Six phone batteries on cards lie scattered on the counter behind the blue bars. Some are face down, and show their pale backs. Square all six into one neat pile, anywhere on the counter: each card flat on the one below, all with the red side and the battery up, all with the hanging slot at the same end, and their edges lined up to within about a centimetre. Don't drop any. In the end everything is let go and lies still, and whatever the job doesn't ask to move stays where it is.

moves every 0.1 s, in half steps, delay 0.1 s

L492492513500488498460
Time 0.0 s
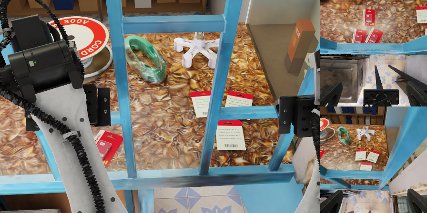C547 R569622369493552585600498509094 L464624361498587549600499506094

L482484527499478496460
L478484554499472496476
L477486576499470496495
L480492584497472496500
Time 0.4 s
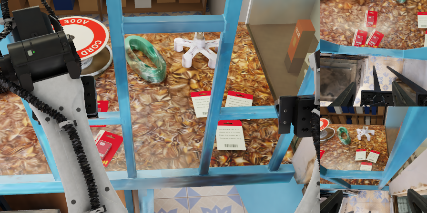C547 R569622369493552585600498509094 L462623366497588548599496513052

L478494586500472498500
L479494588502474502500
L482490569505478503500
L483496573504480501500
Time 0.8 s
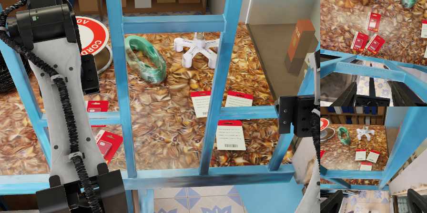C547 R569622369493552585600498509094 L461626380496591542597494523051

L481504578502480502500
L485502565502484502500
L486510569502482502500
L484512571502480502500
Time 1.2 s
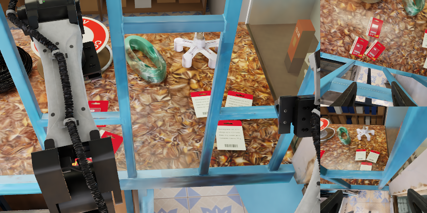C547 R569622369493552585600498509094 L459629391494592539595493531051

L485506563505482503500
L483518565502478502524
L481528565500474502525
L483522559500476502513
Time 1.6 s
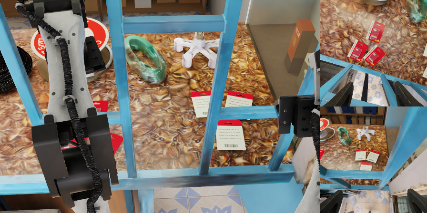C547 R569622369493552585600498509094 L457634400492592537592493539074

L476536556500472500500
L471544553498466500500
L472540545500468500500
L467556539496464501500
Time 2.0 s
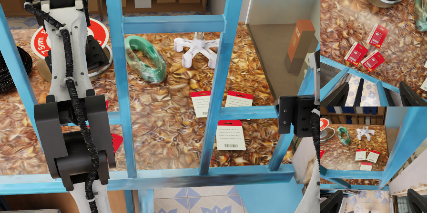C547 R569622369493552585600498509094 L455640407489594534587492549075

L464564532496460499500
L467564521494462499500
L465578511491460497500
L462584506490456498500
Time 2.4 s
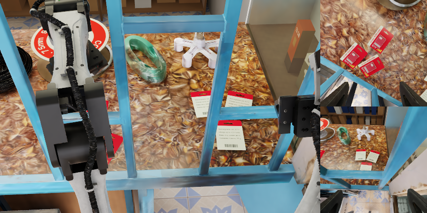C547 R569622369493552585600498509094 L453650412487595529577491564075

L462576502492460499500
L459580496492458499500
L458584488491456497500
L462574488492460499500
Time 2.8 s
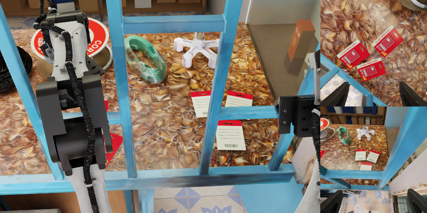C547 R569622369493552585600498509094 L449662411485596522563492577075

L461578482490460499500
L462582477490458499500
L466576473490462499500
L465580467490460498500
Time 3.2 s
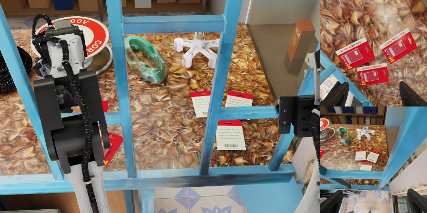C547 R569622369493552585600498509094 L445673409485598516548493587075

L464582463490458498500
L469572466492462499500
L471568466492464499500
L473560468492468499500
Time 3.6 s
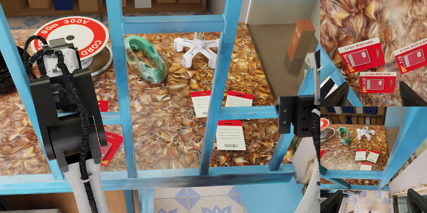C547 R569622369493552585600498509094 L442683404485598511533495594075

L475556467492470499500
L477548471490476501500
L484542472490480501500
L486538474490484501500
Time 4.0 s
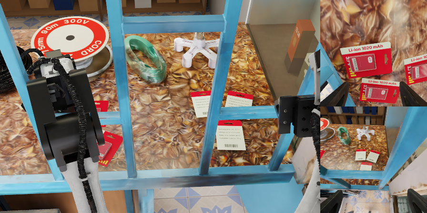C547 R569622369493552585600498509094 L440689402486599509522494597075

L486536472490484501500
L483536470490484501500
L485534470490486499500
L485532470488486500500
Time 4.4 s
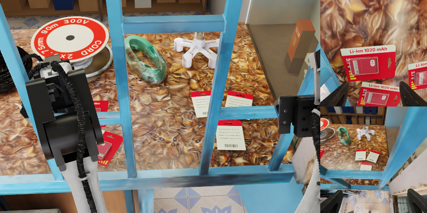C547 R569622369493552585600498509094 L439691401486599508517494598075

L488532472488488500500
L492532471488490500500
L494526473488492500500
L494522475488492502500
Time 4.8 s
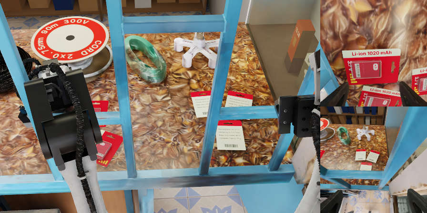C547 R569622369493552585600498509094 L438694400486599507513495599075

L493518477490494501500
L493518477490494501500
L494518477488496502500
L494516477488496502500
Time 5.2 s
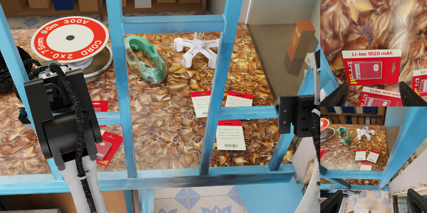C547 R569622369493552585600498509094 L438694400486599507512495599075

L495514479490496501500
L495510482492498501500
L498506488
L501502492
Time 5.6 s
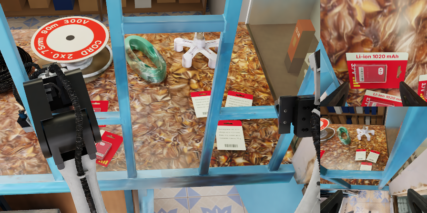C547 R569622369493552585600498509094 L437696398485599504510498599075

L501500494
L503500495
L503500495
L503500495
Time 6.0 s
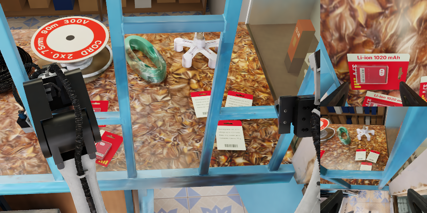C547 R569622369493552585600498509094 L436696398484599503510498599075

hold
hold
hold
hold
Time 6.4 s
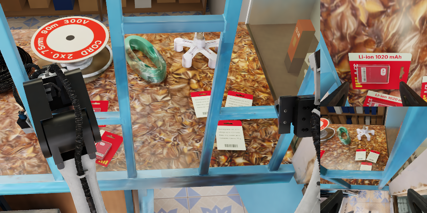C547 R569622369493552585600498509094 L437696397485599502510499599075

hold
L500510502
L500520500
L498526502
L497526507
L494518515
L492516517507500503500
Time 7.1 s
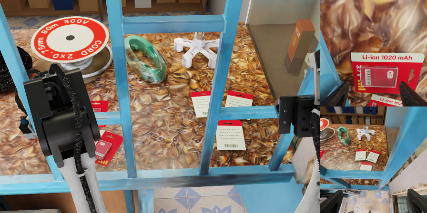C547 R569622369493552585600498509094 L438700395486599499510502599075

L492516517507500503500
L492520515507500503500
L492516515507500503500
L492510515507500503500
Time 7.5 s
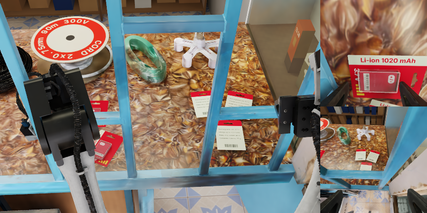C547 R569622369493552585600498509094 L437702395486599499510502599075

L492504517507500503500
L492502517507500503500
L492502515507500503500
L492502515507500503500
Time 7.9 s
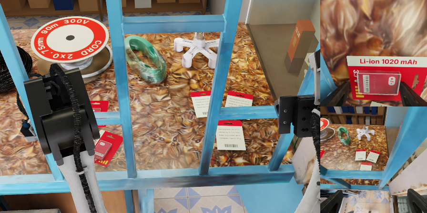C547 R569622369493552585600498509094 L437703395486599500510502599075

L494502513
L495502509
L497502505
hold
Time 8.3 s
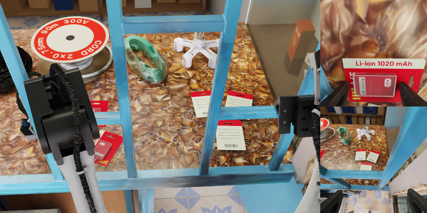C547 R569622369493552585600498509094 L437703397485599502510500599075

hold
L498502500500500500460
L498502500500500500460
L502502500500500498460
L502502500500500498460
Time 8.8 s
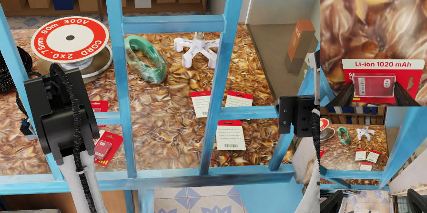C547 R569622369493552585600498509094 L437703397485599502510500599058

L502502498500500498460
L503488495
L505474493
L511450504
L519426517
L527414545504496497490
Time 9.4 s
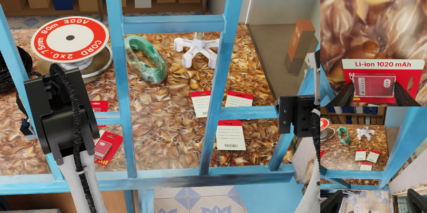C547 R569622369493552585600498509094 L437702397485599501510501600058

L532412568506494497490
L541426571506492497490
L548456566497492494490
L551476559493490493490
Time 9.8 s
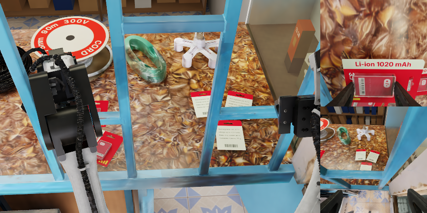C547 R569622369493552585600498509094 L439691410484598506508495600058

L550482561493488493490
L552488563493488495490
L549490559493488497490
L548494551493488497490
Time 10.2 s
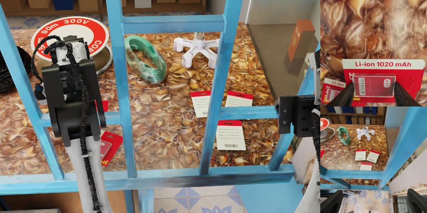C547 R569622369493552585600498509094 L444693424485599505504496600058

L539492529493490497490
L531496516494492499490
L526498510496492499490
L524500513496494499490
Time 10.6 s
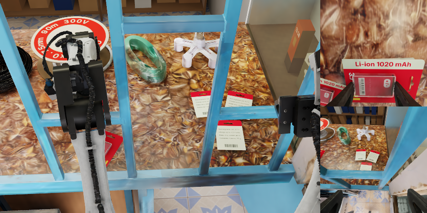C547 R569622369493552585600498509094 L448696430486599502500497600058

L524500513
L524494511
L521492505
L518492501
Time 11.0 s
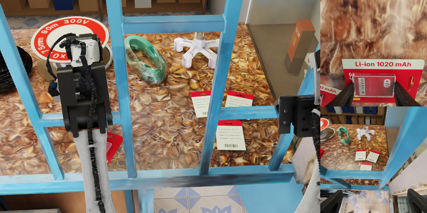C547 R569622369493552585600498509094 L449699432486599501498498600058

L518494497
L516498498
L516498500
L516498500
L516498498
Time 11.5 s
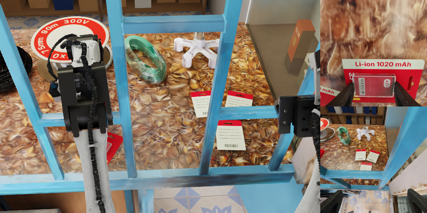C547 R569622369493552585600498509094 L449700432486599501498499600058

L516496498
L516494498
L514494498
L510494497
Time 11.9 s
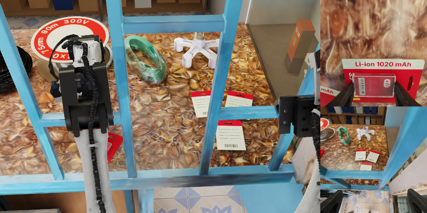C547 R569622369493552585600498509094 L451700432486599501498499600058

L503494495
L499494496
L499492496
L499492496
L499492496
L499494496
L500494498
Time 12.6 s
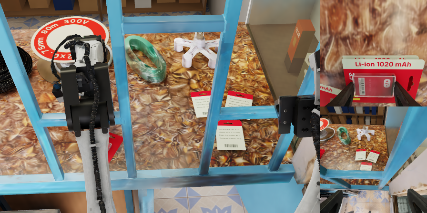C547 R569622369493552585600498509094 L451701432486599500498499600058

L500494498
L498494500
L498494500
L498494502
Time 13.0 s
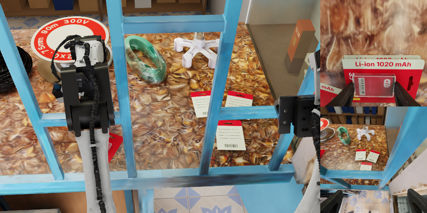C547 R569622369493552585600498509094 L451701431486599500498500600058

L498494502
L498494502
L498494502502500502518
L498494502502500502518
L498494502502500502516
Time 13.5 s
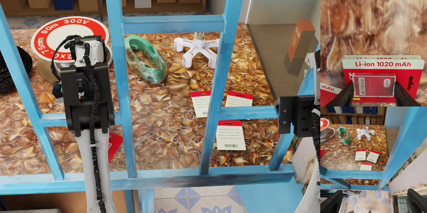C547 R569622369493552585600498509094 L451701431486599500498500600074

L498494502
L498494502
L498494502
L499480504
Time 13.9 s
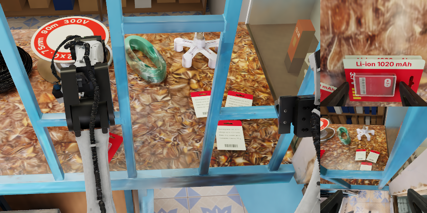C547 R569622369493552585600498509094 L451700431486599499498500600074

L499466506506500501500
L499438508508500501500
L499412508510500501500
L497412482510508499500
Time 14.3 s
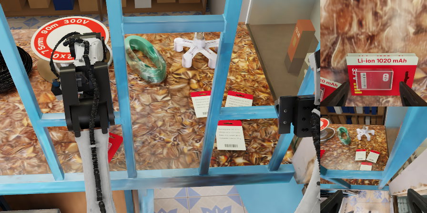C547 R569622369493552585600498509094 L451695432485599502498498600074

L495422452507518495500
L498444430503524491500
L504474433505530491513
L515500439504536489513
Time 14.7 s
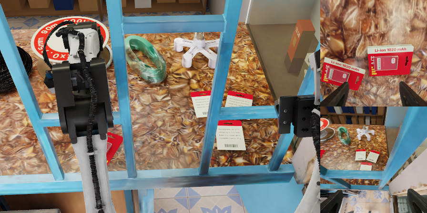C547 R569622369493552585600498509094 L451682420485599504505496600080

L530514443504540489507
L536528456507540491500
L536536468509538493500
L535540479507534493500
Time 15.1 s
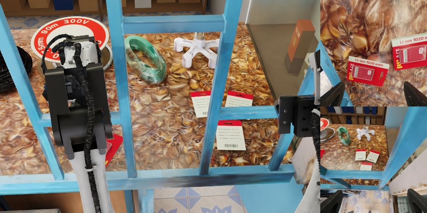C547 R569622369493552585600498509094 L454685405488599503520500598087

L531536493507530493500
L531534503507526493500
L527530508507520493500
L524528509507518493500
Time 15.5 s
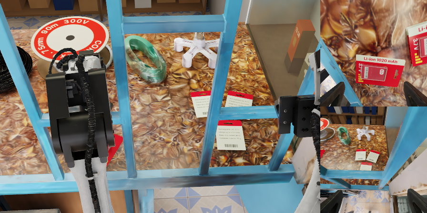C547 R569622369493552585600498509094 L457690400488599502530502595087

L522524511507514493500
L522520511507514493500
L522518513505512491500
L522518511505512491500
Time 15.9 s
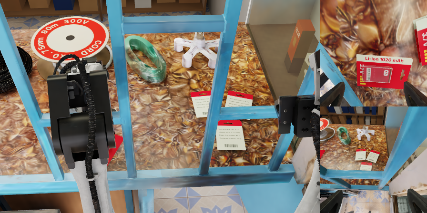C547 R569622369493552585600498509094 L458693399488599502533502594087

L520518509505512491500
L521520507503512491500
L520514511505510491500
L519508517505508491500
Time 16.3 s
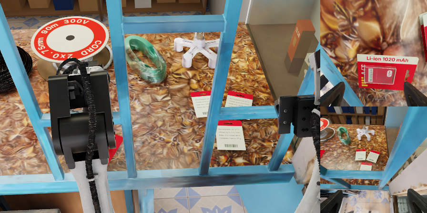C547 R569622369493552585600498509094 L458695398488599502535503594087

L517506518505508491500
L517506516505508491500
L517506516505508491500
L517506516505506491500
L514506514505506493500
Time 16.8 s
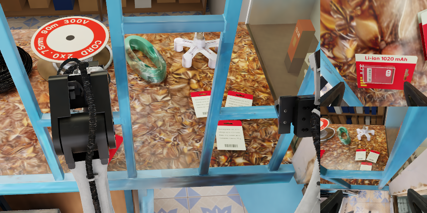C547 R569622369493552585600498509094 L459695398489599503536501593087

L512506510503504495500
L507504507
L502504502
L500504500
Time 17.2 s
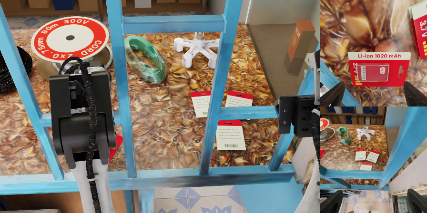C547 R569622369493552585600498509094 L461695400492600505539498592087

L498504498
L498504498
L498504498
L498504498
L498504498
L498504498
L498504498
L498504498
L498516498
L498526498
L497532496
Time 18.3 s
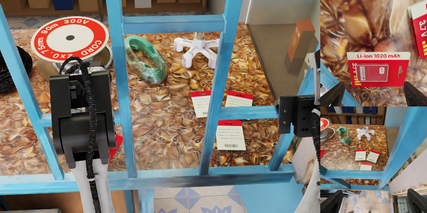C547 R569622369493552585600498509094 L461696401492600506539498592087

L497530494
L497524496
L498522498
L497524496
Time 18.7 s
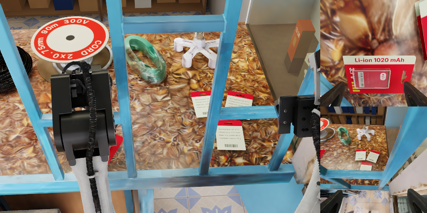C547 R569622369493552585600498509094 L461699400492600505539498592087

L497526494
L499522494
L499514494
L497510494
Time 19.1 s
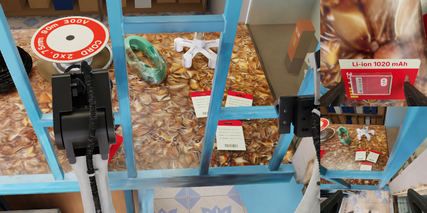C547 R569622369493552585600498509094 L461702400492600505539498592087

L497508494
L499506492
L499506492
L499506492
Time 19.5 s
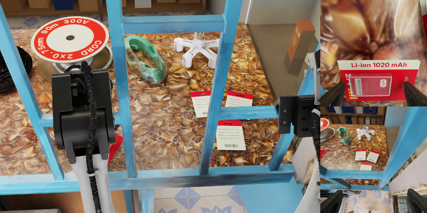C547 R569622369493552585600498509094 L461703400492600506539498592087

L499504496
L499504496
L499504496
L499504496
L499504496
L499504496
L499502496
L499502496
L499502496
L499502496
L499502496498500500460
L499502496498500500460
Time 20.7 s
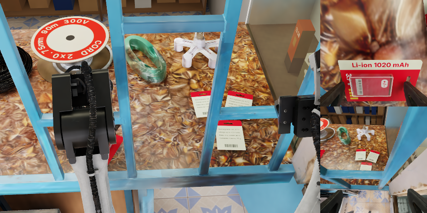C547 R569622369493552585600498509094 L460703400491600505539499592077

L502502502500500498460
L503502504500500498460
L503502504500500498460
L503502504500500498460
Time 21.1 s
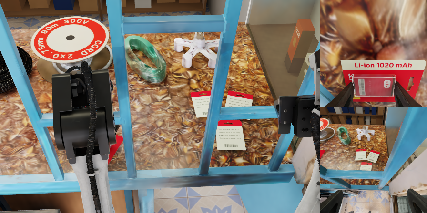C547 R569622369493552585600498509094 L460703399491599504539499592058

R469496498494496503460 L498490498
R441490499488494504460 L495480495
R443488496488496504474 L495476495
R464482519488512504495 L489458496500496498490
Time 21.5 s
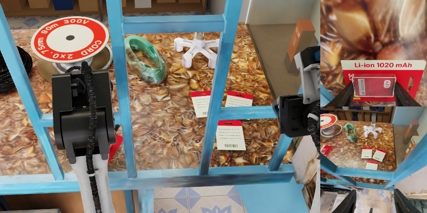C547 R558622369481556581597500523052 L460703399491599504539499592058

R487488546486524502500 L481438497502494498490
R479494566484522502500 L478422499502492498490
R497494585490528499500 L474406528508486499490
R510488594498530498500 L474394554512480498490
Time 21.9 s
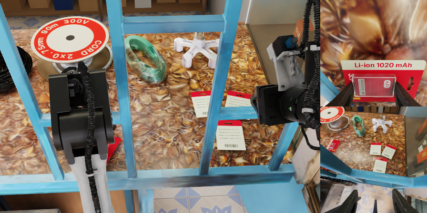C547 R552625376482567572598504521050 L458700398492600500536502593058

R514480597504526497500 L474392569514474498490
R510478596508520499500 L474420573510468497490
R504480594508516499500 L476456566501464494490
R501482589510514499500 L477474564497464494490
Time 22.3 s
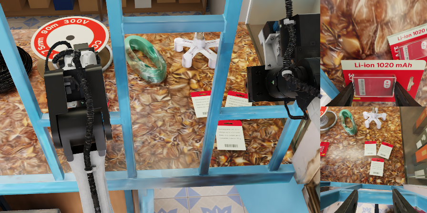C547 R553629390490573568599504511050 L453689412491599507526495597058

R501484591510512499500 L484484567497464494490
R504490592510512499500 L489486572499464496490
R505494590508512499500 L495488572500464498490
R507502590508514499500 L500498555500470500490
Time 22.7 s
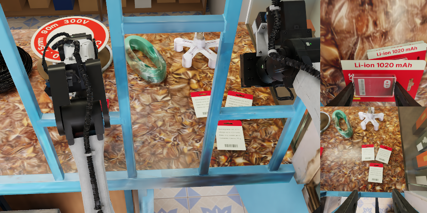C547 R553633402492575566600503508050 L450692426492600505510496599058

R509508590508514499500 L503504536498474500490
R511512589506516499500 L508504525498480502490
R513522585506516499540 L507500521500486502490
R514528583506516497540 L504494512503490504490
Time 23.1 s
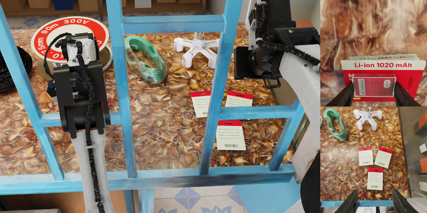C547 R553640414495578563600503504068 L450699431492600502501498600058

R516534579506518497525 L501490506505492503490
R515518560506514497500 L501490506505494503490
R518526556506516499500 L501490506505496503490
R520532556506516499500 L501490506505496503490
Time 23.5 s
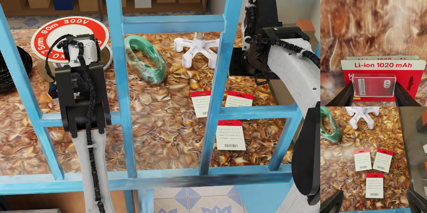C547 R553648421498580560600503499093 L450699431492600502500498600058

R523548561504518497500 L501488506505496503490
R519542548502516498500 L501488506503496504490
R520552541500516498500 L501488506503496504490
R522558539500516498500 L501488506
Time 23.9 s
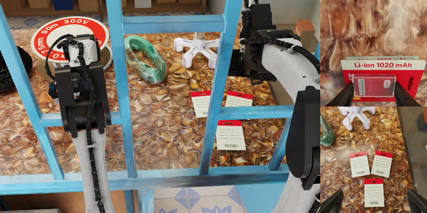C547 R555655427501580559600503494093 L450699431492600502499498600058

R524578541495518497500 L501490506
R521568529495516497500 L501490506
R522570527495516497500 L501490506
R525570529497516496500 L501490504
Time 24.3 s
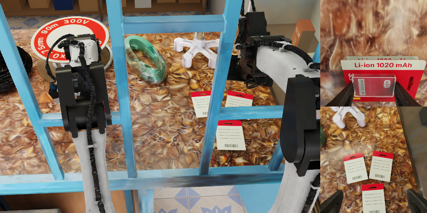C547 R556665431504583556599503489093 L451699431491600502498498600058

R527584534495518497500 L501490504
R524572525495516497500 L499490504
R523574521495516497500 L499490504
R524570523497516496500 L499490504
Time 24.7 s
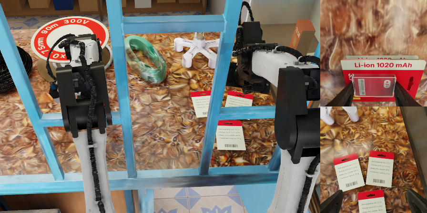C547 R558676435506584553599502484093 L451699431491600502498498600058

R526574524497516496500 L499490504
R525576519495516497500 L499490504
R522564515497514496500 L499490504
R520550513499512496500 L498492502
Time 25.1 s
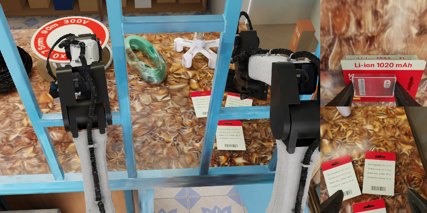C547 R560684438508586551598502480093 L451699431491600502498498600058

R520544511499512496500 L498494500
R519542507497510496500 L498496498
R519540505497510496500 L498496498
R517538504497510496500 L498496498
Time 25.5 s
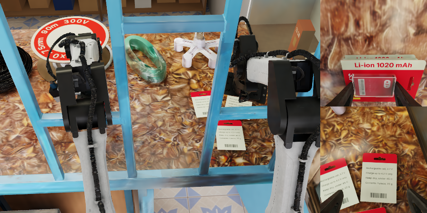C547 R561690440509586551598502478093 L451698432491600503498497600058

R517534504497510496500 L500496498
R517534504497510494500
R517534504497508494500
R516526502497508494500
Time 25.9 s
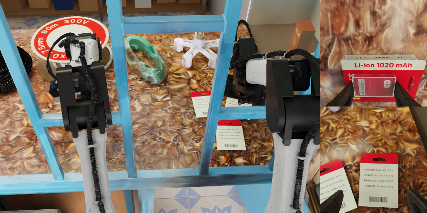C547 R561693440510586550597502476093 L451698432491600503498497600058

R514520502499508496500
R514514502499508496500
R514514502499506496500
R514516500499506496500
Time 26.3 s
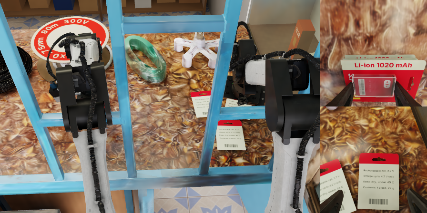C547 R561693441510586550597502476093 L451698432491600503498497600058

R514516500499506494500
R512514498497506496500
R508512497
R504508497
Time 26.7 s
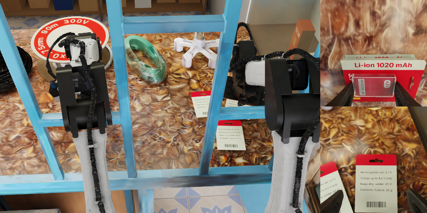C547 R563695441513586549597501474093 L451698432491600503498497600058

hold
hold
hold
L500504498
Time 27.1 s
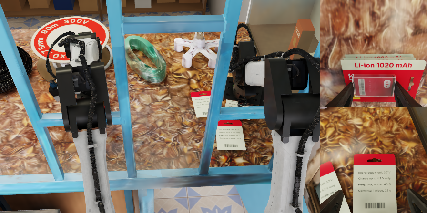C547 R563695441513586549596500473093 L451698432491599503498496600058

L500504498500500500518
L500504498500500500518
L500504498500500500516
hold
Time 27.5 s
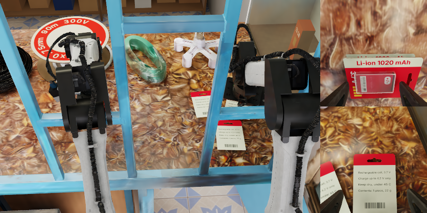C547 R563695441513586549596500473093 L451698431491600503498497600074

hold
hold
R500512498
R500520498 L499498504
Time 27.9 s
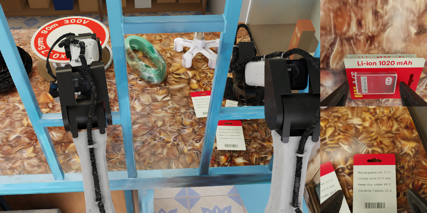C547 R563695441513586549596500473093 L451698431491600503498497600074

R500528498
R500528498
R500524498
R500520500
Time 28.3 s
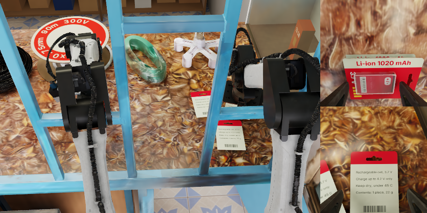C547 R563699440513587547596500473093 L451698432491600503498497600074

R500518502
R500520502
R500518502
R500514500
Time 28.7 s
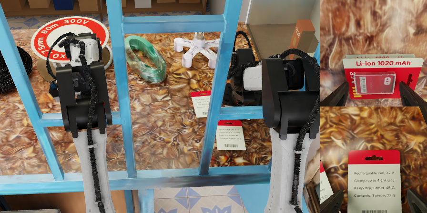C547 R563702440513587548596500473093 L451698432491600503498497600074

R500506500
hold
hold
hold
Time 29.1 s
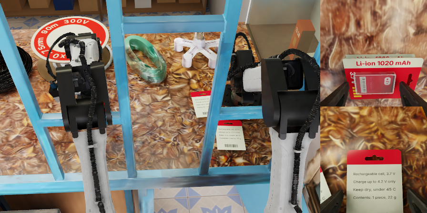C547 R563702440513587548596500473093 L451698432491600503498497600074

hold
hold
hold
hold
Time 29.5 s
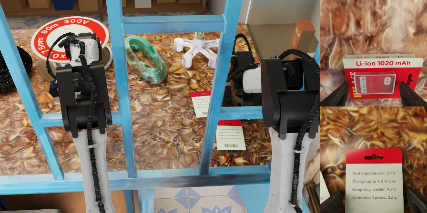C547 R563703440513587548596500473093 L451698432491600503498497600074

hold
hold
hold
R498500500500500500460
R498498500500500500460
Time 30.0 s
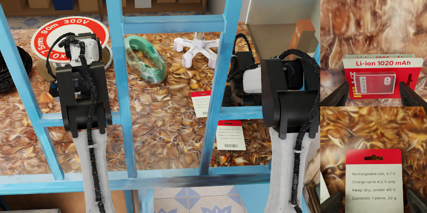C547 R563703440513586548596500473086 L451698432491600503498497600074

R500498500500500500460
R500498500500500500460
R498498500500500500460
R498486500 L500486502
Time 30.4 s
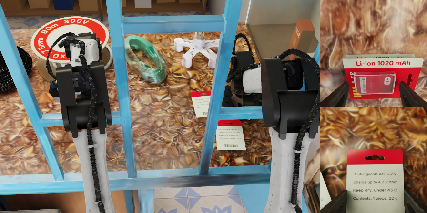C547 R563703440513586548596500473079 L451698432491599503498497600074

R498470502502500500490 L500472502502500500500
R490448501503500506490 L501444504506500501500
R482424499503500510490 L500422498506500501500
R459416496502502526490 L509414495510502488500
R437412497502504540490 L519420491515506478500
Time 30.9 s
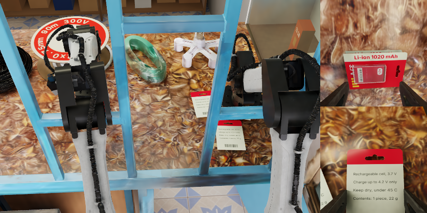C547 R563700438512588547596502472079 L450688434490599510498490599074

R423422497499508551490 L538444486517512465482
R412434493496508555490 L548466485518516457482
R407440488492508558490 L559490487519518453490
R403438486491506560490 L567500500523520450500
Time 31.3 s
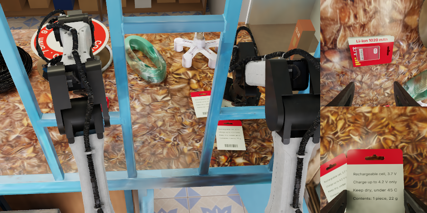C547 R554695437494589544592522466079 L455677431505598519500481598057

R403432488493506560490 L570500510527522449500
R403426490493508560490 L571494516531522449500
R404424492493508560490 L571490516535522450500
R404422492491506562490 L571488516535522450500
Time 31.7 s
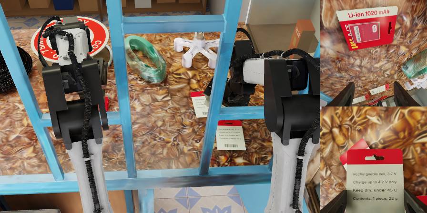C547 R543693435474588540581542459079 L464677430527592528502471596057

R404422492491506562490 L571486516537522450500
R404422492489506562490 L571484518539522450500
R404420492489504562490 L571484514539522448500
R404420494491504562490 L569482514539522448500
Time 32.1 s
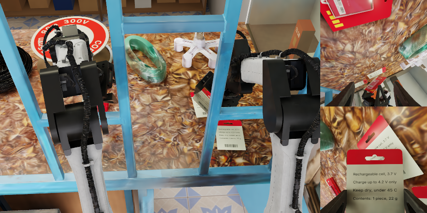C547 R532690433454582535565558451079 L474676430548580536502458591057

R405418498491502562490 L571478514541522449500
R405420500491502562490 L572474511541524449500
R407424498489500562490 L572470507541524449500
R408430495487500561490 L572466507541526447500
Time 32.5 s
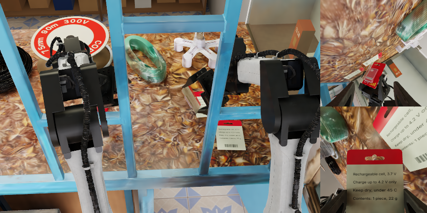C547 R521684432436570532546568443079 L482676430566562542499445583057

R412436491483498561490 L565464502537524450500
R415446488481496560490 L561464499534524455500
R435458487485494547490 L548468499525520466500
R442466488484492541490 L536474499519516475500
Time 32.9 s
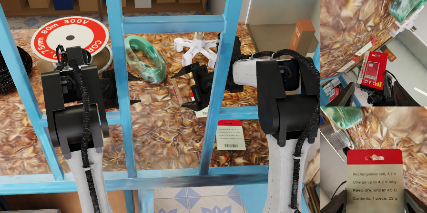C547 R511677432422554530527573438079 L489673430578544544494435575057

R446474488483492537490 L526482498511512482500
R447478486483490535490 L519490495506508485500
R451482485485490533490 L519496491504508485500
R457482486488490528490 L519498491502508488500
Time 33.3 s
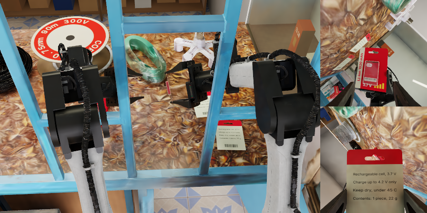C547 R506674432415545527517572433079 L490671431581539544493432573057

R461482486490490526490 L517498491502508490500
R463484485489490524490 L512498496501506492500
R463484485489488524490 L506502497
R465486485489488522490 L502506498
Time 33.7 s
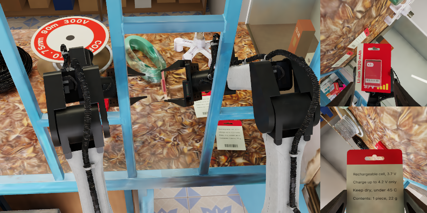C547 R503672432411538525511571430079 L492670430584535542493431572057

R472490486492490517490 L500510498
R478492485494490513490 L498510498
R482494487497490509490 L498512498
R484496486497490509490 L498510500
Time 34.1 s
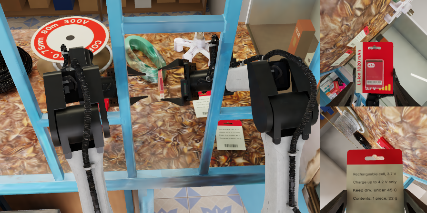C547 R502671432409535524508569428079 L492669430584534542492431572057

R484498486497490507490 L498510500
R484498486499490506490 L498510500
R486498488499492506490 L498510500
R489498494499494504490 L498510500
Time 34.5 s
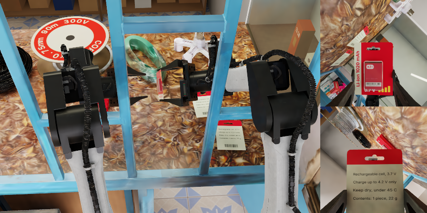C547 R500671431408533521509569428079 L492670430584534542492431572057

R495498497 L498508500
L498506500
hold
hold
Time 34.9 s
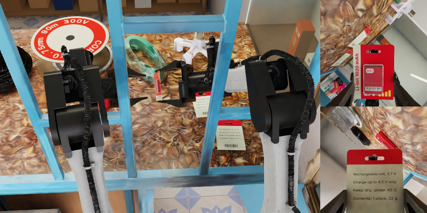C547 R500671430407532519509569428079 L492671430584534542492431572057

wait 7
L510500501502496502500
L521500503
L527498504502492502500
L528484510507492503500
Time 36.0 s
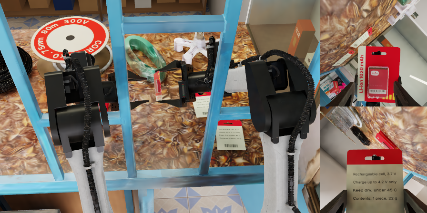C547 R500671430407532519509569428079 L494674429584535541491435575057

L522474513511492504500
L515464516515494504500
L513458518517494504500
L517456518517496504500
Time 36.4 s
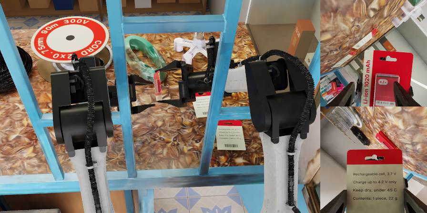C547 R500671430407532519509569428079 L498676429583536542489436576057

L516458514515496504500
L512456512515496504500
L510456511515498504500
L509456509517500506500
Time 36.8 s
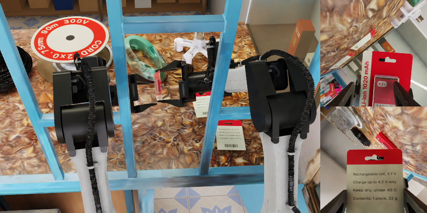C547 R500671430407533520509569428079 L498677430583536543488437577057

L509456509517500506500
L509456509517500506500
L509458507515500504500
R499502496 L509468505512502500500
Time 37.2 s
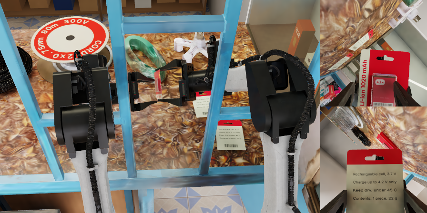C547 R500671431407532520509569428079 L498673431581537545489433574057

R497502496 L508484501506502499500
R497502496
R497502494 L495504497
R497502496 L495504497
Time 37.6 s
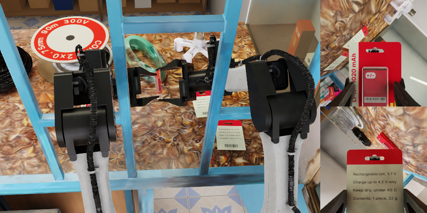C547 R500671431408532520509569428079 L500671431581535546490431571057

R497502496 L495504497
R497502496 L495504497
R497500496 L496504499
R497500496
R497500496
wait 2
L502504498
L502504498
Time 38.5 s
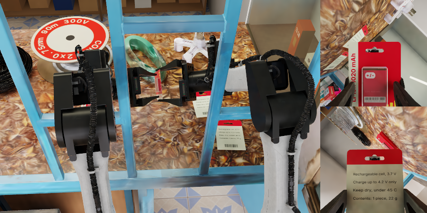C547 R500671431407532520509569428079 L500671431582535546490431571057

L502504498
L500504498498500498460
L500504498498500500460
L500504500500500500463
L500504500500500500464
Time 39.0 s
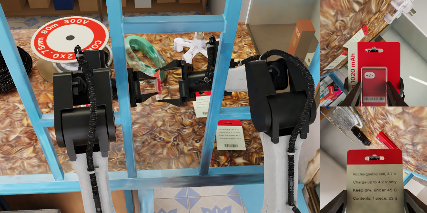C547 R500671431407532519509569428079 L500670431582535546489431571037

L500504500500500500464
L500504500500500500464
hold
hold
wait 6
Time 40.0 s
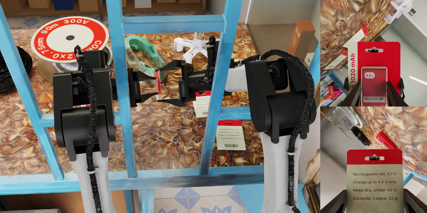C547 R500671430407532519509569428079 L500670431582534546489431571037

R500500500500500500515
R500500500500500500515
R500500500500500500514
R505502503
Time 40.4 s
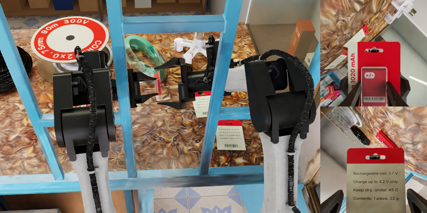C547 R499671430407532518510569428093 L500671430582535546489431572037

R509502507
R509502507
R522502509 L484498502
R534502511502504498500 L470496500
R543506504506502489500 L465498499506502513490
R548508495513500480500 L458498500514502524490
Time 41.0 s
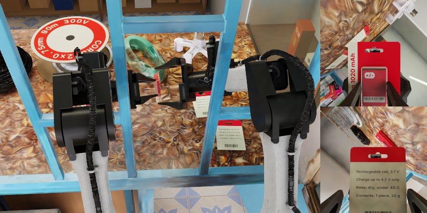C547 R502671430407533519510569428093 L498672430582535545489432572037

R548516483518494469500 L460496504520506537490
R547516477522490460500 L458502504523508547490
R553514474527488451500 L452504505524510555490
R557506477531486449500 L446506502525510559490
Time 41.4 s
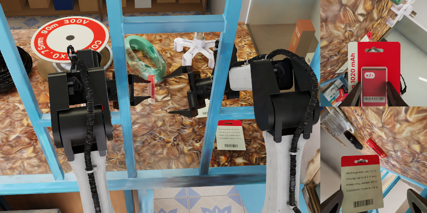C547 R507678427411543516521569431093 L494673430579542545501426567037

R562502479530484447500 L443506500523512561490
R565504478528482445500 L441506499521514562490
R567506478526480444500 L439502499522514564490
R571506475524478444500 L437502499522516564490
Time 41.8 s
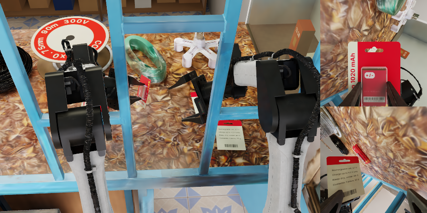C547 R515683422423562514544568442093 L488675430569556545527422556037

R571504477522476444500 L435502498520516564490
R574502479522474444500 L433496500518518564490
R576500479520474444500 L431494500518520564490
R578498478520472444500 L429492500518520564490
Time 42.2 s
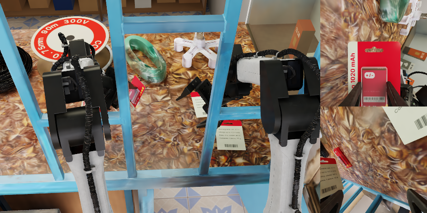C547 R523688418438577512566560454093 L481677430558569545551427546037

R578496480518472445500 L427498499516522564490
R580494482518470443500 L425500499514522565490
R582496482516470443500 L423498501514522565490
R584496481514470443500 L421502502512522565490
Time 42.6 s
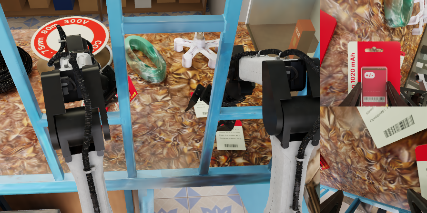C547 R532691415455589509583545468093 L474678430544578544573440533037

R582496482512470444500 L419506502510522565490
R582500480510470444500 L418508504508524566490
R583506475508468442500 L414512507508524566490
R583512471506468443500 L412518507505524564490
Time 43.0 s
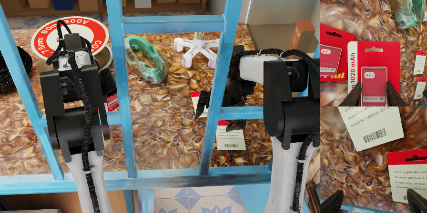C547 R540694414475596510595527483093 L466681430529585544589459520037

R580514470502470445500 L410528509504524564490
R573510475503474451500 L413532513503524562490
R558500485505480463500 L425520515504518552490
R541490492504488473500 L435518514505514544490
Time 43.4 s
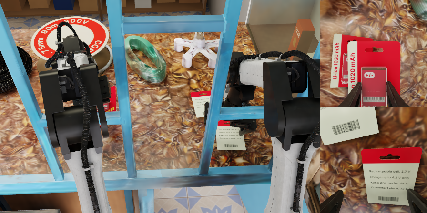C547 R549699410492599507600508495093 L458688430514590541598481508037

R530482498505492481500 L443516511505510536490
R524478500506496485500 L449520510503506532490
R520478501506498487500 L454526503500504528490
R518478501506498487500 L460522500499502522490
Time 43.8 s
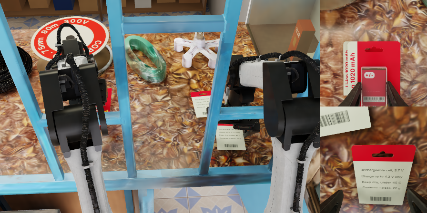C547 R550699410495600506600505497093 L455690432508590543599490502037

R518478501506498489500 L465518499499500518490
R514482500505498491500 L467516499500498516490
R510492497501498494500 L470518500500498514490
R505500495 L471520498500496514490
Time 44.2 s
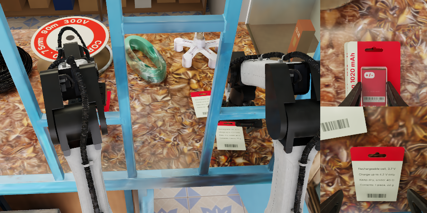C547 R552696411499599511600501498093 L454693432507590543600493500037

R503504495 L471518498500496512490
R499504496 L471512498500496512490
R499504496 L471506498500496512490
R499504496 L471502498500496512490
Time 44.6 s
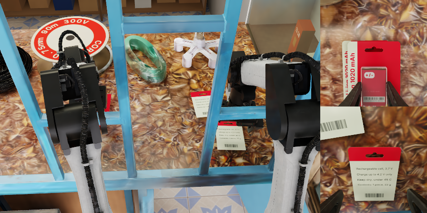C547 R553696411500599511600500499093 L454695432506590543600493500037

R499504496 L473502498498496512490
R499504496 L473502496498496512490
R499504496 L473502496498496512490
R499504496 L477502497499496510490
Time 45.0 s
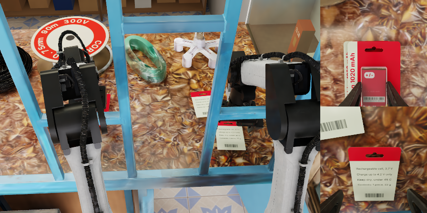C547 R553696411500599511600500499093 L453695432504590543600495501037

R499504496 L484500498499498508490
R499504496 L492500499
R497502496
R499502496
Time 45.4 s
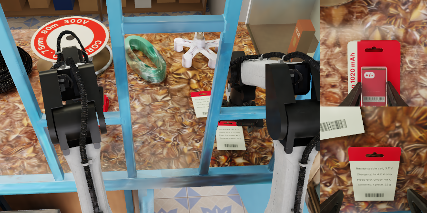C547 R553696411500599510600500499093 L450695432500590543600499502037

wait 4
L507498503
L511498504
L511498504
L507498505
L507496503
L507498503
L507498503
L507498503
L507498503
L507496503
L505498503
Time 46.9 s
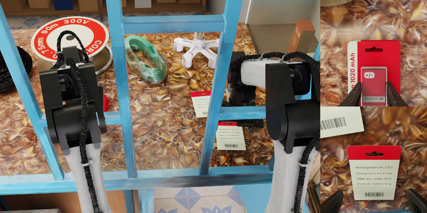C547 R553696410500600510600500499093 L451695432500590543600499502037

L503498504
hold
hold
L498496502
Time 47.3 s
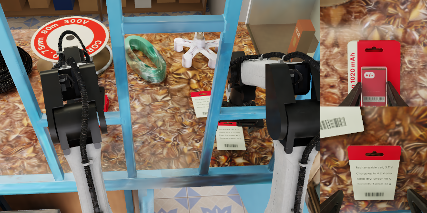C547 R553696410500600510600500499093 L451695432500590543600499502037

L498496502
L498496502
L498496502
hold
hold
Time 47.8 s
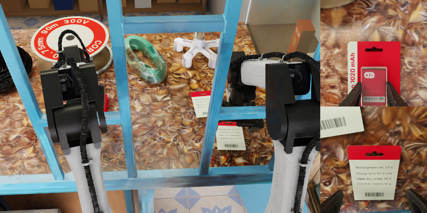C547 R553696410500600510600500499093 L451695433500590543600499502037

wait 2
L500500498500500500518
L500500498500500500518
L500500498500500500517
hold
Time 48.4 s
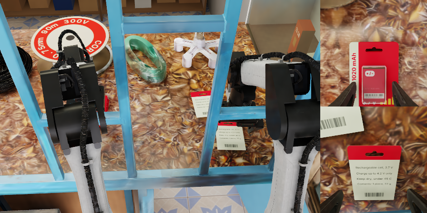C547 R553696410501600510600500499093 L451695433500590543600499502053

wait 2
R500512500
R502520500500502500500
R504526499
R505526503
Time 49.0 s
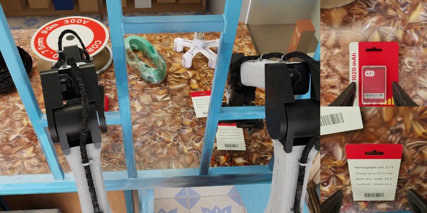C547 R553698408501600507600499499093 L451695433500590543600499502054

R503520508
R500516514506502501500
R500518514506502501500
R500520514506502501500
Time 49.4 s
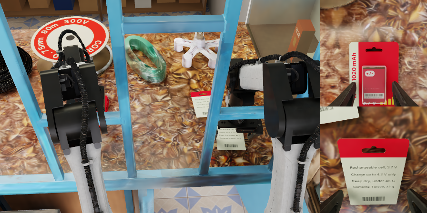C547 R553701408501600506600499499093 L451695433500590543600499502054

R500516514506502501500
R500510514508502501500
R500504514508502501500
R500502514508502501500
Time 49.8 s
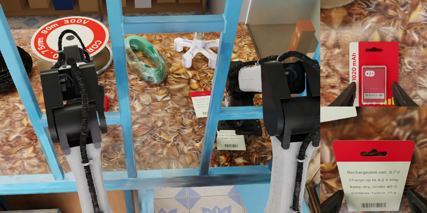C547 R553703408501600506600499499093 L451695433500590543600499502054

R500500514506502501500
R500500512506502501500
R499500510506502501500
R501500508
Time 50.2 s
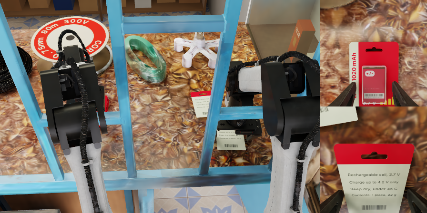C547 R553703409501600508600499499093 L451695432500590543600499502054

R501498504
R501498504
R501498504
R501498504
hold
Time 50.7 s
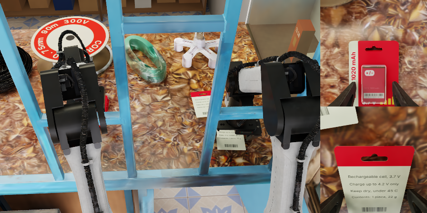C547 R553704409500600508600500498093 L451695432500590543600499502054

hold
hold
hold
R500498500500500500460
R500498500500500500460
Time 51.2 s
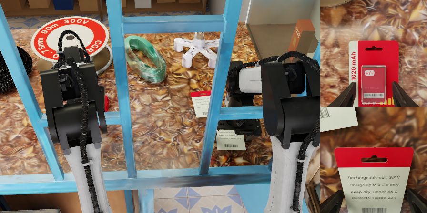C547 R553704410500600509600500498079 L451695432500590543600499502054

R500498498498500500460
R500498498498500500460
R502498498498500500460
R502484498 L500484502
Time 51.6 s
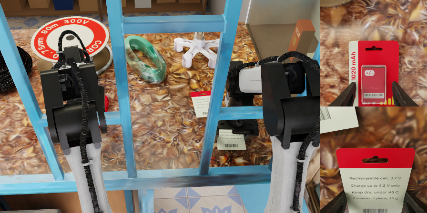C547 R553704410500600509600500498079 L451695432500590543600499502054

R500470500 L500470502
R492450501501502506490 L504448499499498494500
R482432505502506512490 L508424501500494488500
R462422516504512526490 L521412505502488475500
R443422523506516540490 L535412503503484463500
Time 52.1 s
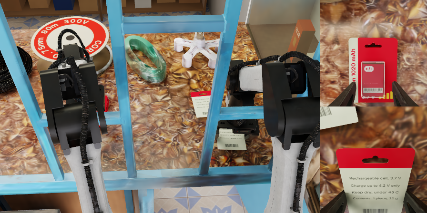C547 R551700410497600508600503495079 L451691432502591540600496504054

R430432521503520548490 L550426499499482452500
R425440515497520551490 L556440494496482444500
R421440516498522553490 L558444493493482442500
R418438520498522555490 L558446493493480440500
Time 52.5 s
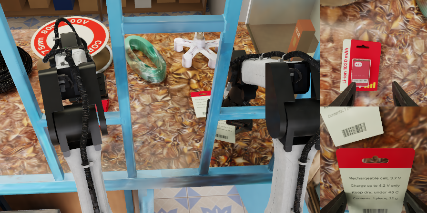C547 R543694412477597510596524485079 L458684431516590540596477513054

R416440521498522557490 L558448495493480438500
R415438527499520559490 L560452497493482436500
R412434533501520559490 L558452497491482437500
R411432538503518558490 L557452502491482437500
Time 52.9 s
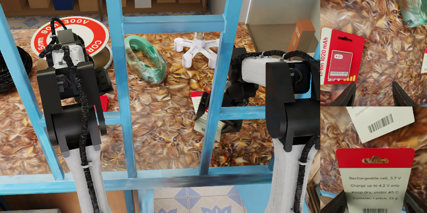C547 R533690412456589509585544471079 L465679431535585539586454524054

R411432542503518560490 L557454502489484437500
R413430543503516560490 L557458502487484437500
R413432541501514561490 L555460502484484436500
R413434537499512561490 L553464504482486436500
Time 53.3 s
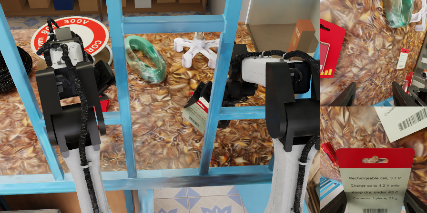C547 R525685416439578513570560462079 L471675431549578539572438532054

R412436535495510561490 L553466504482486434500
R414440533493508562490 L552466506480488434500
R417444529489506562490 L553466504480488432500
R421446526487504563490 L553466506478490433500
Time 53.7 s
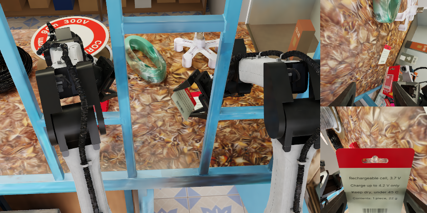C547 R516677422423561518549575455079 L478670431564566539552425541054

R425444525485500563490 L552464506478492435500
R427440527485498561490 L550468509478494435500
R442450519491494546490 L538476509484496450500
R449450514492492542490 L533478507487498451500
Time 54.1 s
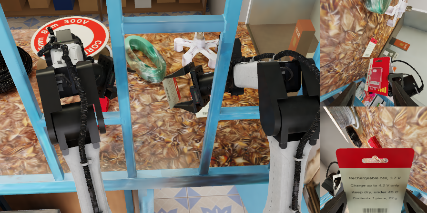C547 R506670427410539519523580445079 L483665432578550538527419552054

R453452511494490539490 L533480505487500455500
R457458510493490537490 L533484503485502456500
R460466506495488531490 L531488502486504462500
R466470503498488525490 L528492500487506466500
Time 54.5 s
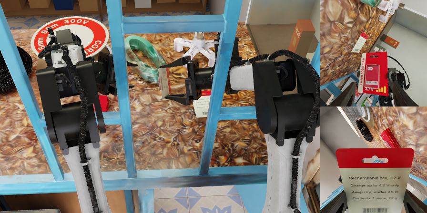C547 R502665430405526518510580441079 L485662433583540538514418556054

R470470500499488522490 L526494500489506469500
R472472500501488520490 L524494500490506471500
R472474500501488518490 L524494500492506473500
R472476500500488516490 L524496500492506473500
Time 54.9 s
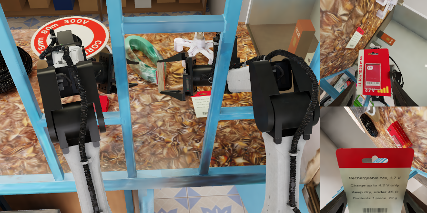C547 R500662431403519517504578438079 L487660433586535537507420559054

R474476500500488516490 L524496500492506473500
R476480500504488514490 L520500499493506477500
R479482497508488511490 L518502497493506481500
R481484497509490507490 L516504498493506483500
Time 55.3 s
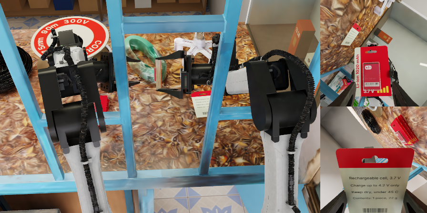C547 R499661432402514515501576435079 L488659433587531537503420560054

R483486494511490506490 L516506496496506484500
R483488494511490504490 L514508496496506484500
R483488494511490504490 L514508496496506486500
R485492496509492503490 L512506498496506488500
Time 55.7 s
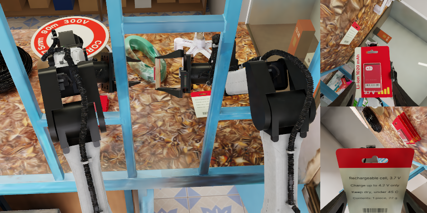C547 R498660431402513513501577436079 L489660433589529536501421561054

R492492499507494503490 L510502499497504492500
R497490505506498501490 L506496499
R501490506 L502492500
R501492504 L498494500
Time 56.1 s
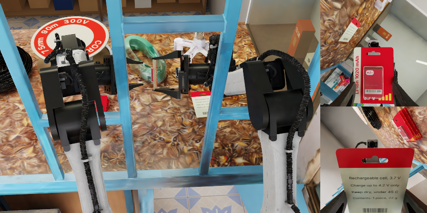C547 R497660431401511511502578438079 L490661433590527534500422562054

L498496500
L498496500
L498496500
L498496500
L498496502
L498496502
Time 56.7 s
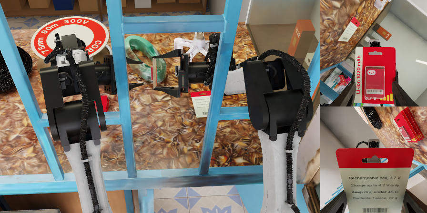C547 R496659431401511511502579439079 L490660433590526534499422562054

L498496502
L498496502
hold
hold
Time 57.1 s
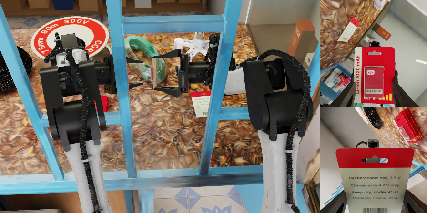C547 R496659431401511511502579439079 L490660433590526534500421562054

hold
hold
L510500499502498500500
L520498497
L527498494
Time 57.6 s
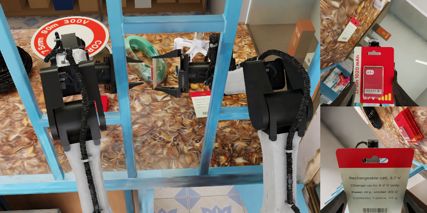C547 R496659431401511511502579439079 L490660433590526534499422563054

L529490494506496501500
L522478499510496502500
L516476502513496504500
L515478506513496504500
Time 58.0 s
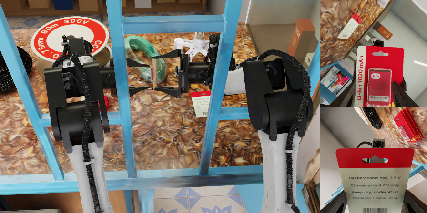C547 R497660431401511511502579438079 L495662432591525534497424565054

L518486501509496505500
L516490498507496505500
L510488501509496507500
L504486499509496507500
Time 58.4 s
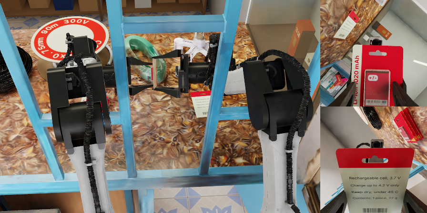C547 R497660431401512511502579438079 L497661432591524534496424564054

L500486500509496507500
L502488498509498507500
L502490498509498505500
L502490498507498505500
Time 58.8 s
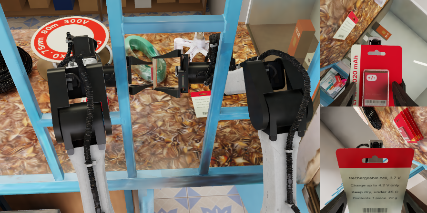C547 R497660431401512511502579438079 L497660432590525535497422563054

L502494500505498503500
hold
hold
hold
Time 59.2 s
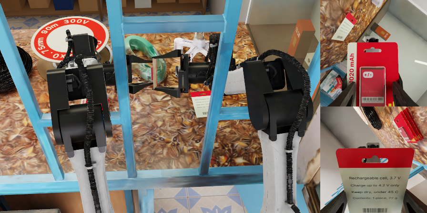C547 R497660431401512512502579438079 L497659432589525537497421561054

hold
hold
L500502498500502500460
L500502498500502500460
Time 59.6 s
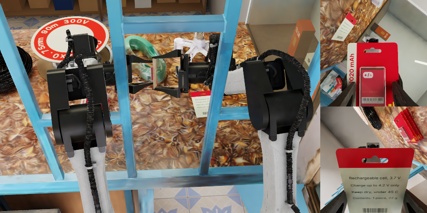C547 R497660431401512512502579438079 L497659432589526537497421561045

L500500500500502500465
L500500500500502500464
L500500498500502500464
hold
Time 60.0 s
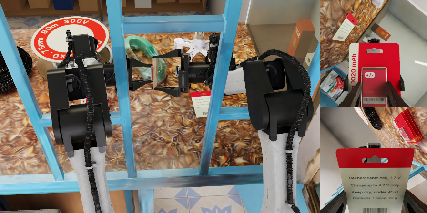C547 R497660431401512512502579438079 L497660432589526537497421562036

hold
hold
hold
hold
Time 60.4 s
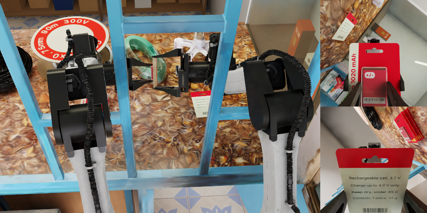C547 R497659431401512512502579438079 L497659432589526537498421562036

R500504498
R500504498
R500504498
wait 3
R500504500
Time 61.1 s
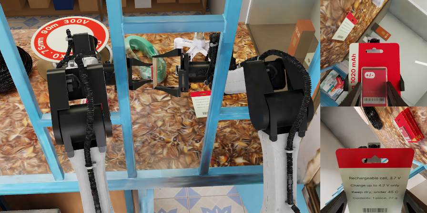C547 R497659431401511512502579438079 L497659432589526536498421562037

hold
R500504500500500500515
R500504500500500500515
R500504500500500500514
L500502502493498495490
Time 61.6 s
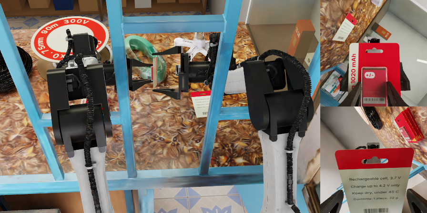C547 R497659431401511512502579439092 L497659432590526536500419559037

L500502502491496495490
L500502502491496495490
R514504500 L484504504493496497490
R529502502 L470506504
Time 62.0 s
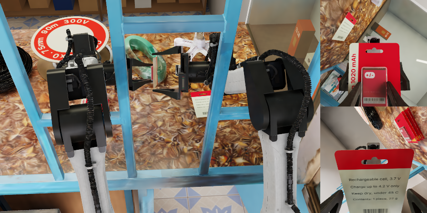C547 R497659431401511512502579439093 L497659432590526536499420560037

R535508503507504493500 L464510503503496510490
R537516503514508486500 L460508502511496521490
R533528501520510475500 L460508500519496534490
R531534502528512468500 L458516500523496545490
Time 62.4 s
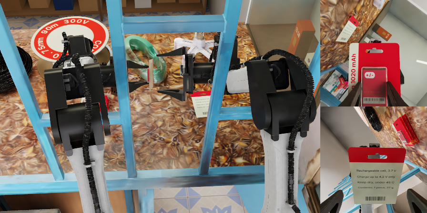C547 R501661432402515513505583444093 L494661432589528537502419558037

R533542505530512459500 L454522501526498555490
R535550507530512455500 L447522500527498559490
R540552510529510451500 L443518500528500563490
R542546512531508449500 L441516501528500565490
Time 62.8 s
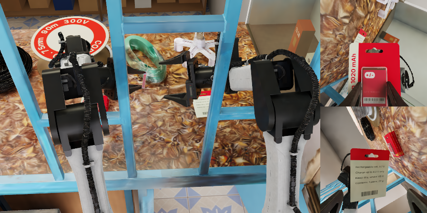C547 R504669431407530520518588456093 L489667431582542539520416550037

R544534514532506447500 L439508501528502565490
R547526517532504447500 L436502502528504567490
R547520519532502447500 L431494500528506567490
R549520519530500445500 L429488500528508569490
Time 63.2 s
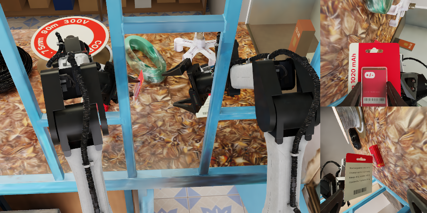C547 R509676432416547526539586468093 L484673431571558541542419542037

R547522515530498445500 L427484501528508569490
R545520516528496443500 L428484503528510569490
R547516515528494443500 L426484503526510567490
R551512519528494443500 L421486502524510567490
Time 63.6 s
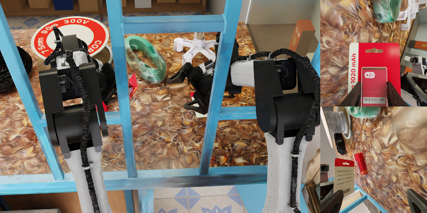C547 R515683433429563531560578480093 L477676431557570543564429530037

R551512519526494444500 L419488502522510569490
R551512517524492444500 L417488502522510569490
R549508519524492442500 L417490502522512569490
R547508519524490442500 L417496502521512570490
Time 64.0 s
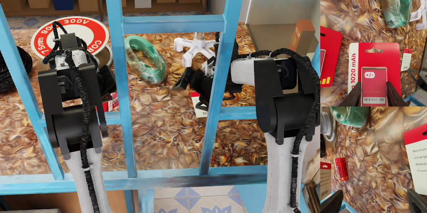C547 R521687435442574535576564489093 L471679431543579544580444521037

R550508521524490442500 L413504503519512570490
R552508521522490442500 L411508503519512570490
R554510522521490440500 L410510507519512570490
R552510523520492442500 L410510509518512568490
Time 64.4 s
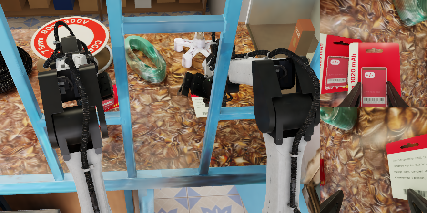C547 R527691437462583541591541501093 L462685431525586545594468510037

R541506518516494455500 L423496512516508556490
R539508516512496460500 L431496512515504548490
R537510517511496464500 L441500511512502541490
R533512515509498466500 L446506506509500535490
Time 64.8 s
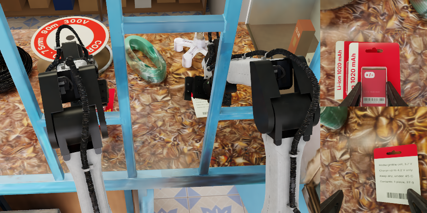C547 R532692438475586544597524508093 L457689431512587548599485502037

R528512514509498468500 L450506505508498529490
R522512513506500475500 L455502507508496525490
R522516513507500477500 L458506504505494521490
R522520511505500477500 L462510504505494518490
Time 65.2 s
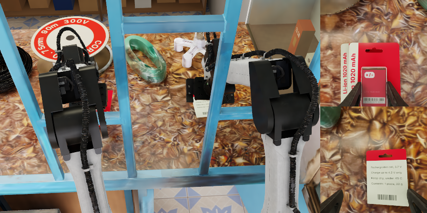C547 R534692439482587547598515511093 L455690432509586550600490499037

R524522513504500475500 L466516501502494516490
R524528509504500475500 L465520499502492516490
R522530509503500477500 L465520499500492514490
R517530506501502482500 L467514497500492514490
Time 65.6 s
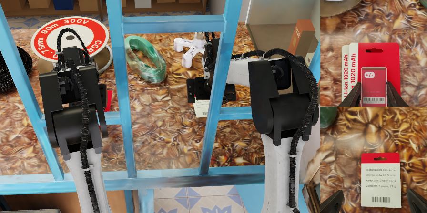C547 R536692441488586550599506513093 L455692432508586550600492499037

R514530500498502486500 L467508499502492514490
R512528498498502488500 L467504499502492514490
R512528498497504490500 L467504499502492514490
R510528497497504490500 L467502499502492514490
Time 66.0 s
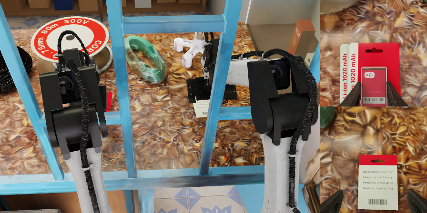C547 R537693442490586551599503514093 L454693432507586551600493499037

R510526497497504492500 L471502498502494512490
R506516497 L480500499499496510490
R504506499 L488496502501498506490
L496496503
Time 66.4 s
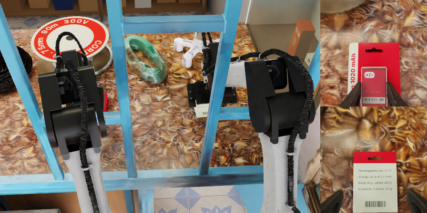C547 R538696441494587549599500513093 L451694432501586551600498502037

L500496502
L500496502
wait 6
L500498500500500500518
L500498500500500500518
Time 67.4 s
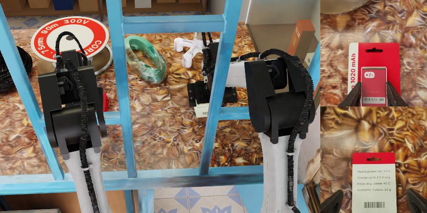C547 R538696441494586550599499513093 L451694432500586551600498502037

L500498500500500500516
hold
hold
hold
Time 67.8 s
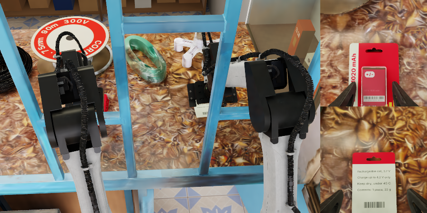C547 R538696441494587550599499513093 L451694432500586551600498502053

R502510500
R502520502
R505524503
R505526505
R505518505
R505514507
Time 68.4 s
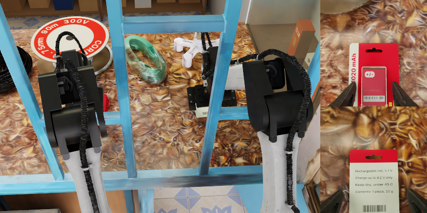C547 R538700441495587549599499513093 L451694432500586551600498502053

R505514507
R505518505
R507516505
R507510503
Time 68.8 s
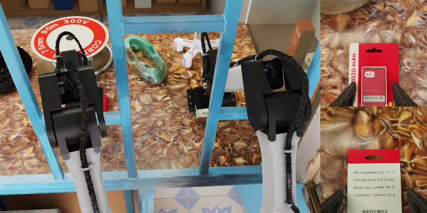C547 R538702441495587549599499513093 L451694432500586551600498502053

R505504505
R507500505
R507500505
R507502505
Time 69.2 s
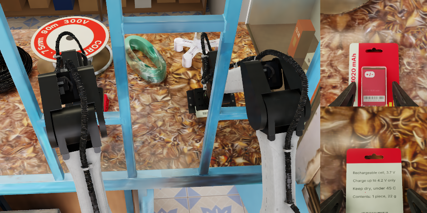C547 R538702441494587550599499513093 L451694432500586551600498502053

R505500503
R502500502
R502500502
hold
R502502502500500502460
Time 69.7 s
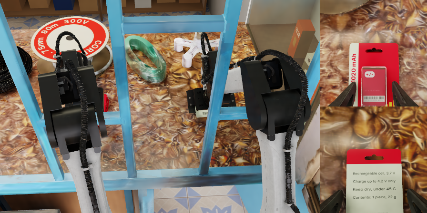C547 R538703441494587550599499512093 L451694432500586551600498502053

R502500502500500502460
R500500500500500502460
R498500500500500500460
R496500499500498500460
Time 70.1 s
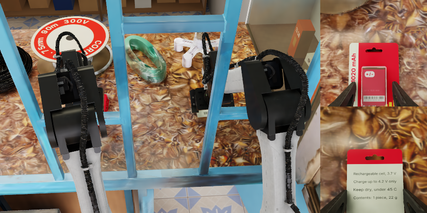C547 R539703442494586550599500512079 L451694432500586551600498502053

R498486500 L500484502
R498470500 L500470502
R492448499501502508490 L504444501503498495500
R485426496500504514490 L510424501503496491500
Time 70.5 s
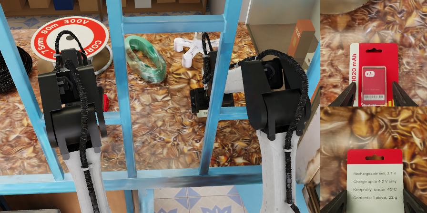C547 R539703441494586550599500512079 L451692432501587550600498502053

R471418492494508527490 L526424496502488475500
R460410490492514540490 L542432494500484462500
R451410495491518550490 L557454487496480448500
R448416492490520554490 L564470484493478442500
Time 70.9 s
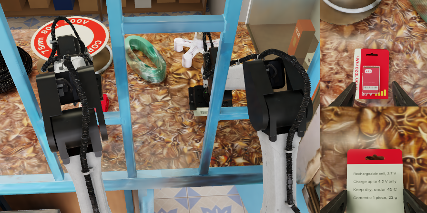C547 R534699439484588545599514509079 L453681433506586551599488507053

R448420490486520555490 L567474486491478439500
R446422490484520557490 L567470490493478438500
R444416492484520557490 L566466496495478436500
R445416494484522557490 L566470496493478436500
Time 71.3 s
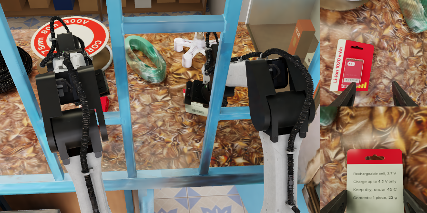C547 R528697437467586539593537497079 L460680431522584549592465519053

R443414494484520557490 L566470496493480436500
R443412494484520557490 L564470496493480436500
R443408496484520557490 L564472498490480435500
R443406498484518557490 L562474497488480435500
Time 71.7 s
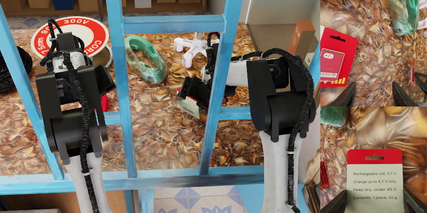C547 R521694434450580533580557482079 L467677431538579549577444530053

R446406502485518559490 L562476497486482435500
R444404504487516559490 L564480498486484435500
R444404504485516559490 L564482498486484435500
R443408500483514559490 L563486499484486434500
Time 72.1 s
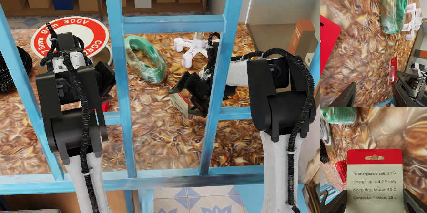C547 R514689434435570530562572468079 L474673432552570550557429540053

R443412494480512558490 L564490496482488434500
R442416490478508558490 L564490496482488434500
R444414490476508556490 L562494497480490434500
R447414494476506554490 L558496495478492435500
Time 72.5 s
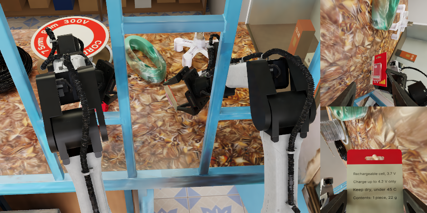C547 R508683434422556528540580455079 L479671432564558551533420550053

R456426492482502543490 L550496497484496448500
R460430492484500539490 L548498497485500452500
R462438489485498535490 L548504495483502456500
R462444488485498533490 L547506493484502458500
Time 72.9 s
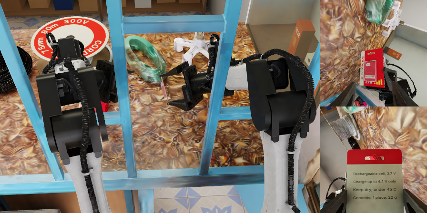C547 R504677434414543527524580446079 L482667433571547552515418555053

R466448489486496528490 L545512491484504462500
R468454489488496526490 L543516490483506464500
R470454490487496524490 L539514492485506466500
R472460488487496524490 L539516492485506466500
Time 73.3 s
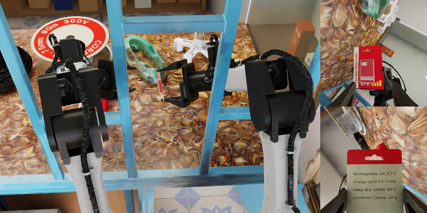C547 R501673434410535525514579440079 L485665433576540551504419558053

R472464488487494522490 L539520490483506468500
R476470487490494516490 L535524489486508474500
R480476489494494511490 L530524487489508479500
R484482490495494509490 L526526486489508483500
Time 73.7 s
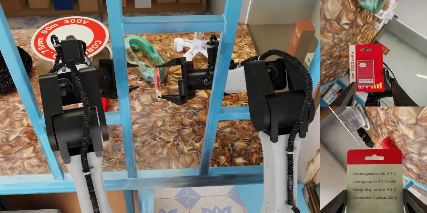C547 R500670434408530524509577437079 L487664434578536551497420560053

R486486490497494507490 L526528486490508485500
R486488490499494504490 L526528486490510487500
R486490490499496504490 L526528486492510487500
R489490492 L522526487493508491500
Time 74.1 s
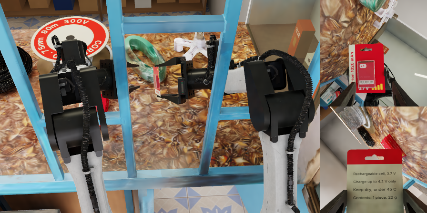C547 R499669434407529523508577436079 L488665433580534549496421562053

R491492493 L515518490495504493500
R497494496 L506504497
R500496498
R500496500
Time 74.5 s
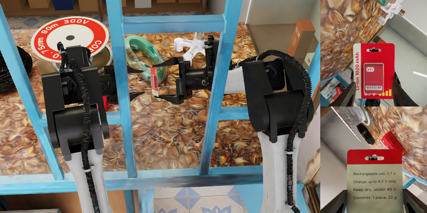C547 R497669433406527522508576436079 L490668432582533547494423564053

R500496500
R500496500
R500496500
R500496500
R500494500
R500494502
R500494502
R500494502
R500496502 L510504501
R500494502 L519506503
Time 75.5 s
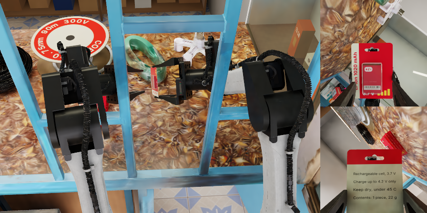C547 R497669433406527522507576436079 L490667432582532547494423563053

R500496502 L525506504
R500496500 L523504507500496500500
R500496502 L515502508
R500496500 L510502511500494502500
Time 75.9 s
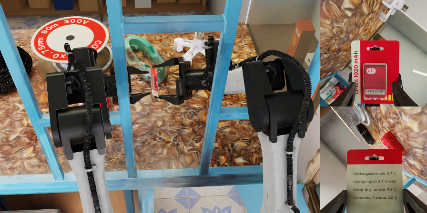C547 R497669433406527522507576436079 L495669431584531545493424565053

R500496502 L510496513503494506500
R500496500 L510494515505494505500
R500496500 L508496513503494506500
R500496500 L501496510503494506500
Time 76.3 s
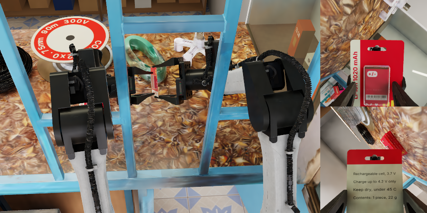C547 R498669433406528522507576436079 L497669432584531545493424565053

R500496500 L499496508503494506500
R500496500 L499496508503494506500
R500496500 L499496506503496506500
R500496500 L499496506503496506500
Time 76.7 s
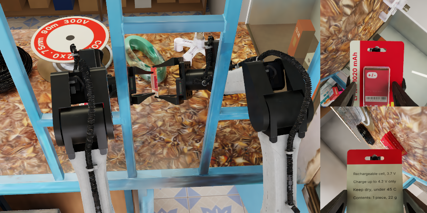C547 R498669433406528522507576436079 L497669432583531546492425565053

L501494506503496506500
L501494506503496506500
L501494504
L500492502
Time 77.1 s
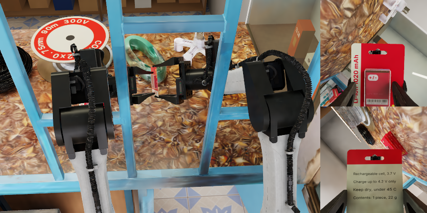C547 R498669433407528522507576436079 L497670433582533547493425565053

L500490500
L500488500
L502488498
L502490498
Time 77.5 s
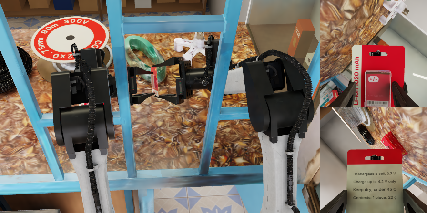C547 R498669433407528522507577436079 L497670433581533548493424565053

L500490498
L500492500
L500494500
L500496500
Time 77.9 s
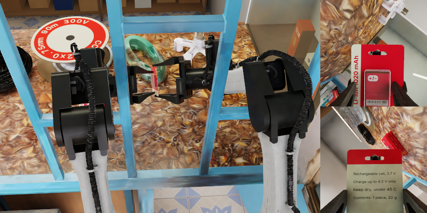C547 R498668433407528522507577436079 L497669433581533548493424565053

L500496500
L500496500502502498460
L500496500502502498460
L502500498500502498465
L502500498500502498464
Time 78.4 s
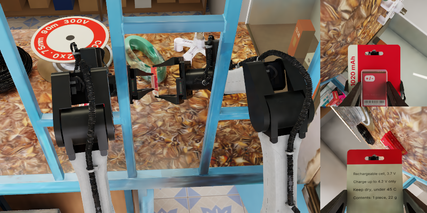C547 R498669433406528522507576436079 L497669434581533549493423564036

L502500498500502498464
hold
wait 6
R500500502500500500515
R500500502500500500515
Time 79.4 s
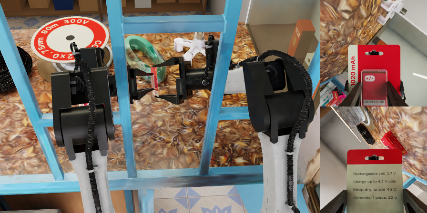C547 R498669432406528522508576436079 L497669434581533549493423564036

R500500502500500500514
L498504502
L495506505
L495508505
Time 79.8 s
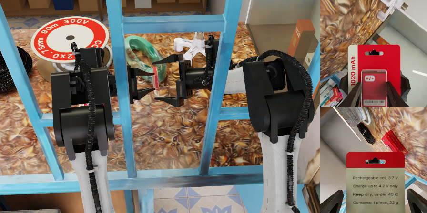C547 R497668432406527522507577436093 L498668433583531547493423564036

R521504507 L480506503499496504490
R540506510 L466506501499496504490
R557508514 L460506500504496516490
R569514514496504499500 L456504503512498525490
R556514512496504499500 L454506503516500538490
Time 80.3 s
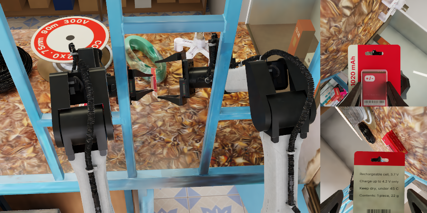C547 R503667434406526522507579439093 L495669432582533546495423564037

R530518500491500497500 L453506507521502547490
R511520494490498498500 L450506505522506555490
R503518491490498499500 L446508502523506559490
R503520491490498499500 L441508501521508560490
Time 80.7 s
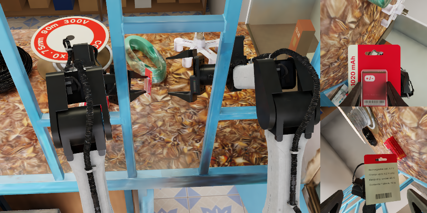C547 R507666436406526524507580440093 L491670432576544547513418556037

R503522491488500500500 L441508499519510562490
R503522493490500499500 L437504499519512562490
R503520495492500499500 L437504497519512562490
R503518495492500499500 L435506496517514562490
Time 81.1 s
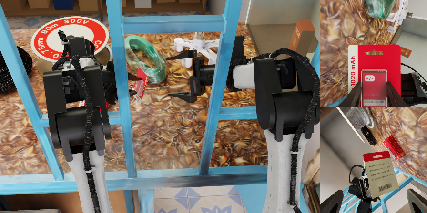C547 R507667435406526523507578438093 L486672432568556547534419548037

R504514497494500499500 L433504496515514562490
R502510500 L431498500516516564490
R502504502 L429498500516516564490
L427502499513518563490
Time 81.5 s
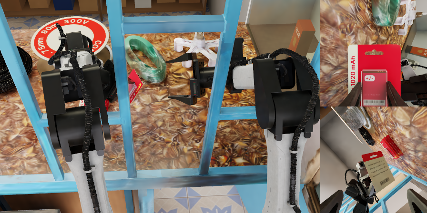C547 R507669434406528522508576436093 L479673432554570546560429537037

L423504497511518563490
L421504500511518563490
L419506500509518563490
L419512500507520564490
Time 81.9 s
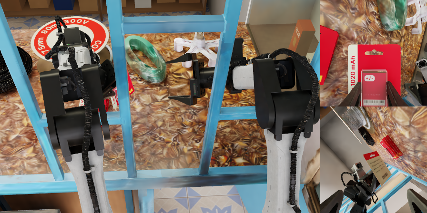C547 R507669434406528522508576436093 L472675432540579545579445526037

L417512502507520564490
L414518505505520564490
L414526505504520564490
L410536507502522564490
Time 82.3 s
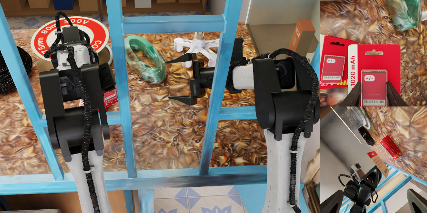C547 R507669434406528522508576436093 L464677432525586545593466514037

L413542511499520561490
L425540513499514549490
L435548512498510539490
L443546511499506533490
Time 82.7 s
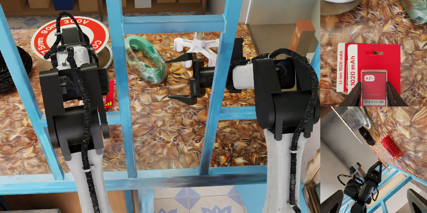C547 R507669435406528522508576436093 L458681432512589544599485504037

L447548510498504529490
L452550505498502525490
L458550500495500521490
L461548498494498517490
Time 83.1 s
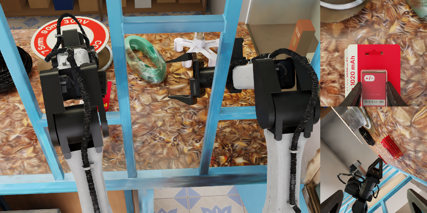C547 R507669435406528522508576436093 L455684434507589545600492500037

L465548497494496513490
L467550497496496511490
L469552495494496511490
L469548495494496511490
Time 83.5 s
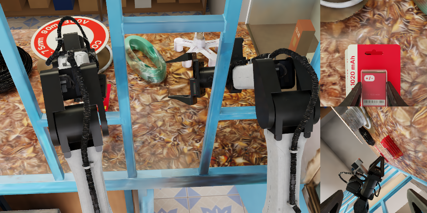C547 R507669435406528522508576436093 L455686434506589545600494499037

L469540497496496511490
L471536496496496511490
L471534496496494511490
L471532496494494511490
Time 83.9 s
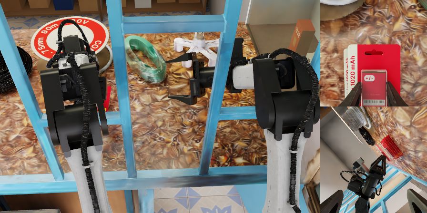C547 R507669435406528522508576436093 L454687434506589545600494499037

L471532494493494509490
L471532494493494509490
L475526494495496509490
L483516496497498507490
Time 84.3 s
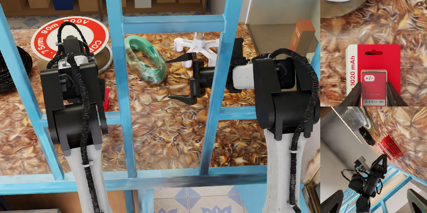C547 R507669435406528522508576436093 L452691434503590543600497501037

L492506499
hold
hold
hold
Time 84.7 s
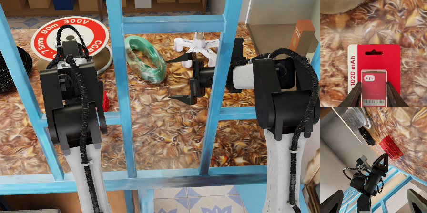C547 R507669435406528522508576436093 L451691433501590543600499501037

hold
L502498500500500498518
L502498500500500498518
L502498500500500498516
hold
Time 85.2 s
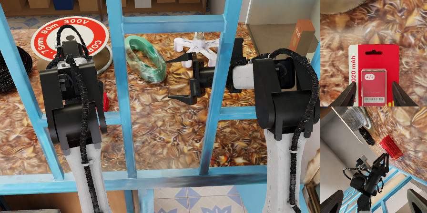C547 R507669435406528522508576436093 L451691433501590543600499501053

hold
hold
L500488500500500500540
L500478500500500500540
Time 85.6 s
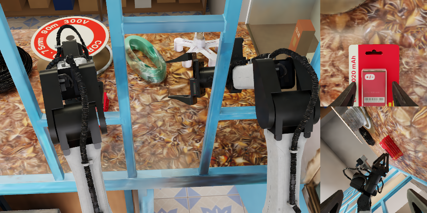C547 R507669435406528522508576436093 L451691433501590543600499501073

L500458500500500500521
L500438500
L500418500
L501406496
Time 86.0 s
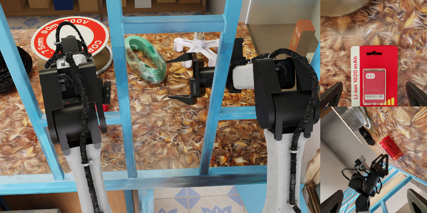C547 R507669435406528522508576436093 L450688434501591542600499501093

L503422491
L502440490
L504454487
L503454491
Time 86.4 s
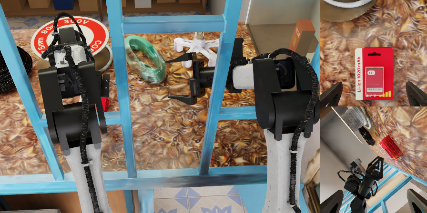C547 R507669435406528522508576436093 L450684434501591540600498501093

L501452496506500501500
L502452498506500501500
L500454500509500503500
L500466502506500501500
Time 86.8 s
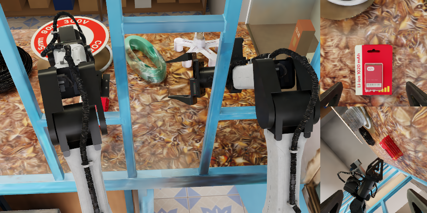C547 R507669435406528522508576436093 L451680433501591542600498501093

L500486502
hold
L502510498
L500512498
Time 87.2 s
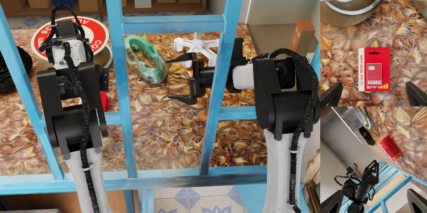C547 R507669435406528522508576436093 L451676434500590544600499501093

L500510500
L500510500
L502510500
L502510500
L502510500
L502510500
L502510500
L502510500
L502510500
L502508500
L502510500
L502508500
L500506500
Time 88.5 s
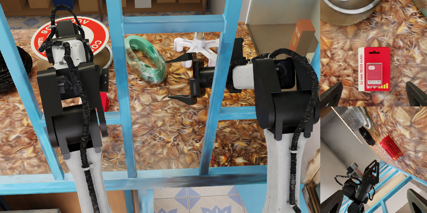C547 R507669435406528522508576436093 L450677433501590543600499501093

hold
hold
hold
hold
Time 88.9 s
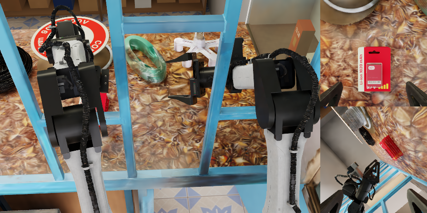C547 R507669435406528522508576436093 L450677433501590543600499501093

done
